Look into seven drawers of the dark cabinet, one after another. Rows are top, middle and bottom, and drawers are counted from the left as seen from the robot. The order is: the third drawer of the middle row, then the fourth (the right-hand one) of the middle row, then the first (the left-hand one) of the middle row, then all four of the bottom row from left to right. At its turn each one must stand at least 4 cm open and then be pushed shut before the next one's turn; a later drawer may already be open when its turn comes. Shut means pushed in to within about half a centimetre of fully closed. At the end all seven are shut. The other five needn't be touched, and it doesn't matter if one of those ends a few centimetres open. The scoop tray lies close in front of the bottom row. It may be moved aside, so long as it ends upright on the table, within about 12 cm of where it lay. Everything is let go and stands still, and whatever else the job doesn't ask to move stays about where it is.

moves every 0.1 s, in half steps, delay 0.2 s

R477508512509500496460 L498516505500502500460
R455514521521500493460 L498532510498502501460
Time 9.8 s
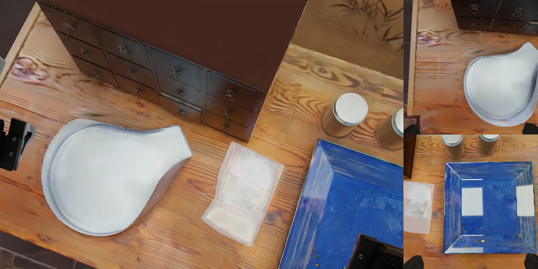C575 R564655253517587547594500466092 L428658298516588545595500468092

R433516532528500490475 L498548516498504501475
R431498538536506487500 L498548520503506501495
R439488547540510486500 L497544523504506500500
R445494551538514488500 L496542526508506499500
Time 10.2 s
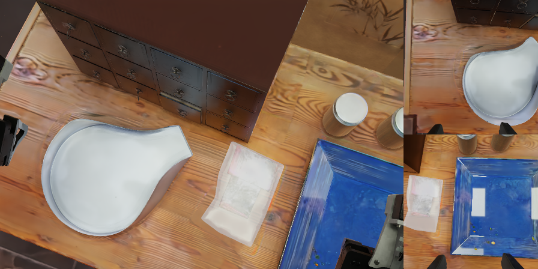C575 R555662254515585550596500471050 L428664299515590541595499468050

R448498552538518488500 L496538526510506498500
R449496549539518490500 L497538523510506498500
R449490549542520491500 L500536522510508498500
R451488549544520492500 L500536522510508498500
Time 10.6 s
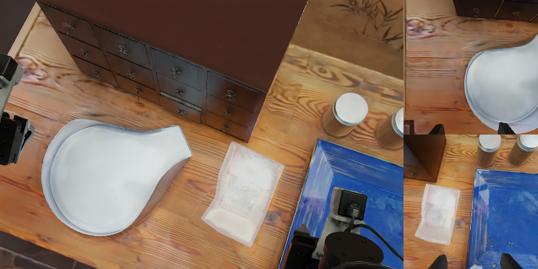C575 R541666260517579559597498474049 L427674301514591538594499467049

R451486549544520492500 L502536521510508498500
R449488549545520494500 L502538521509508496500
R450486551545520494500 L502540521509508496500
R448488552543518495500 L502540521509506496500
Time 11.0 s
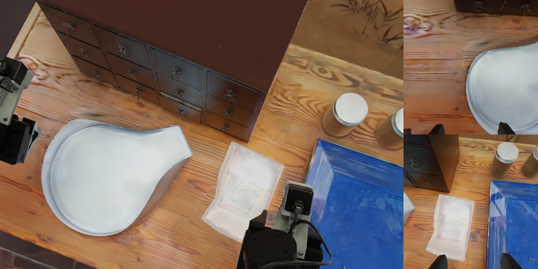C575 R529671265521570568597496474049 L426683303514592537594500465049

R446494553542518496500 L502542521509508496500
R442498553542518496500 L502544521507508497500
R440498549540516498500 L502546521507508497500
R440496549540516498500 L504550520505508496500
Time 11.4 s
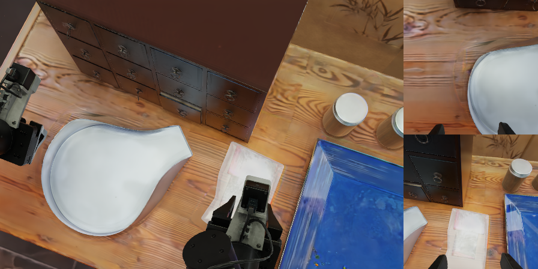C575 R517675271524559577596495473049 L426691305514592538593500464049

R439496547543516499500 L503556518505508496500
R439496547541514500500 L503556518503506497500
R436498544541514500500 L504556516503506497500
R436496544541514500500 L505554517505508496500
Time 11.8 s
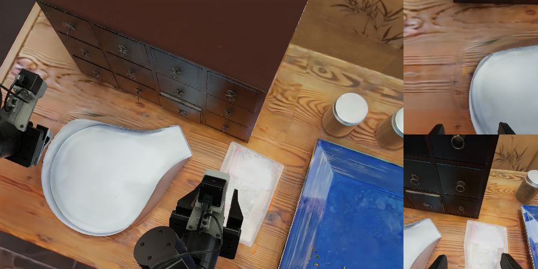C575 R505680278527548583596494472049 L426699306515592537593501462049

R439494541539512501500 L504552516505508496500
R460488528533512501500 L506536515505506496500
R471484523529510501500 L506530515505506496500
R474484520526510500500 L505526513505506496500
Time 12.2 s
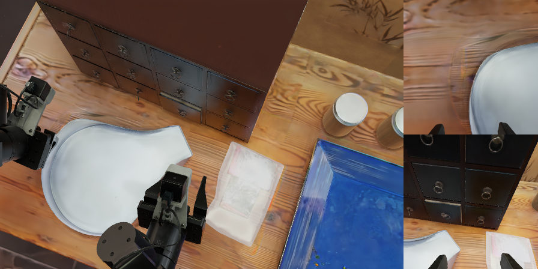C575 R494684284529536589595496471049 L426708306515592536592501461049

R472492516523508497500 L505528507502506495500
R473498513518508497500 L504528505500506496500
R479492511516506498500 L504524505500506496500
R484490509514506498500 L504520505500506496500
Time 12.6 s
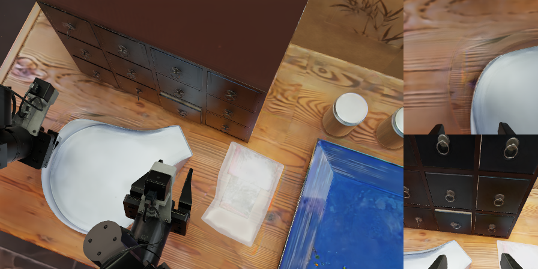C575 R489685287530528591595498469049 L426712308515591537592501460049

R486488508514506498500 L505520502500504496500
R485490506514506498500 L504518500500504496500
R485492506513506499500 L504518500
R485492506511506500500 L504518500498504496500
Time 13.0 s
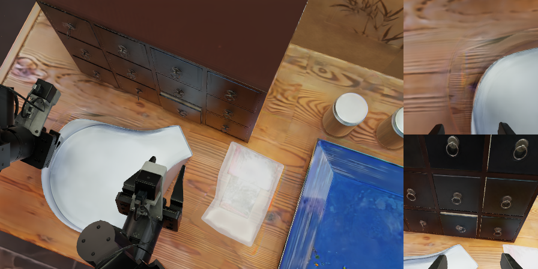C575 R486686289531524592595499468049 L426714308515591538591501460049

R491490504508506499500 L504516500498504496500
R494488502508504499500 L504512498498504496500
R496484502509504501500 L506510498500504496500
R496484502507504501500 L506508498500504496500
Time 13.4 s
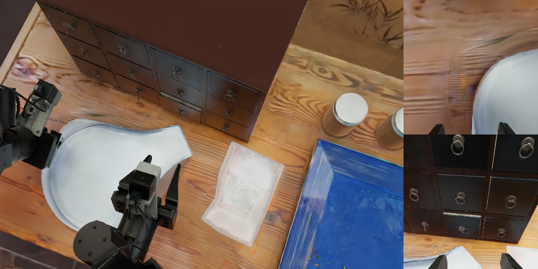C575 R484687290531522592595498468049 L426715309515591538591501460049

R497488499506504500500 L503508497498504496500
R497490499504504500500 L504506498
R497492499 L504506498
R498494501 L504506498
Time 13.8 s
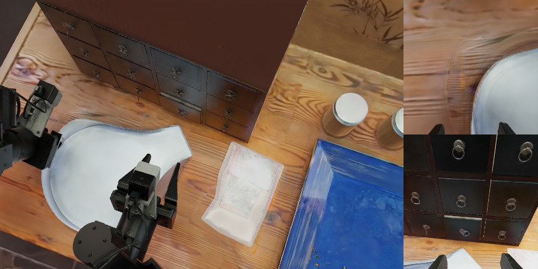C575 R484686290532520593595500468049 L426716308516591538591501459049

R498494501 L501504497
R498494501
R496494502
R497494503
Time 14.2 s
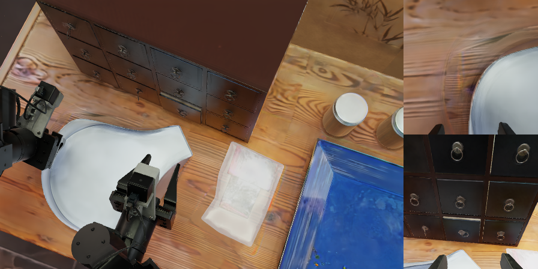C575 R484686289533519592594499466049 L426717308517591537591500458049

R499496503
hold
hold
hold
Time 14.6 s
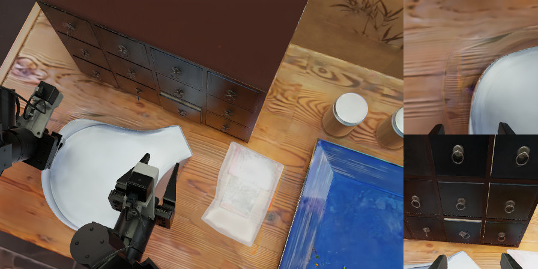C575 R484685290533519593594500466049 L426717308517591537591500458049

R499512518499502498500 L499508498500500500492
R499522533499506498500 L497514497500500500492
R498536557500508500500 L496520495500498500495
R503542570500508500500 L495520498
R510530561501508502500 L498512501
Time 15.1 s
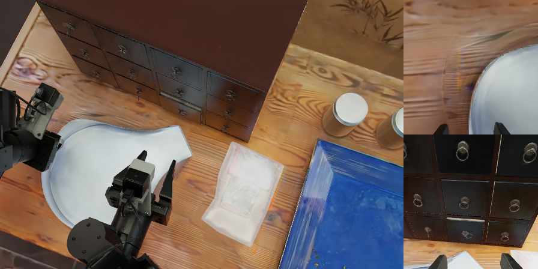C575 R482688292534519592594499466049 L426718308517592536591499458041

R509524563 L497510503
R503522570503502503500 L497510503
R502520562 L496510502
R510522565501500502500 L496512502
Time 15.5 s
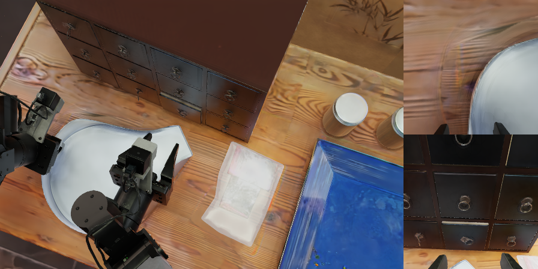C575 R483693302539519590592498460049 L426721307517592536591499458041

R512516560499500503500 L496512502
R512508564 L498512501
R511510547 L498508501
R511512537 L499508503
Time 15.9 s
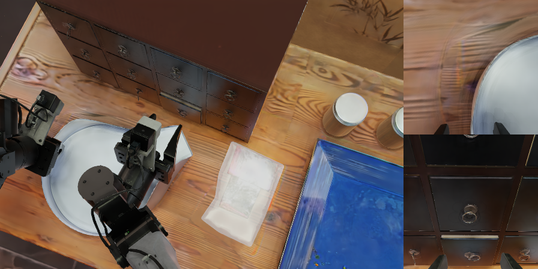C575 R485696311542518589590500457049 L425723306517592536591499459041

R509512533 L499510503
R506508530 L498510501
R508508529 L498506501
R506508526
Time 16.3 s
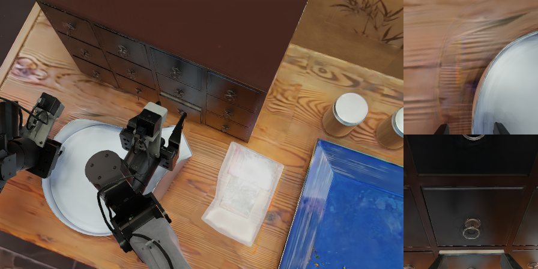C575 R486697317542518589590500457049 L425725306517592536591499459041

R507508527 L500498504
R506508524
R507508523
R507508523
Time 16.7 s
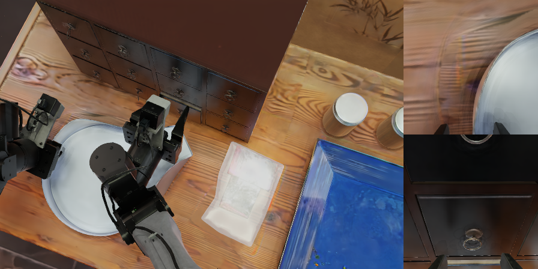C575 R488697320542518589590500457049 L424726306517591537591500459041

R506508524
R506508519
R504510514
R502510510
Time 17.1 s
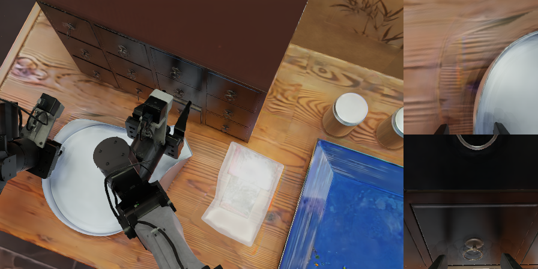C575 R488696322542518589590500457049 L424726306517591537591500459041

R501510508
R501510508
R501510508
R501510508
R500506506
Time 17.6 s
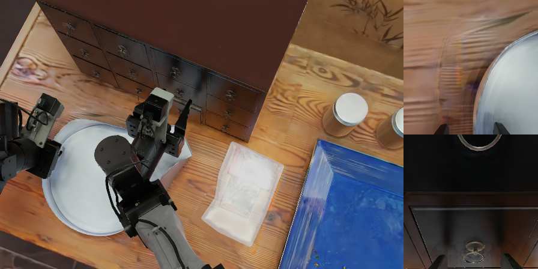C575 R489697322542518589591500458049 L424726306517591537591500459041

hold
hold
hold
hold
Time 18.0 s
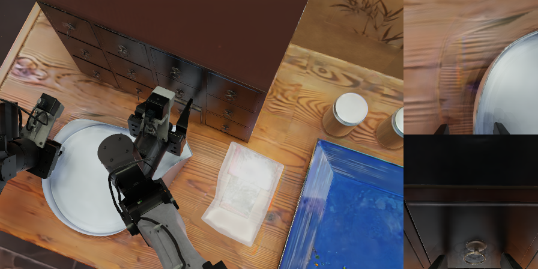C575 R489698323540519589591500459049 L424726306517591537591500459041

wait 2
R502498499500502500460 L500500500500498500460
R502500499500502500460 L500500500500498500460
R502500499500502500478 L500500500500498500482
R499500498500500500492 L500500500500498500495
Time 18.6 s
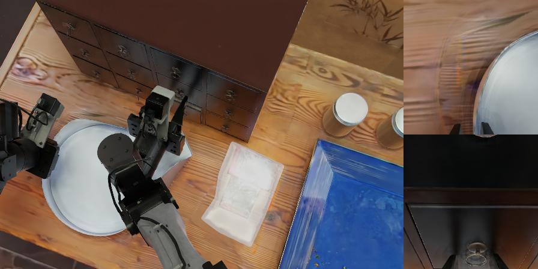C575 R489698323540519589591500459024 L424726306517591537591500459012

R493502483500500500492 L494496485500498500495
R485502469500500500492 L488492472500498500495
R485502459 L479492450
R484502450 L476492438
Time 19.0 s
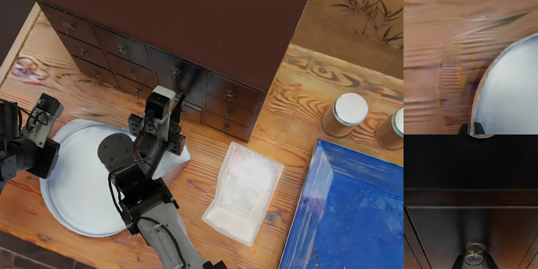C575 R489698323541519589591500458017 L424726306517591537591500459006

R482502447 L478492438
R484502452 L488492455
R486502456 L491494463500506500495
R487502458 L492494466500506500495
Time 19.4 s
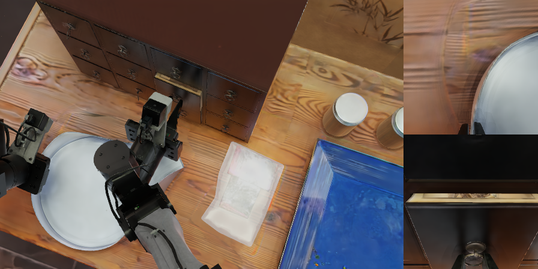C575 R488698320541518589591500458017 L420726298516591538593500462006

R487502458 L493494464498506501495
R487502460 L495496467498508501495
R488502462 L497496471498508501495
R488502462 L497496471498506501495
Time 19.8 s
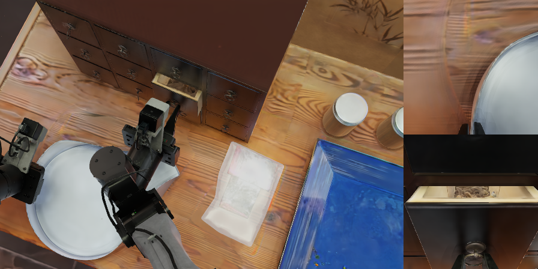C575 R487698318542518589591500458017 L418726294516591539593500462006

R488502462 L497496471498506501495
R488502462 L497498471498506501495
R490502465 L499498477498506501495
R491502469 L501498482498506501495
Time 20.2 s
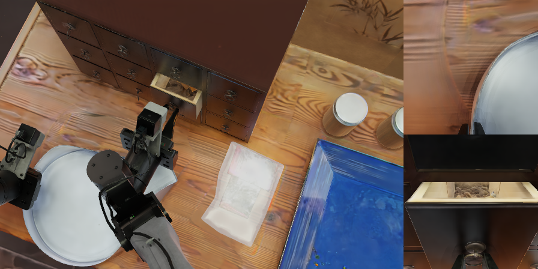C575 R486698317542518589590500457017 L417726292516591539592500462006

R492502471 L502498484498506501495
R492502471 L503498486
R494502476 L503498486
R499502487 L503498486
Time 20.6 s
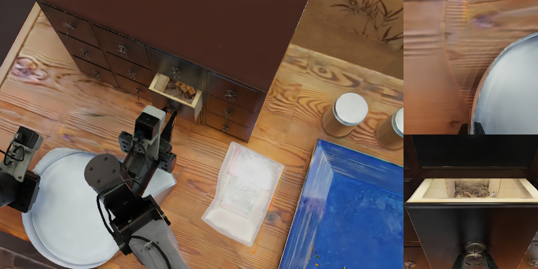C575 R485698315542518589590500457017 L416726291516591539592500461006

L504498488
R504502500 L501498493
R503502503 L501498497
R503502503
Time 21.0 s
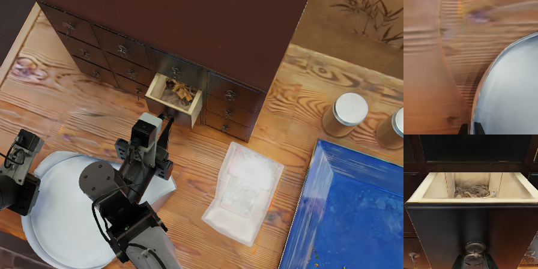C575 R484698312542518589591500458017 L417726289517591538591500460006

R503502503
R503502503
R503502503
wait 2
L499496503
L499496503
L499496503
L499498503
L499498503
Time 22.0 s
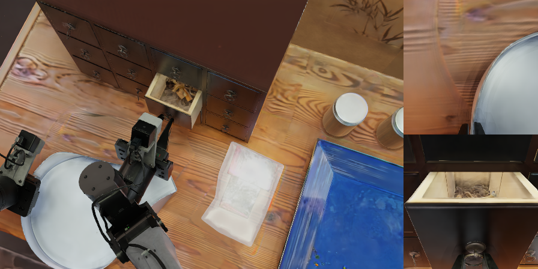C575 R484698312541519589591500458017 L417726289517591538591500459006

R510498520499500498532 L499498503500500500540
R519496540499500498532 L499498503500500500540
R528494556502502499522 L499474503500500500530
R530490567 L498448510
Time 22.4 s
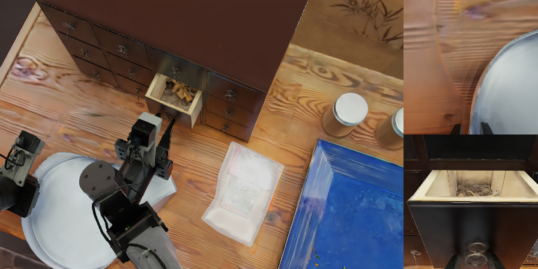C575 R484698313540520590591499459037 L417726288517591537591499459031

R523492571504504500500 L500432515519500494500
R517502567 L504432514531502487500
R509506546 L515436515539504479500
R502506530 L531438522541508474500
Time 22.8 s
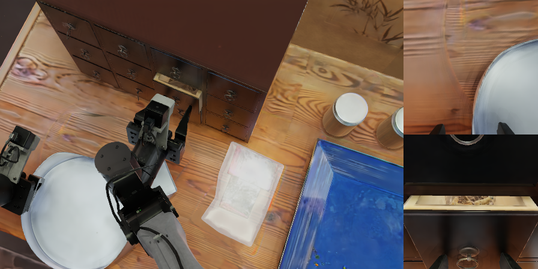C575 R489697320541520589591500459048 L416718290517589541592501460047

R498506520 L548446532542510471500
R497506519 L553444545545508473500
R497506519 L560442560550506470500
R499504518 L565438566553506471500
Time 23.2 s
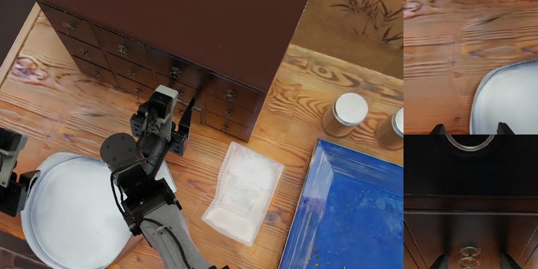C575 R490697323540521589591499460048 L419708292525578558591501459047

R488504488 L569436571557506470500
R479500461 L568430574559506469500
R482498442 L568424574560504468500
R489498427505504502500 L567418572562504467500
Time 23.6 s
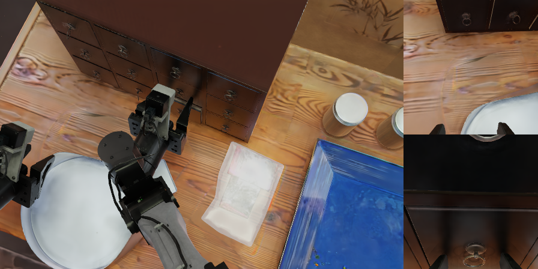C575 R489698324540520589591498459048 L428703299535562571590499456047

R522482428509504505500 L565416566561502470500
R556456437515508511500 L558416560561500470500
R561438455521508513500 L540420548553496476500
R570438464521508515500 L518432534542494482500
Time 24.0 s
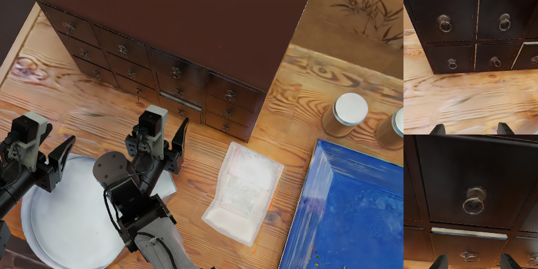C575 R488706314539525589592490462048 L439697307545540580587497452047

R577448468521506513500 L505444522531492487500
R573460467515504511500 L501460513522494491500
R564458482515500509500 L501478508515496494500
R550456494515498509500 L502486504511496495500
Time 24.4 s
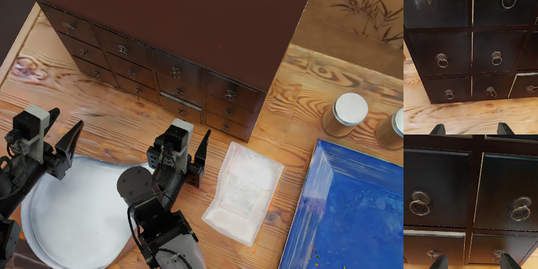C575 R499703309542523588591493458048 L442690311547524585588499452047

R540458498515496509500 L502490504509496496500
R524462496514496507500 L502490504509498496500
R508462492514496507500 L500486504509498496500
R497462493514496507500 L500484504508500499500
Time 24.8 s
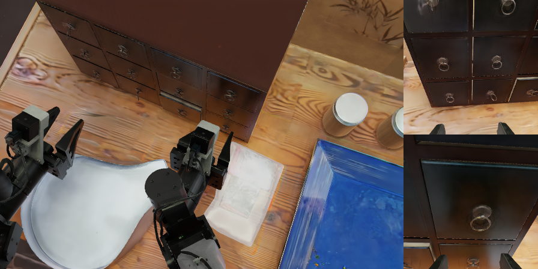C575 R509702308543523587590495457048 L443690311546522586588498453047

R498462490513498505500 L500486504506500500500
R504462498513500505500 L501492502
R507462506513500505500 L501496502
R510466513511500506500
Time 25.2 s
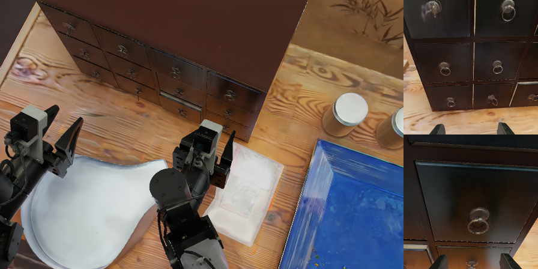C575 R509702309542523588591495458048 L442688312546519587588499453047

R509472511510500504500
R506472515510500504500
R503470518510500504500
R505472522510500504500
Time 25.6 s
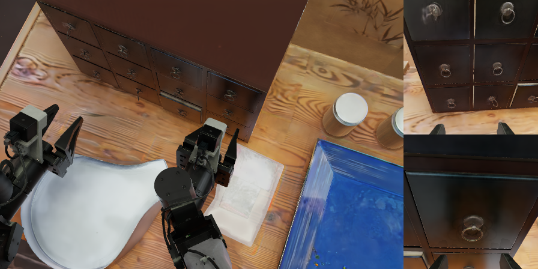C575 R510701310542522588591496458048 L442688312546518587588499453047

R505474526509500505500
R503480523509500505500
R498486516506500504500
R498494510
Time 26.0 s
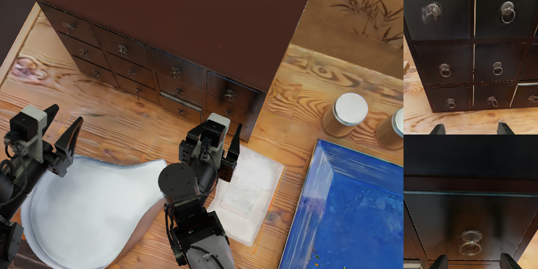C575 R512699312542521589591497458048 L442688312546518587588499453047

R497496508
R497496508
R497496508
R499498507
R500500504
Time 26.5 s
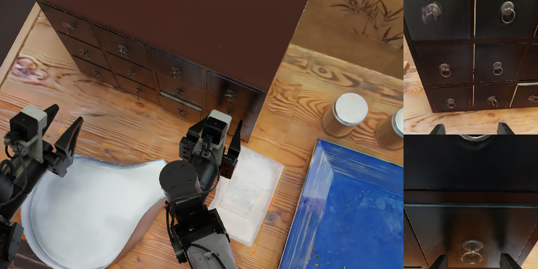C575 R512697313541520589591499458048 L442688312546518587588499453047

hold
hold
R500496500
hold
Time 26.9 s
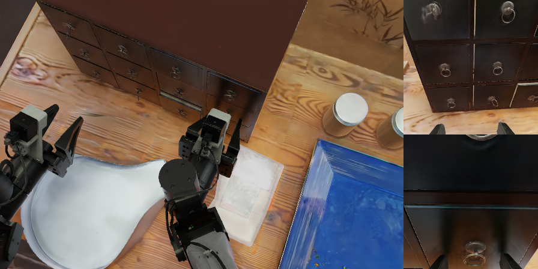C575 R511698313541520589591499458048 L442688312546519587588499453048

hold
hold
hold
L500496500
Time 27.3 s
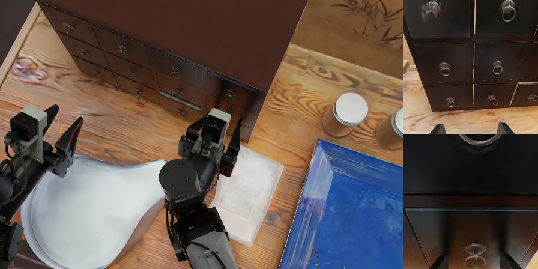C575 R511697314541519589591499458048 L442688312546519587588499453048

hold
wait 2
R500500500500500500460
R502500499500500500460
R502500499500500500479
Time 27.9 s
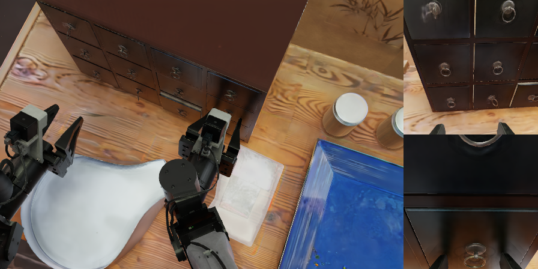C575 R511697314541519589591499458039 L442688312546519587588499453048

R499502498500500500492
R492502482500500500492
R486502467500500500492
R484502457
R484502450
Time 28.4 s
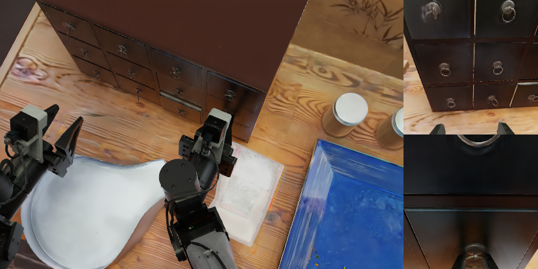C575 R512697313541519589591499458017 L442688312546519587588499453048

R484502450
R486504456
R487502458
R487504460
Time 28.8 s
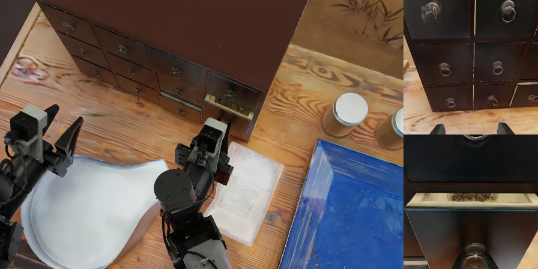C575 R510697309542518589591499458017 L442688312546519587588499453048

R487504460
R488502462
R490504465
R492502471
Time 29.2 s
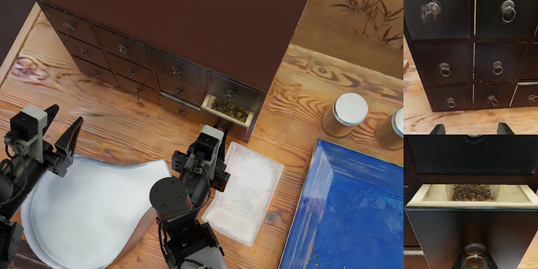C575 R508697306542518589591499458017 L442688312546519587588499453048

R494502474
R494502476
R494502476
R494502476
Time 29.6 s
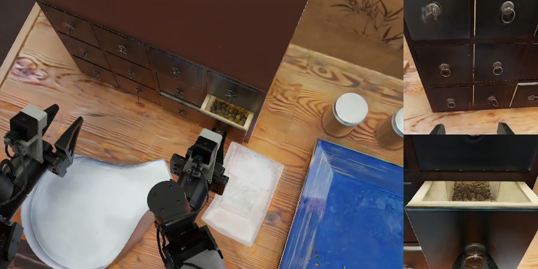C575 R508697305542518589591499458017 L442688312546519587588499453048

R497502482
R500502489
R503502497
R504502498
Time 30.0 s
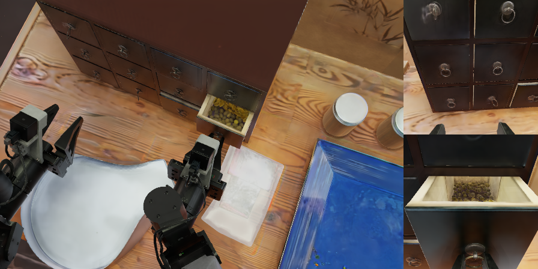C575 R507697303542518589591499458017 L442688312546519587588499453048

R504502498
R504502498
R504502498
R504502498
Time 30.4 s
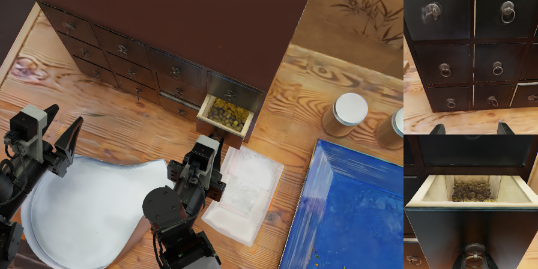C575 R507697303542519589591499458017 L442688312546519587588499453048

R504502498
R504502500
R504502500
R504502500
R512500519500500500532
R521498539500500500532
R523498555500498500522
R523496571
R514498574501494497500
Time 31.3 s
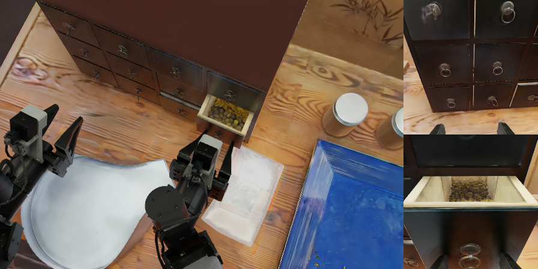C575 R509697303542519589590500457048 L442688312546519587588499453048

R507502573498492496500
R499504555498492494500
R493504540497492493500
R488504529497492493500
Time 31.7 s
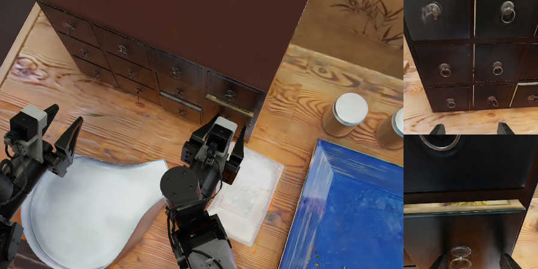C575 R513697311544519588589503455048 L442688312546519587588499453048

R487504527497492493500
R487504527497492493500
R489504526497492493500
R481504497498494494500 L496508517500498500500
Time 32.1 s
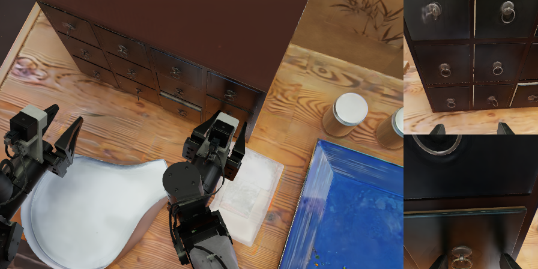C575 R513697312543519588590503456048 L442688312546519587588499453048

R475502465498496496500 L493516531500496500500
R475498439496498500500 L491526556502494499500
R479494418492500501500 L489522576506494500500
R502472406493504505500 L488504581513492499500
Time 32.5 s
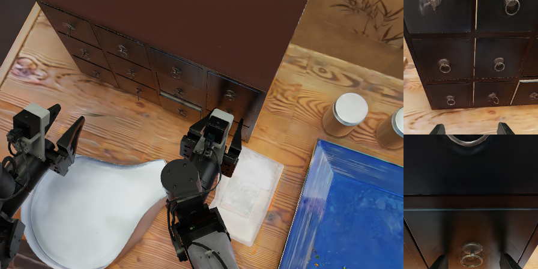C575 R511698312541520589591500459048 L443692313546522586588498453048

R526458402497508508500 L489488578516492498500
R542464402495510509500 L493480570518494497500
R549476406492508508500 L496484569516492498500
R554482410490508506500 L501490569512492497500
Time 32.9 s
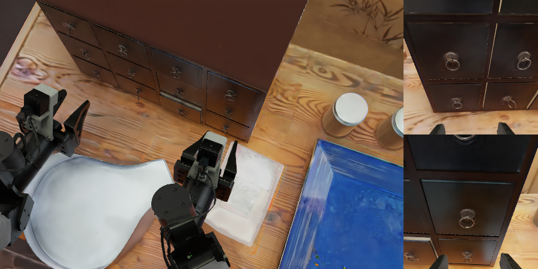C575 R510695301538524589592499461048 L442698324545524586589497455048

R557486413487506505500 L504494566510490498500
R562484420487504505500 L506492556508492499500
R567488422485504506500 L509494542506494498500
R566494425483502505500 L511496532
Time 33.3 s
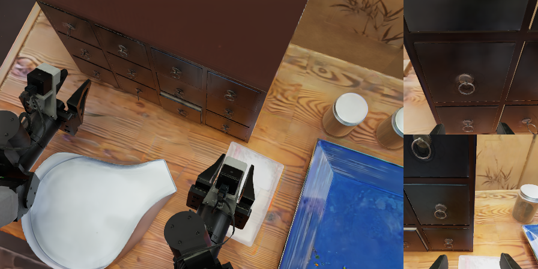C575 R516688289539528588591500460048 L442697334542521588591499458048

R564498425483500505500 L512500530
R563502428481500506500 L512504530
R558508432480498504500 L513506525
R539516447484496502500 L510506520
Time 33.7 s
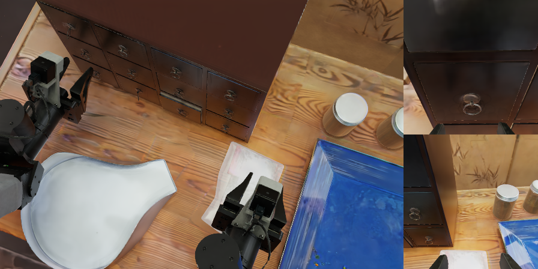C575 R527682279540532586590502457048 L443696339541520589591500459048

R529518455484496502500 L509508516
R525518461486496502500 L508510514
R528512462487496501500 L508512514
R523504467492496501500 L507512512
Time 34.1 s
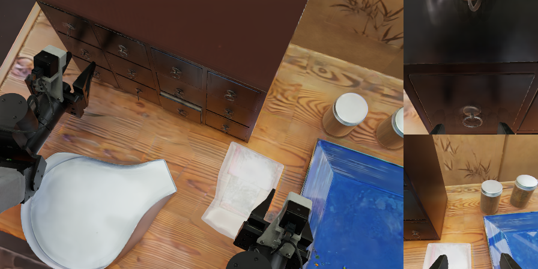C575 R535680273539537584590502457048 L444695341540519590591501459048

R517500473494496500500 L506512510
R512500478494496500500 L506512510
R511498480 L506512510
R512490482 L506512510
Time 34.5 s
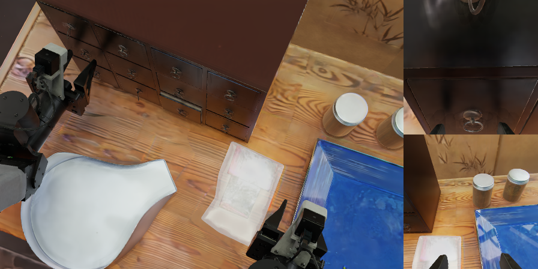C575 R539681269539542582590501457048 L445695342540519590591501459048

R512484482 L508514510
R511482485503498501500 L508514510
R506484489 L508514508
R501484493 L505514507
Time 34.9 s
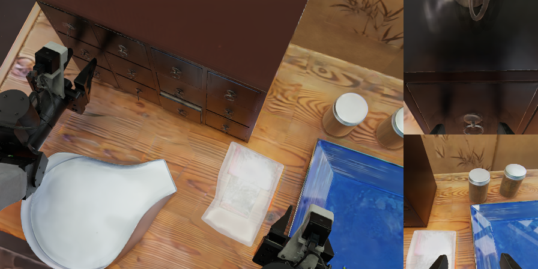C575 R541681267538544581590500457048 L445695342540518590591501459048

R498482494 L505512507
R498478496506498500500 L505512507
R500478496506500500500 L505508507
R501476497509500501500 L502500504
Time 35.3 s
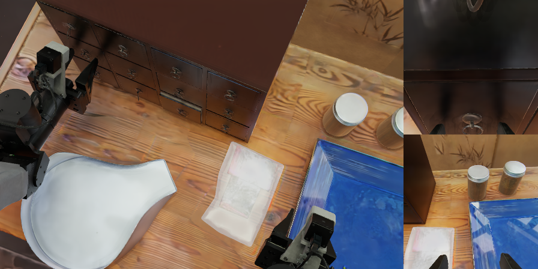C575 R542682266538546580591499458048 L445696343540519589591501459048

R501478497507500501500 L502494504
R500486500 L501494502
R500494500 L501496502
hold
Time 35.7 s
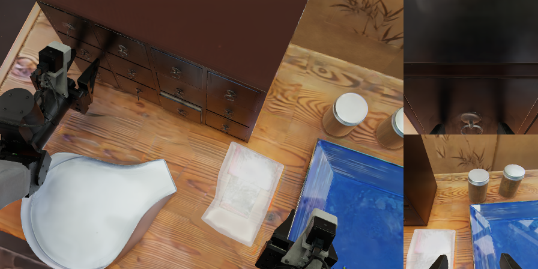C575 R542680266537544582591500458048 L446697343540520590591499459048

hold
hold
hold
hold
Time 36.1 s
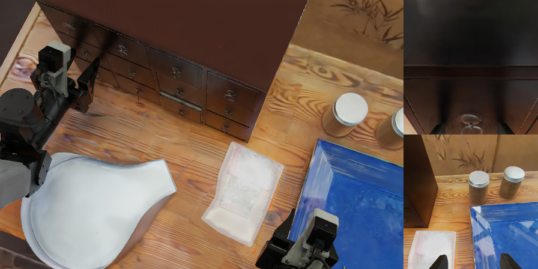C575 R542679266537544582591501458048 L446697343540519590591499459048

hold
L500500500500500500460
L500500500500500500460
L500500500500500500479
L499502498500500500492
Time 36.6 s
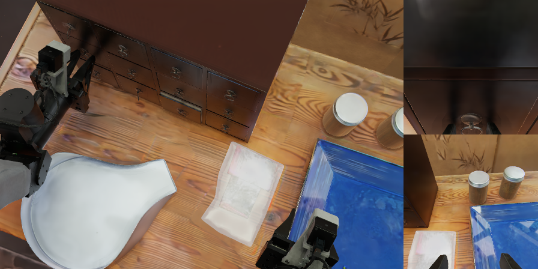C575 R542679266537544582591501458048 L446696344540519590591499459023

L490502482500500500492
L484502468500500500492
L480504456
L478504448
L481504449
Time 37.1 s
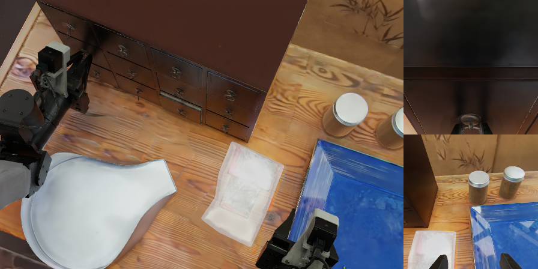C575 R542679266537544582591501458048 L446696343540518590591499459017

L483504455
L485504459
L486504460
L486504462
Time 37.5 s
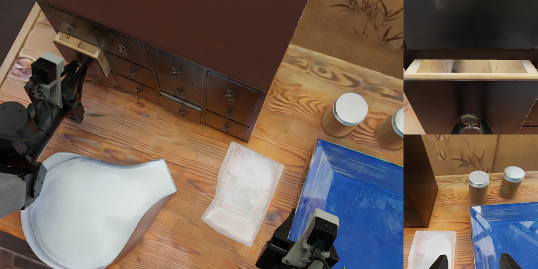C575 R542679266537544582591501458048 L444696338540518590592499460017

L486504462
L488504466
L490504472
L492504475
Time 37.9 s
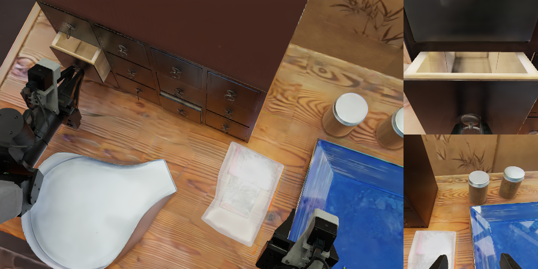C575 R542679266537544582591501458048 L442696336540518590592499460017

L493504477
L493504477
L493504477
L495504483
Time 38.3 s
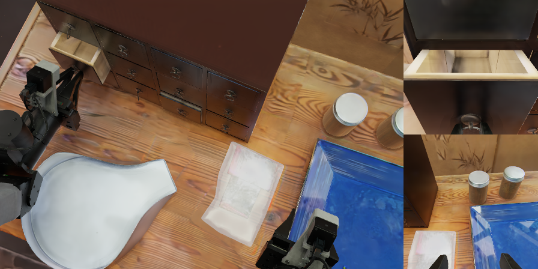C575 R542679266537544582591501458048 L442696335540518590592499460017

L498504490
L500504496
L501504497
L501504497
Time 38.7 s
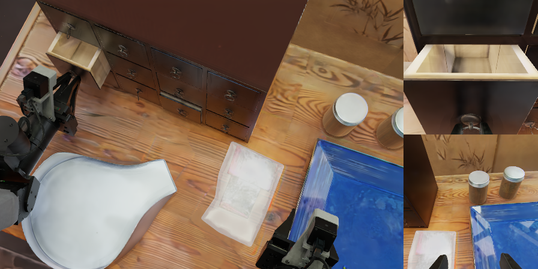C575 R542679266537544582591501458048 L441696333540518590592499460017

L501504497
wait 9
L510502518498502501532
L520500537500502500532
L526498556500500500522
L526494573
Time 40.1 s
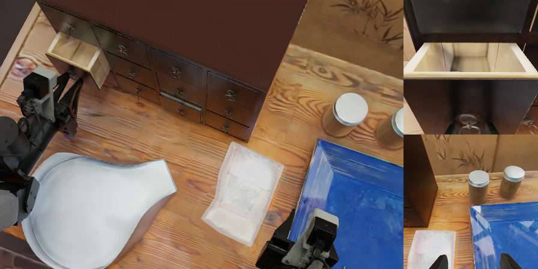C575 R542679266537544582591501458048 L441697332541519589591499459036

L527494569
L523494564503494501500
L516494548503494501500
L508496536503492501500
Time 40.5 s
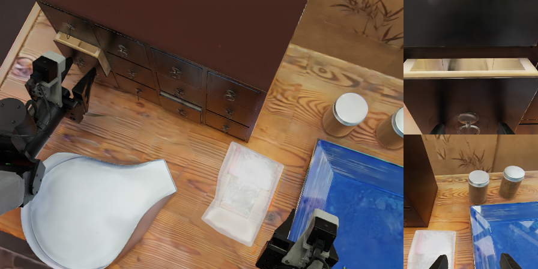C575 R542679266537544582591501458048 L445697339543519588590498456048

L502498525503492501500
L501498523503492501500
L501498523503492501500
L501498523503492501500
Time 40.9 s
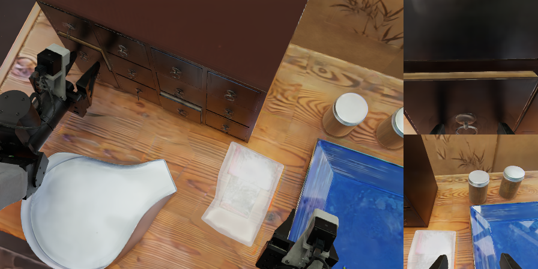C575 R542679266537544582591501458048 L446697342544520588590498456048

L490498496503492501500
L476498464502494499500
L469504446
L465504437502496499500
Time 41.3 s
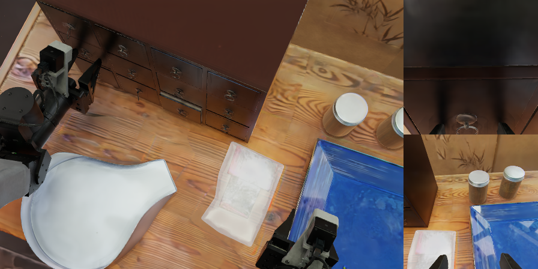C575 R542679266537544582591501458048 L447697343542520588590499457048

L472516460501496502500
L477536477500498504500
L486536486500498504500
L487560490493498505500
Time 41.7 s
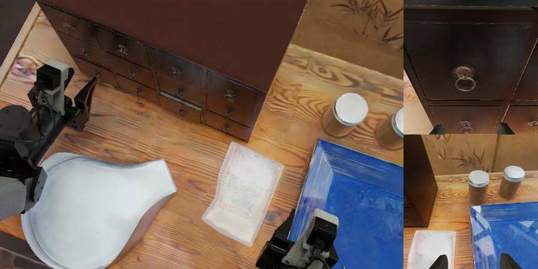C575 R542679266537544582591501458048 L444702336541525588591498458048

L488574492490498506500
L490568496492498506500
L495560504492498506500
L499540513
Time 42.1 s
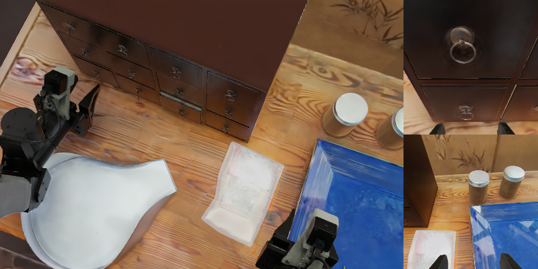C575 R542679266537544582591501458048 L444712335540531586591498458048

L500524522502498504500
L499504522505498502500
L500486515509498501500
L499484509509498501500
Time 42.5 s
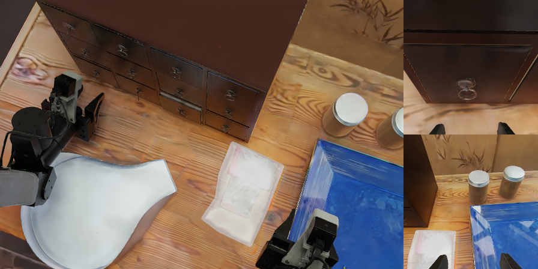C575 R542679266537544582591501458048 L443722336539538584591497459048

L500488504506500500500
L504488514506500500500
L507488521506500500500
L509488527506500500500
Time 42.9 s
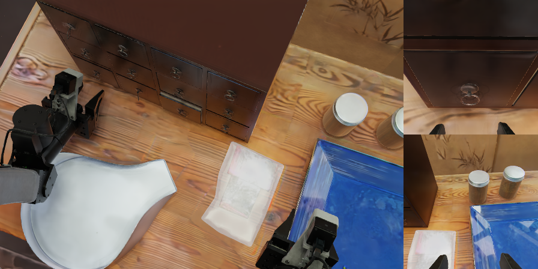C575 R542679266537544582591501458048 L443722337539538584591498459048

L508494518
L505500513
L505502513
L506502515
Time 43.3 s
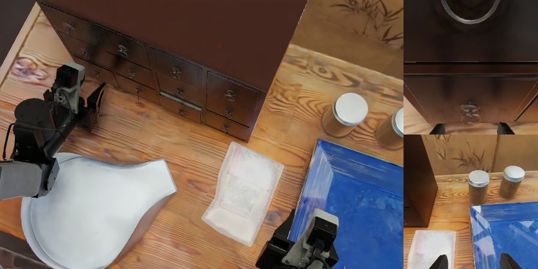C575 R542679266537544582591501458048 L445720340539535585591499459048

L507502517
L505506511
L502510506
L500510500
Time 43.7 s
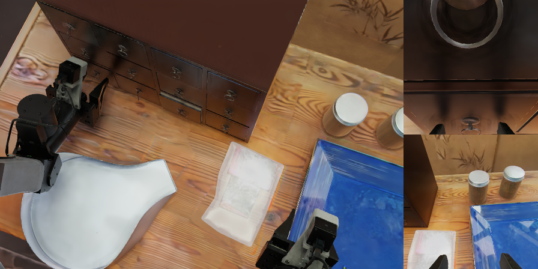C575 R542679266537544582591501458048 L446719343539534586591500459048

L500510500
L500510500
L500510500
L499510498
L500506500
hold
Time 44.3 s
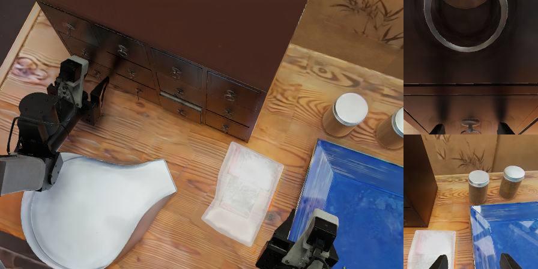C575 R542679266537544582591501458048 L446720343539535585591500459048

hold
hold
hold
L498500501500500500460
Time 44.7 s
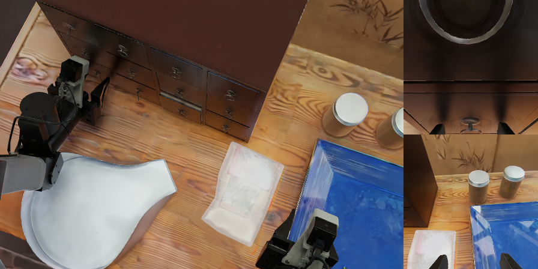C575 R542679266537544582591501458048 L446720343539535585591500459048

L498500501500500500460
L498498501500500500479
L498498501500500500492
L490498482500500500492
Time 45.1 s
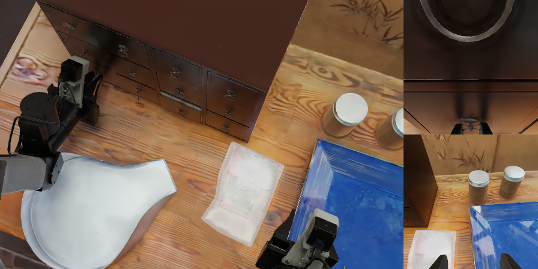C575 R542679266537544582591501458048 L446721343538536585591500459017

L484500468500500500492
L480500456
L479500450
L482500451
L484500457
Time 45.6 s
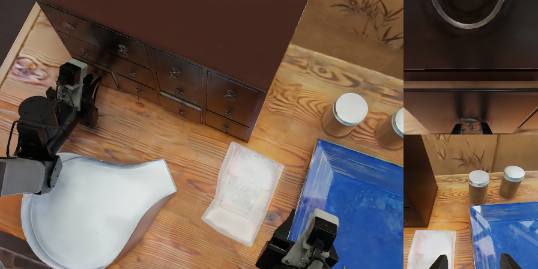C575 R542679266537544582591501458048 L445721341538535586591500460017

L485500459
L486500460
L486500462
L486500462
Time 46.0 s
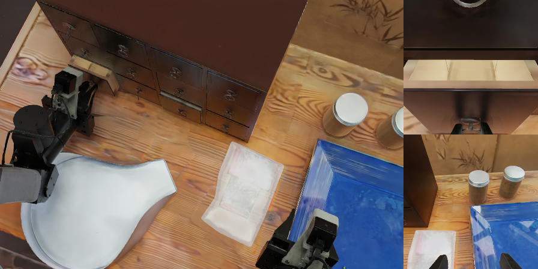C575 R542679266537544582591501458048 L443721338538535586592500460017

L488500466
L489500470
L492500475
L493500477
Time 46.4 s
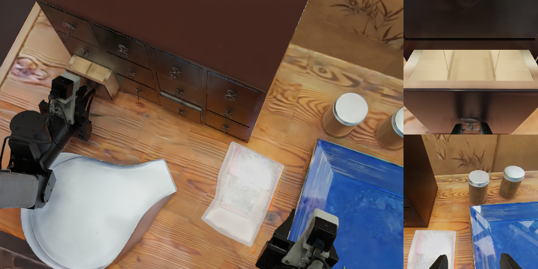C575 R542679266537544582591501458048 L442721335538535586592500460017

L493500477
L493500477
L495500483
L498500490
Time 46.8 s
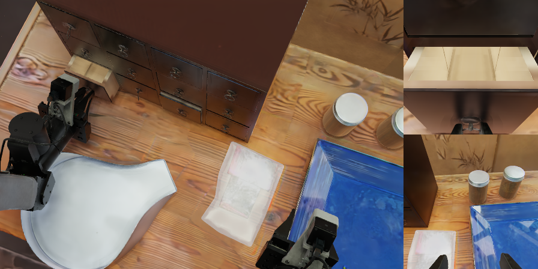C575 R542679266537544582591501458048 L442721334538535586592500460017

L500500496
hold
hold
hold
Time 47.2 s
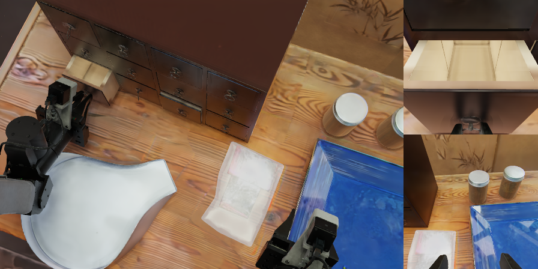C575 R542679266537544582591501458048 L441721332537536586592500460017

L510500518500502500532
L520502537500502500532
L526500556500500500522
L529498575
L529498570
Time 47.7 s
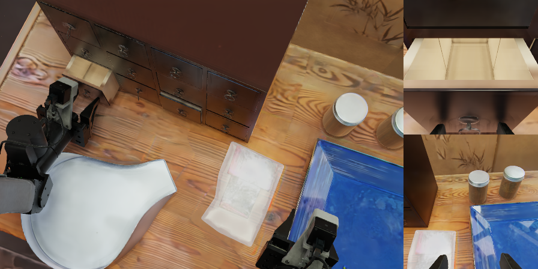C575 R542679266537544582591501458048 L442721333539537585591499459047

L528500562
L519502544
L511504532
L507504523502494499500
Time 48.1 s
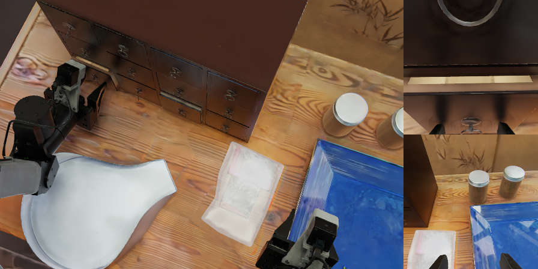C575 R542679266537544582591501458048 L445720341540536584590499457048

L507504521502494499500
L507504521502494499500
L506500519502494499500
L492496490504496498500
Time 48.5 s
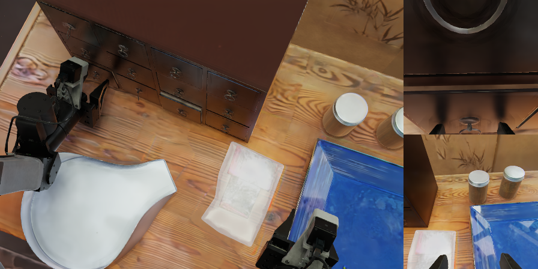C575 R542680266537544582591501458048 L446721343540537584590499457048

L478492464
L477492440
L476486423
L510460435510498498500
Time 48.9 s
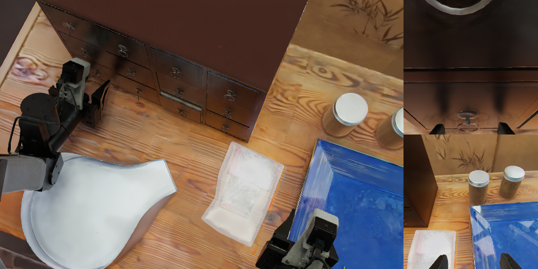C575 R542680266537544582591501458048 L446723341539538584591499458048

L541442453514498498500
L548444469514498496500
L556460468512498497500
L551474468507492497500
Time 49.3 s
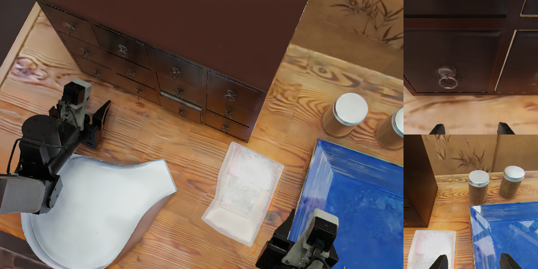C575 R542680266537544582591501458048 L449723331540539583590499457048

L545482468506492498500
L546480481506492498500
L533480495507490497500
L520482502507490497500
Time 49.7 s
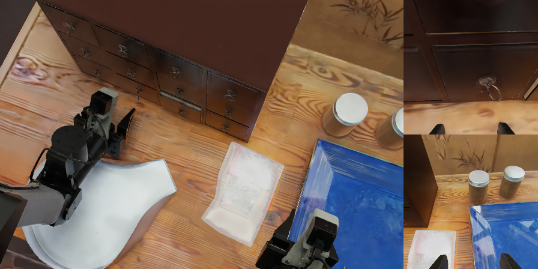C575 R542680266537544582591501458048 L461721326541539582589500455048

L509482507507492497500
L498484510505492496500
L492488508503494497500
L494490507
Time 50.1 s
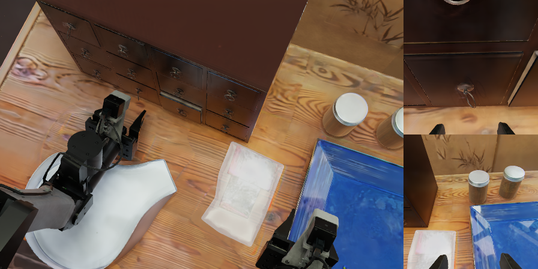C575 R542680266537544582591501458048 L466720326540537584590500457048

L501490517
L506492524
L508494529
L501504517
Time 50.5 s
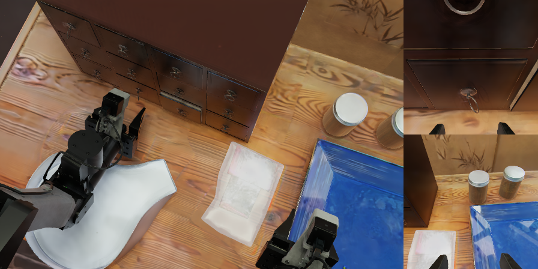C575 R542680266537544582591501458048 L466719327539536585591500458048

L498508512
L496512512
L498510516
L499510518
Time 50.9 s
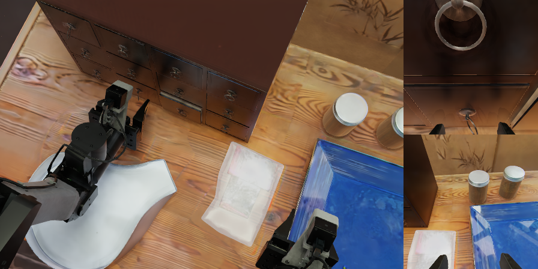C575 R542680266537544582591501458048 L468718330539534585591499458048

L500510515
L498512510
L495512504
L494510502
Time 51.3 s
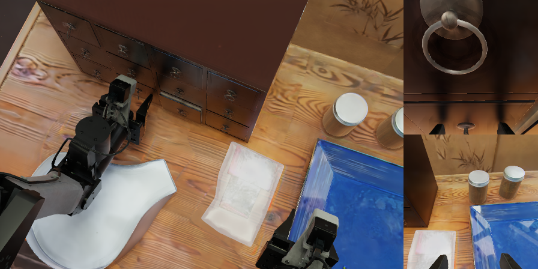C575 R542680266537544582591501458048 L469718333539534586591499458048

L494508502
L494508502
L494508502
L494506502
L496504502
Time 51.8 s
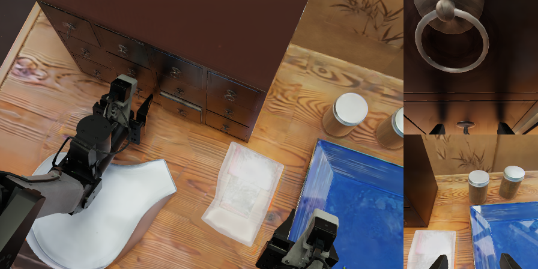C575 R542680266537544582591501458048 L469718333539535585591499458048

L496502502
L496500502
L496500502
L496500502
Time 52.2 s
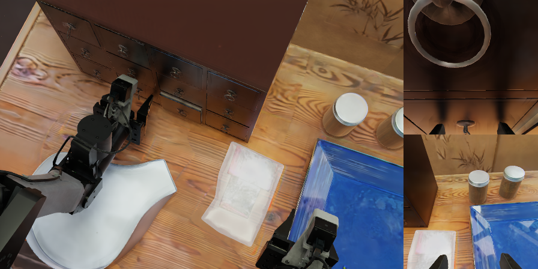C575 R542680266537544582591501458048 L469719333539536585591499459048

hold
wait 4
L496498502502500499460
L494498502502500499460
L494498502502500499471
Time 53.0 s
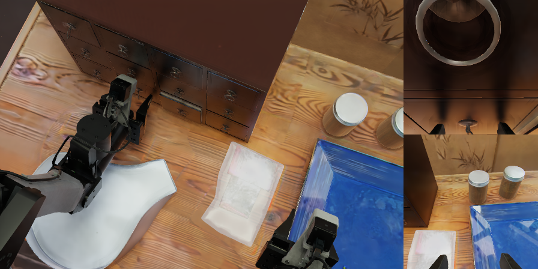C575 R542680266537544582591501458048 L469719333539536585591499459039

L498496501502502499490
L498496501502502499491
L498496501502502499491
L490496482
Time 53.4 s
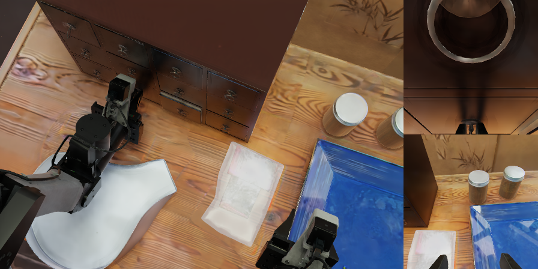C575 R542680266537544582591501458048 L468719334538536585591499459010

L483498470
L479498459
L475498452
L476498454
L479498461
L483498464
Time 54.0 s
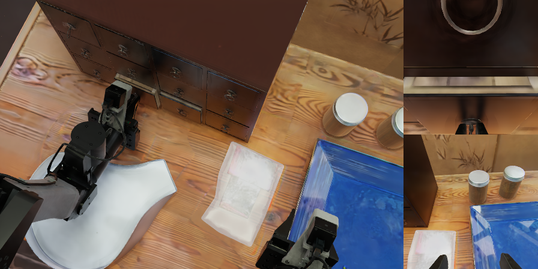C575 R542680266537544582591501458048 L466719330539535585591499459010

L483498466
L483498466
L483498466
L485498469
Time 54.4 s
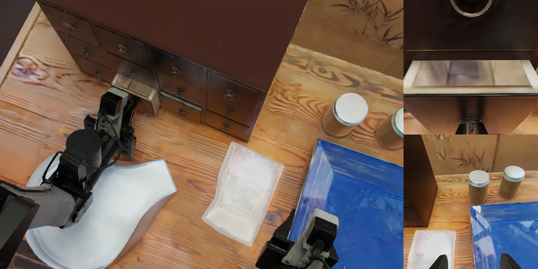C575 R542680266537544582591501458048 L465719327540535585591499458010

L487498475
L490498480
L490498480
L490498480
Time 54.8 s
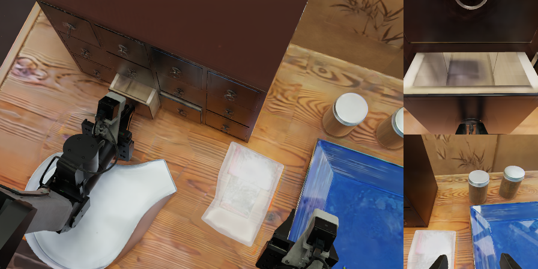C575 R542680266537544582591501458048 L464719325540535585591499458010

L492498486
L495498493
hold
hold
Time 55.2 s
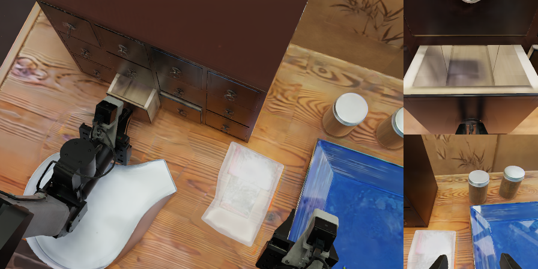C575 R542680266537544582591501458048 L463719323540536584591499458010

hold
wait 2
L507498521501498502539
L516496543501498502539
L527496558503500501528
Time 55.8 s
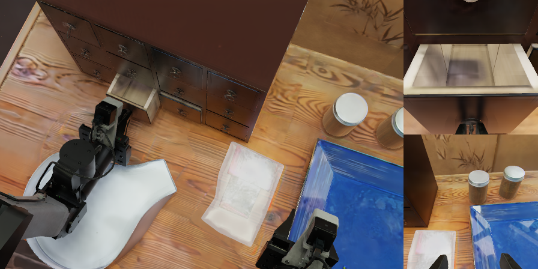C575 R542680266537544582591501458048 L463720322540536585591499458015

L536494570
L533506564
L528512556
L521514539
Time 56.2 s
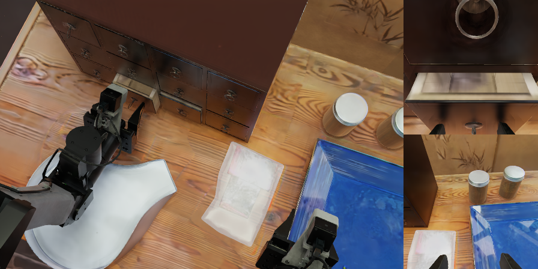C575 R542680266537544582591501458048 L466717329538534586591499459048

L515514524
L511514515
L510514513
L510514513
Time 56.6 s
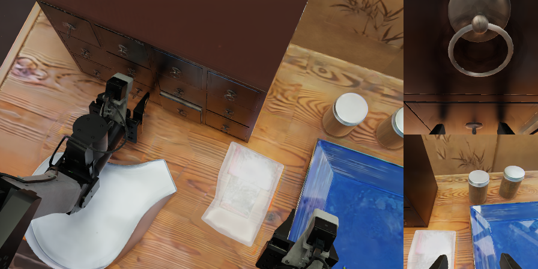C575 R542680266537544582591501458048 L467717334538534586592499460048

L510514513
L499510487
L488500462
L485492439
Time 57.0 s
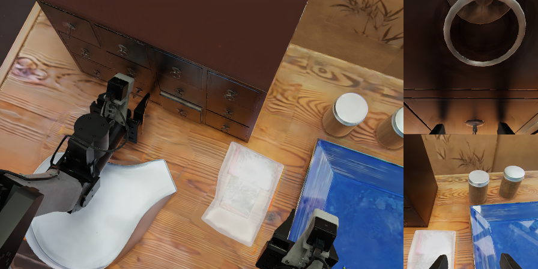C575 R542680266537544582591501458048 L467719334538536585591500460048

L486488421
L523466432508502494500
L559450445512502493500
L571452457511502491500
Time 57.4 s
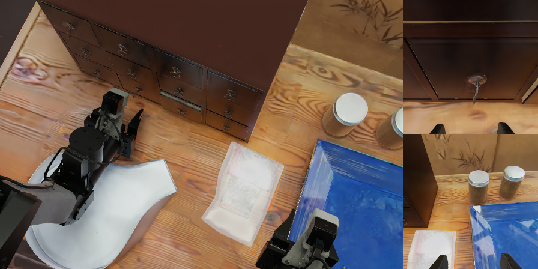C575 R542680266537544582591501458048 L464724326536541584592501460048

L568466461508498492500
L564478467506494493500
L565482469503492492500
L565486484503494492500
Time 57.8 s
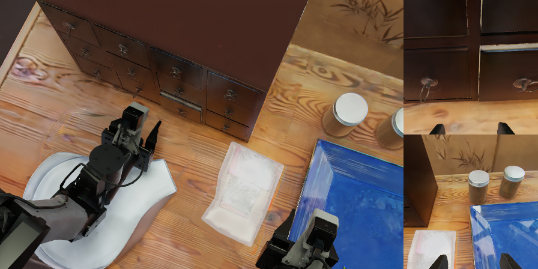C575 R542680266537544582591501458048 L475720319540538584590502456048

L550500496500492494500
L540512503497492497500
L524514496496494500500
L513510490496496500500
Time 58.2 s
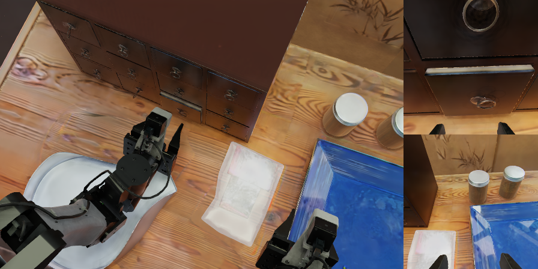C575 R542680266537544582591501458048 L486717318540534585590501457048

L504508490
L504508490
L506506489
L511506500
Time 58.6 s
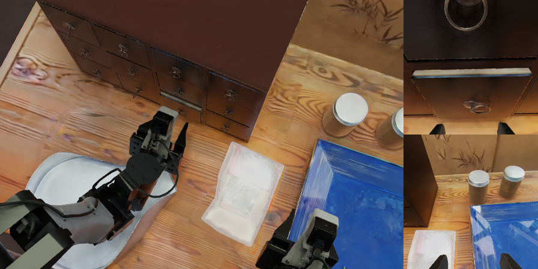C575 R542680266537544582591501458048 L487718318538535586591502459048

L514504507
L513504516
L507504512
L505506511
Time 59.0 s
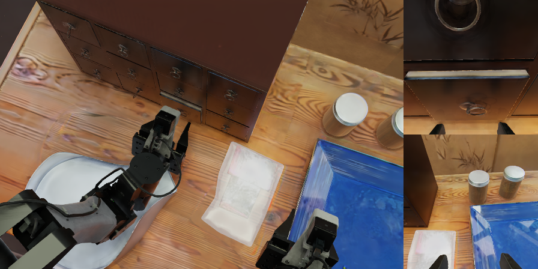C575 R542680266537544582591501458048 L489718319538535586591501459048

L505506511
L508506514
L507504517
L504506514
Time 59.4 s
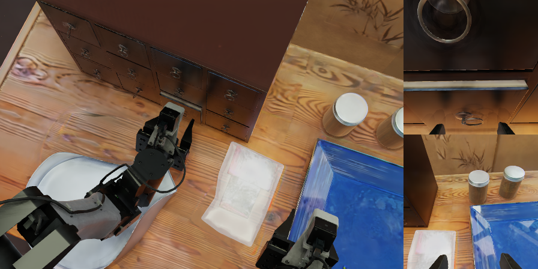C575 R542680266537544582591501458048 L491718320538535586591501459048

L499506509
L496506506
L496506506
L496504506
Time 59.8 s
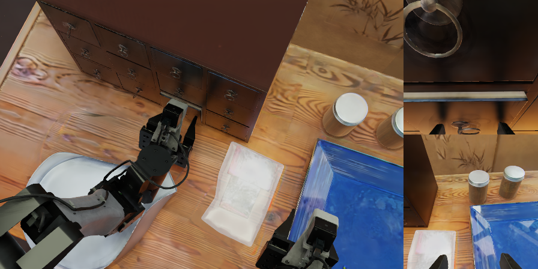C575 R542680266537544582591501458048 L492718322538535586591501459048

L498504505
hold
hold
hold
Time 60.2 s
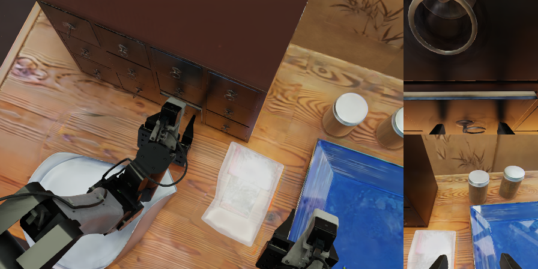C575 R542680266537544582591501458048 L491719322538535585591501459048

hold
L504498498500500500460
L506498498500500500460
L504498498502500499479
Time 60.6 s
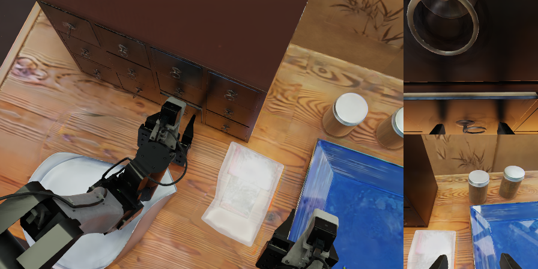C575 R542680266537544582591501458048 L491719322538536585591501459038

L503500497500500500486
L496500480500500500486
L491500467500500500486
L485500459
L478502453
L478502453
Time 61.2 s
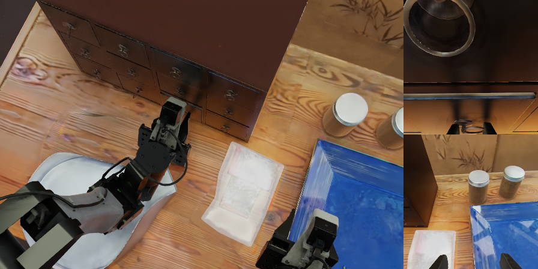C575 R542680266537544582591501458048 L491719322539535585591500458023

L480500458
L481500460
L482502462
L482502462
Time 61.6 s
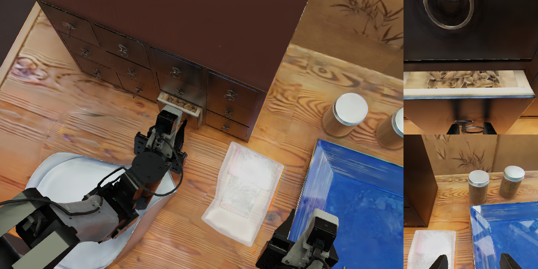C575 R542680266537544582591501458048 L489719318539535585591500458023

L482502462
L484502468
L487502473
L488502477
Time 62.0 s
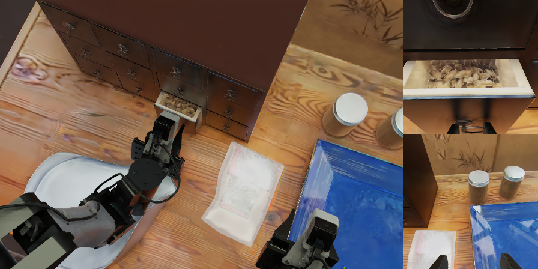C575 R542680266537544582591501458048 L488719316539535585591500458023

L488502477
L488502477
L490502482
L494500492
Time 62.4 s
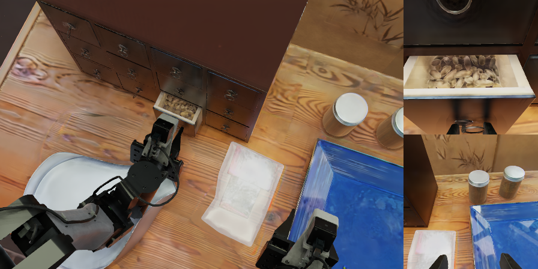C575 R542680266537544582591501458048 L488719314539535585591500458023

L496500495
hold
hold
hold
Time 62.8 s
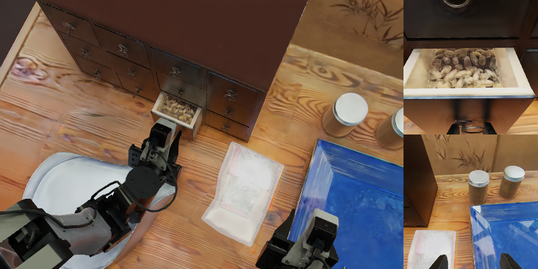C575 R542680266537544582591501458048 L487719312539535585591500459023

hold
hold
L508500520500500500527
L517500541500500500527
L527496558502500499520
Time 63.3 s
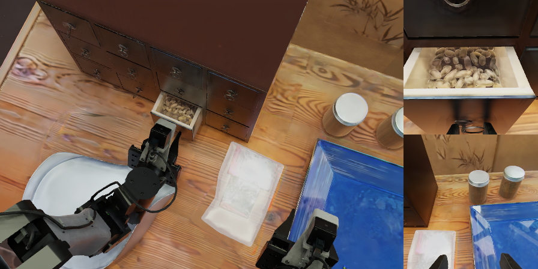C575 R542680266537544582591501458048 L487719312538535585591500459025

L536492571
L536494570
L531496565
L524498546
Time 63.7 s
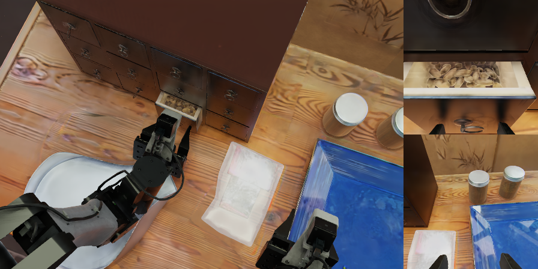C575 R542680266537544582591501458048 L489719318537537585592500460048

L518500534
L514500522504506498500
L513500521
L511500521
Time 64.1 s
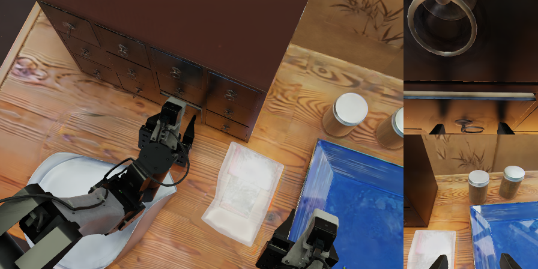C575 R542680266537544582591501458048 L491719322537536586592500461048

L511500521
L500498494
L486494462
L486490445
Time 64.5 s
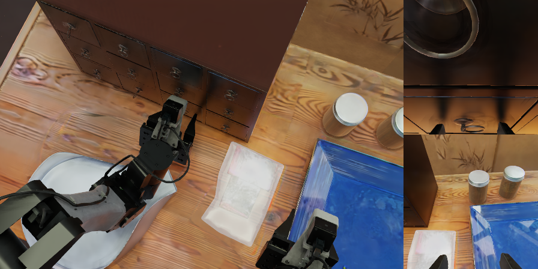C575 R542680266537544582591501458048 L492720323538537585591500460048

L486482436506500498500
L530456446511500491500
L558448456512498488500
L549456471511494489500
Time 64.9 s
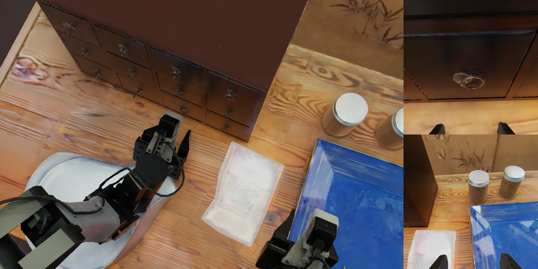C575 R542680266537544582591501458048 L489724315538542583590502457048

L555466481509492490500
L557478487507490491500
L555488486506490493500
L551508492501492497500
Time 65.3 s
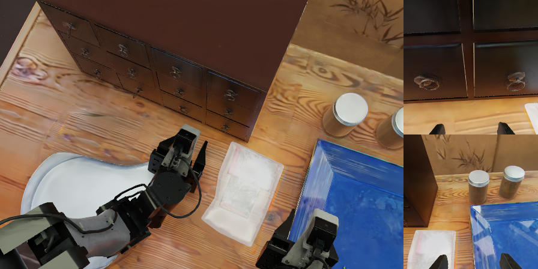C575 R542680266537544582591501458048 L498720309541537583590501455048

L538518502500490500500
L532516510500490500500
L520510507500492500500
L509504501
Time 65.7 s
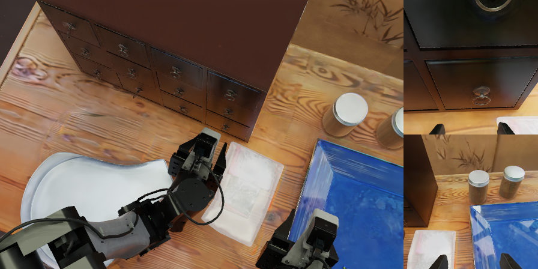C575 R542680266537544582591501458048 L507720309541535584590500456048

L501504497
L501502497
L507502506
L511500515
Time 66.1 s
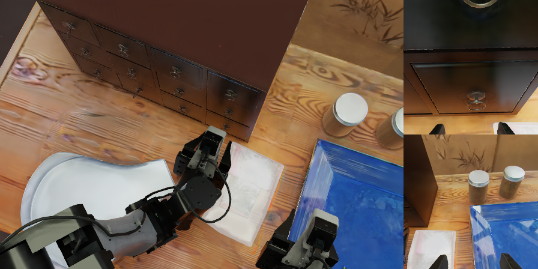C575 R542680266537544582591501458048 L509721309540536585590500457048

L512500519
L506502515
L505506513
L504508516
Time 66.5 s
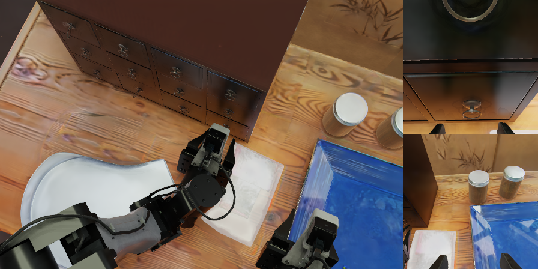C575 R542680266537544582591501458048 L511720311540535585591500458048

L504508520
L503506523
L500506522
L500506515
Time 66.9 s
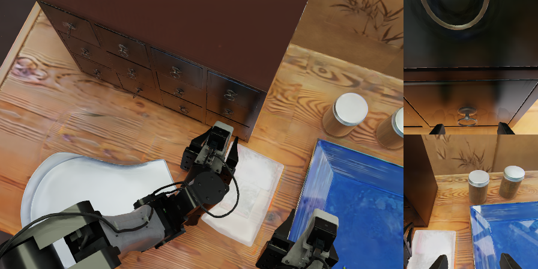C575 R542680266537544582591501458048 L512720312539535585591500458048

L499506509
L500506506
L500506506
L500506506
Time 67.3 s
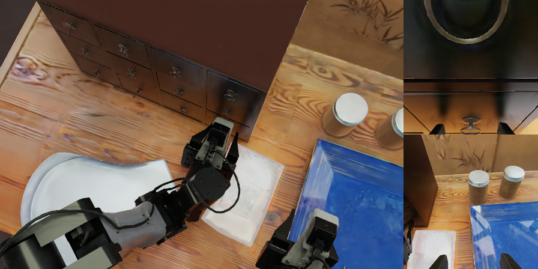C575 R542680266537544582591501458048 L512720313538535586591500459048

L499504503
hold
hold
hold
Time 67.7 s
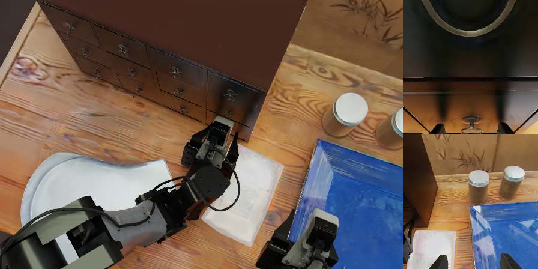C575 R542680266537544582591501458048 L512721314539535585591500459048

L501498502500500500460
L500498500500500500460
L500498500502500499479
L500498500502500499492
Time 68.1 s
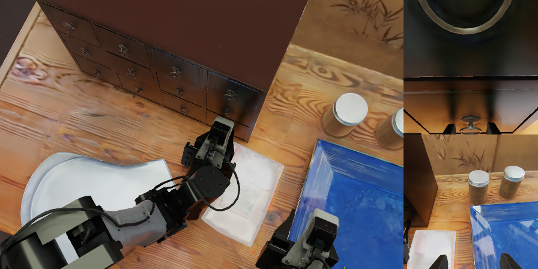C575 R542680266537544582591501458048 L513721314539536585591500458023

L492498482502500499492
L484498468502500499492
L480500456
L474500453
L473500455
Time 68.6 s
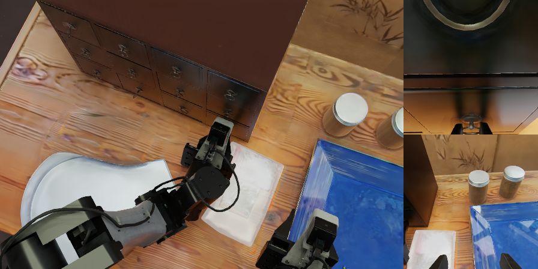C575 R542680266537544582591501458048 L512721313539535585591500458017

L474500459
L476500463
L476500464
L476500464
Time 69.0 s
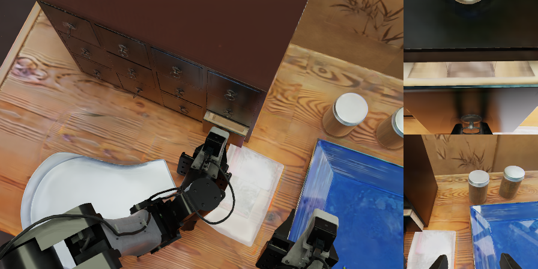C575 R542680266537544582591501458048 L510721309539534586591500458017

L476500464
L478500468
L482500473
L482500477
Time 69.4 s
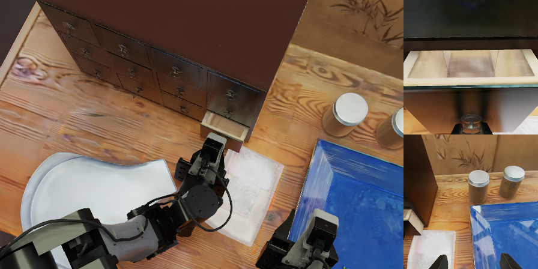C575 R542680266537544582591501458048 L509721307539534585591500458017

L483500479
L483500479
L484500478
L487500484
L491500493
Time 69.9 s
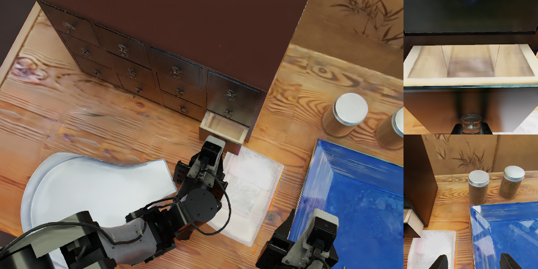C575 R542680266537544582591501458048 L508721305539534585591500458017

L495500498
hold
hold
hold
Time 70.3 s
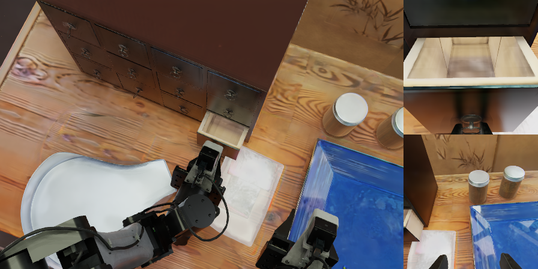C575 R542680266537544582591501458048 L508721303539535585591500458017

hold
L508498520501500502533
L518496542501500502533
L527494560500500500521
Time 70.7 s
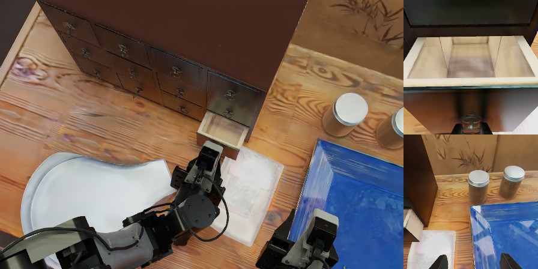C575 R542680266537544582591501458048 L507721303539535585591500458021

L541488572
L544496564
L542508554
L534512535500506500500
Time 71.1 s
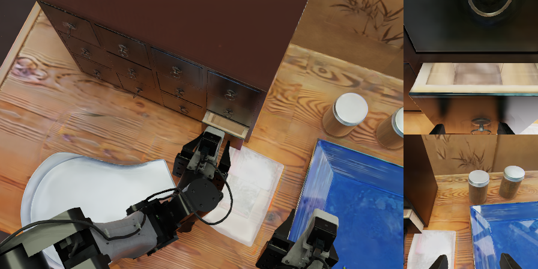C575 R542680266537544582591501458048 L509719310537535586592500461048

L529512523500506500500
L523512514500506500500
L522512512502506499500
L522510512502506499500
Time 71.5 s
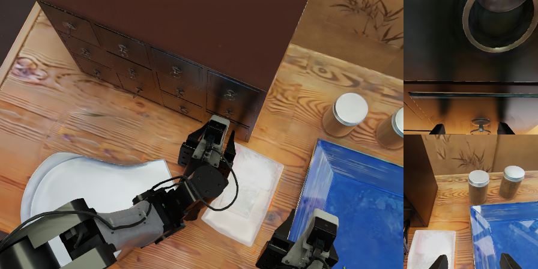C575 R542680266537544582591501458048 L510719314536536586592500461048

L522510512502506499500
L508504488501506497500
L493494464
L477476449506502493500
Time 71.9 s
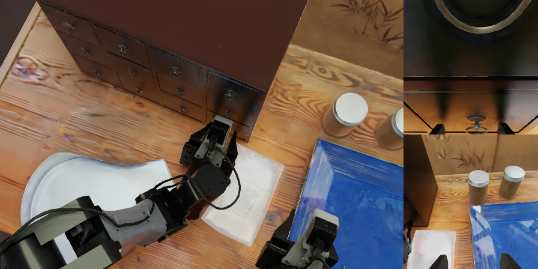C575 R542680266537544582591501458048 L512722314537537585592502460048

L462460440510500494500
L448416437516500487500
L433382444520498481500
L413372452520496481500
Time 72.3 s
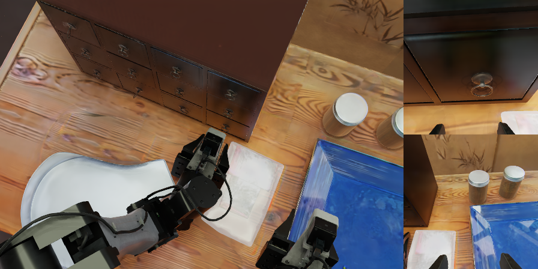C575 R542680266537544582591501458048 L507725308537540584590504457048

L406378457521496483500
L399390462519496488500
L395404466516496491500
L390412470513496495500
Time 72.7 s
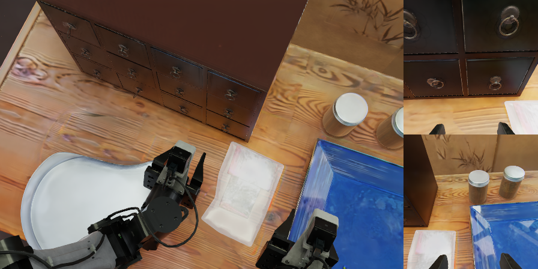C575 R542680266537544582591501458048 L494708300541530586590500457048

L383424475510496498500
L385440474508500503500
L388452471505502507500
L428488474498504512500
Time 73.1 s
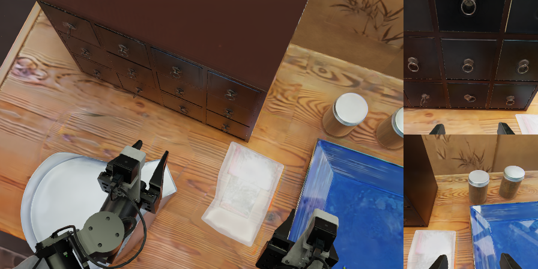C575 R542680266537544582591501458048 L477689297540517590592496460048

L467520479494506516500
L496550484488508518500
L500550489489506515500
L498534490493506509500
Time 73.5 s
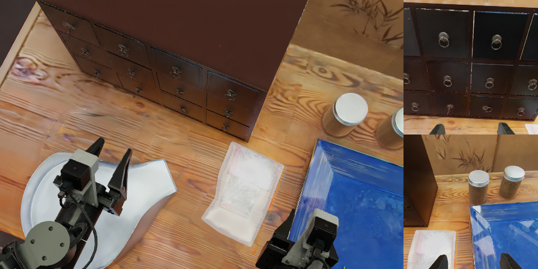C575 R542680266537544582591501458048 L466679295539512591592496461048

L496522491498504505500
L495516493
L496504495
L497494499
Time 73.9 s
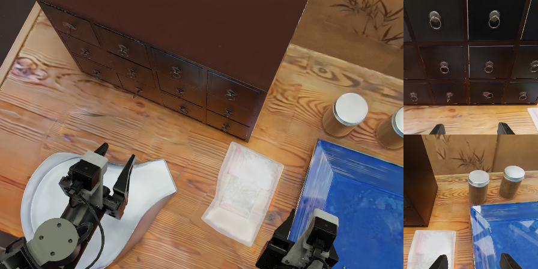C575 R542680266537544582591501458048 L466685294540519590591501459048

L498492501
hold
hold
hold
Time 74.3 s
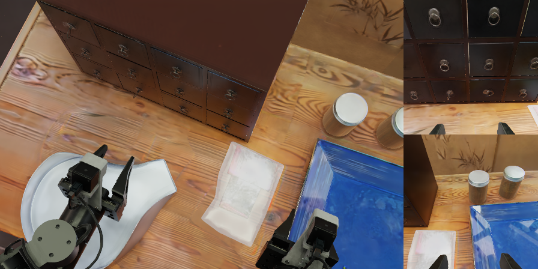C575 R542680266537544582591501458048 L466685293541518589591501459048

hold
hold
hold
hold
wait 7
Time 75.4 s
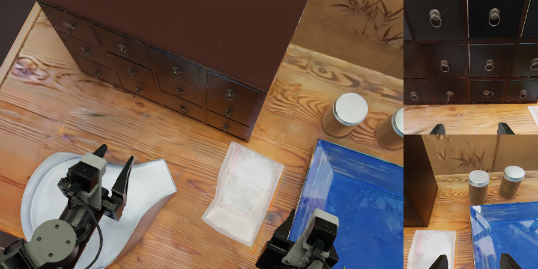C575 R542680266537544582591501458048 L466685293541518590591501459048

done
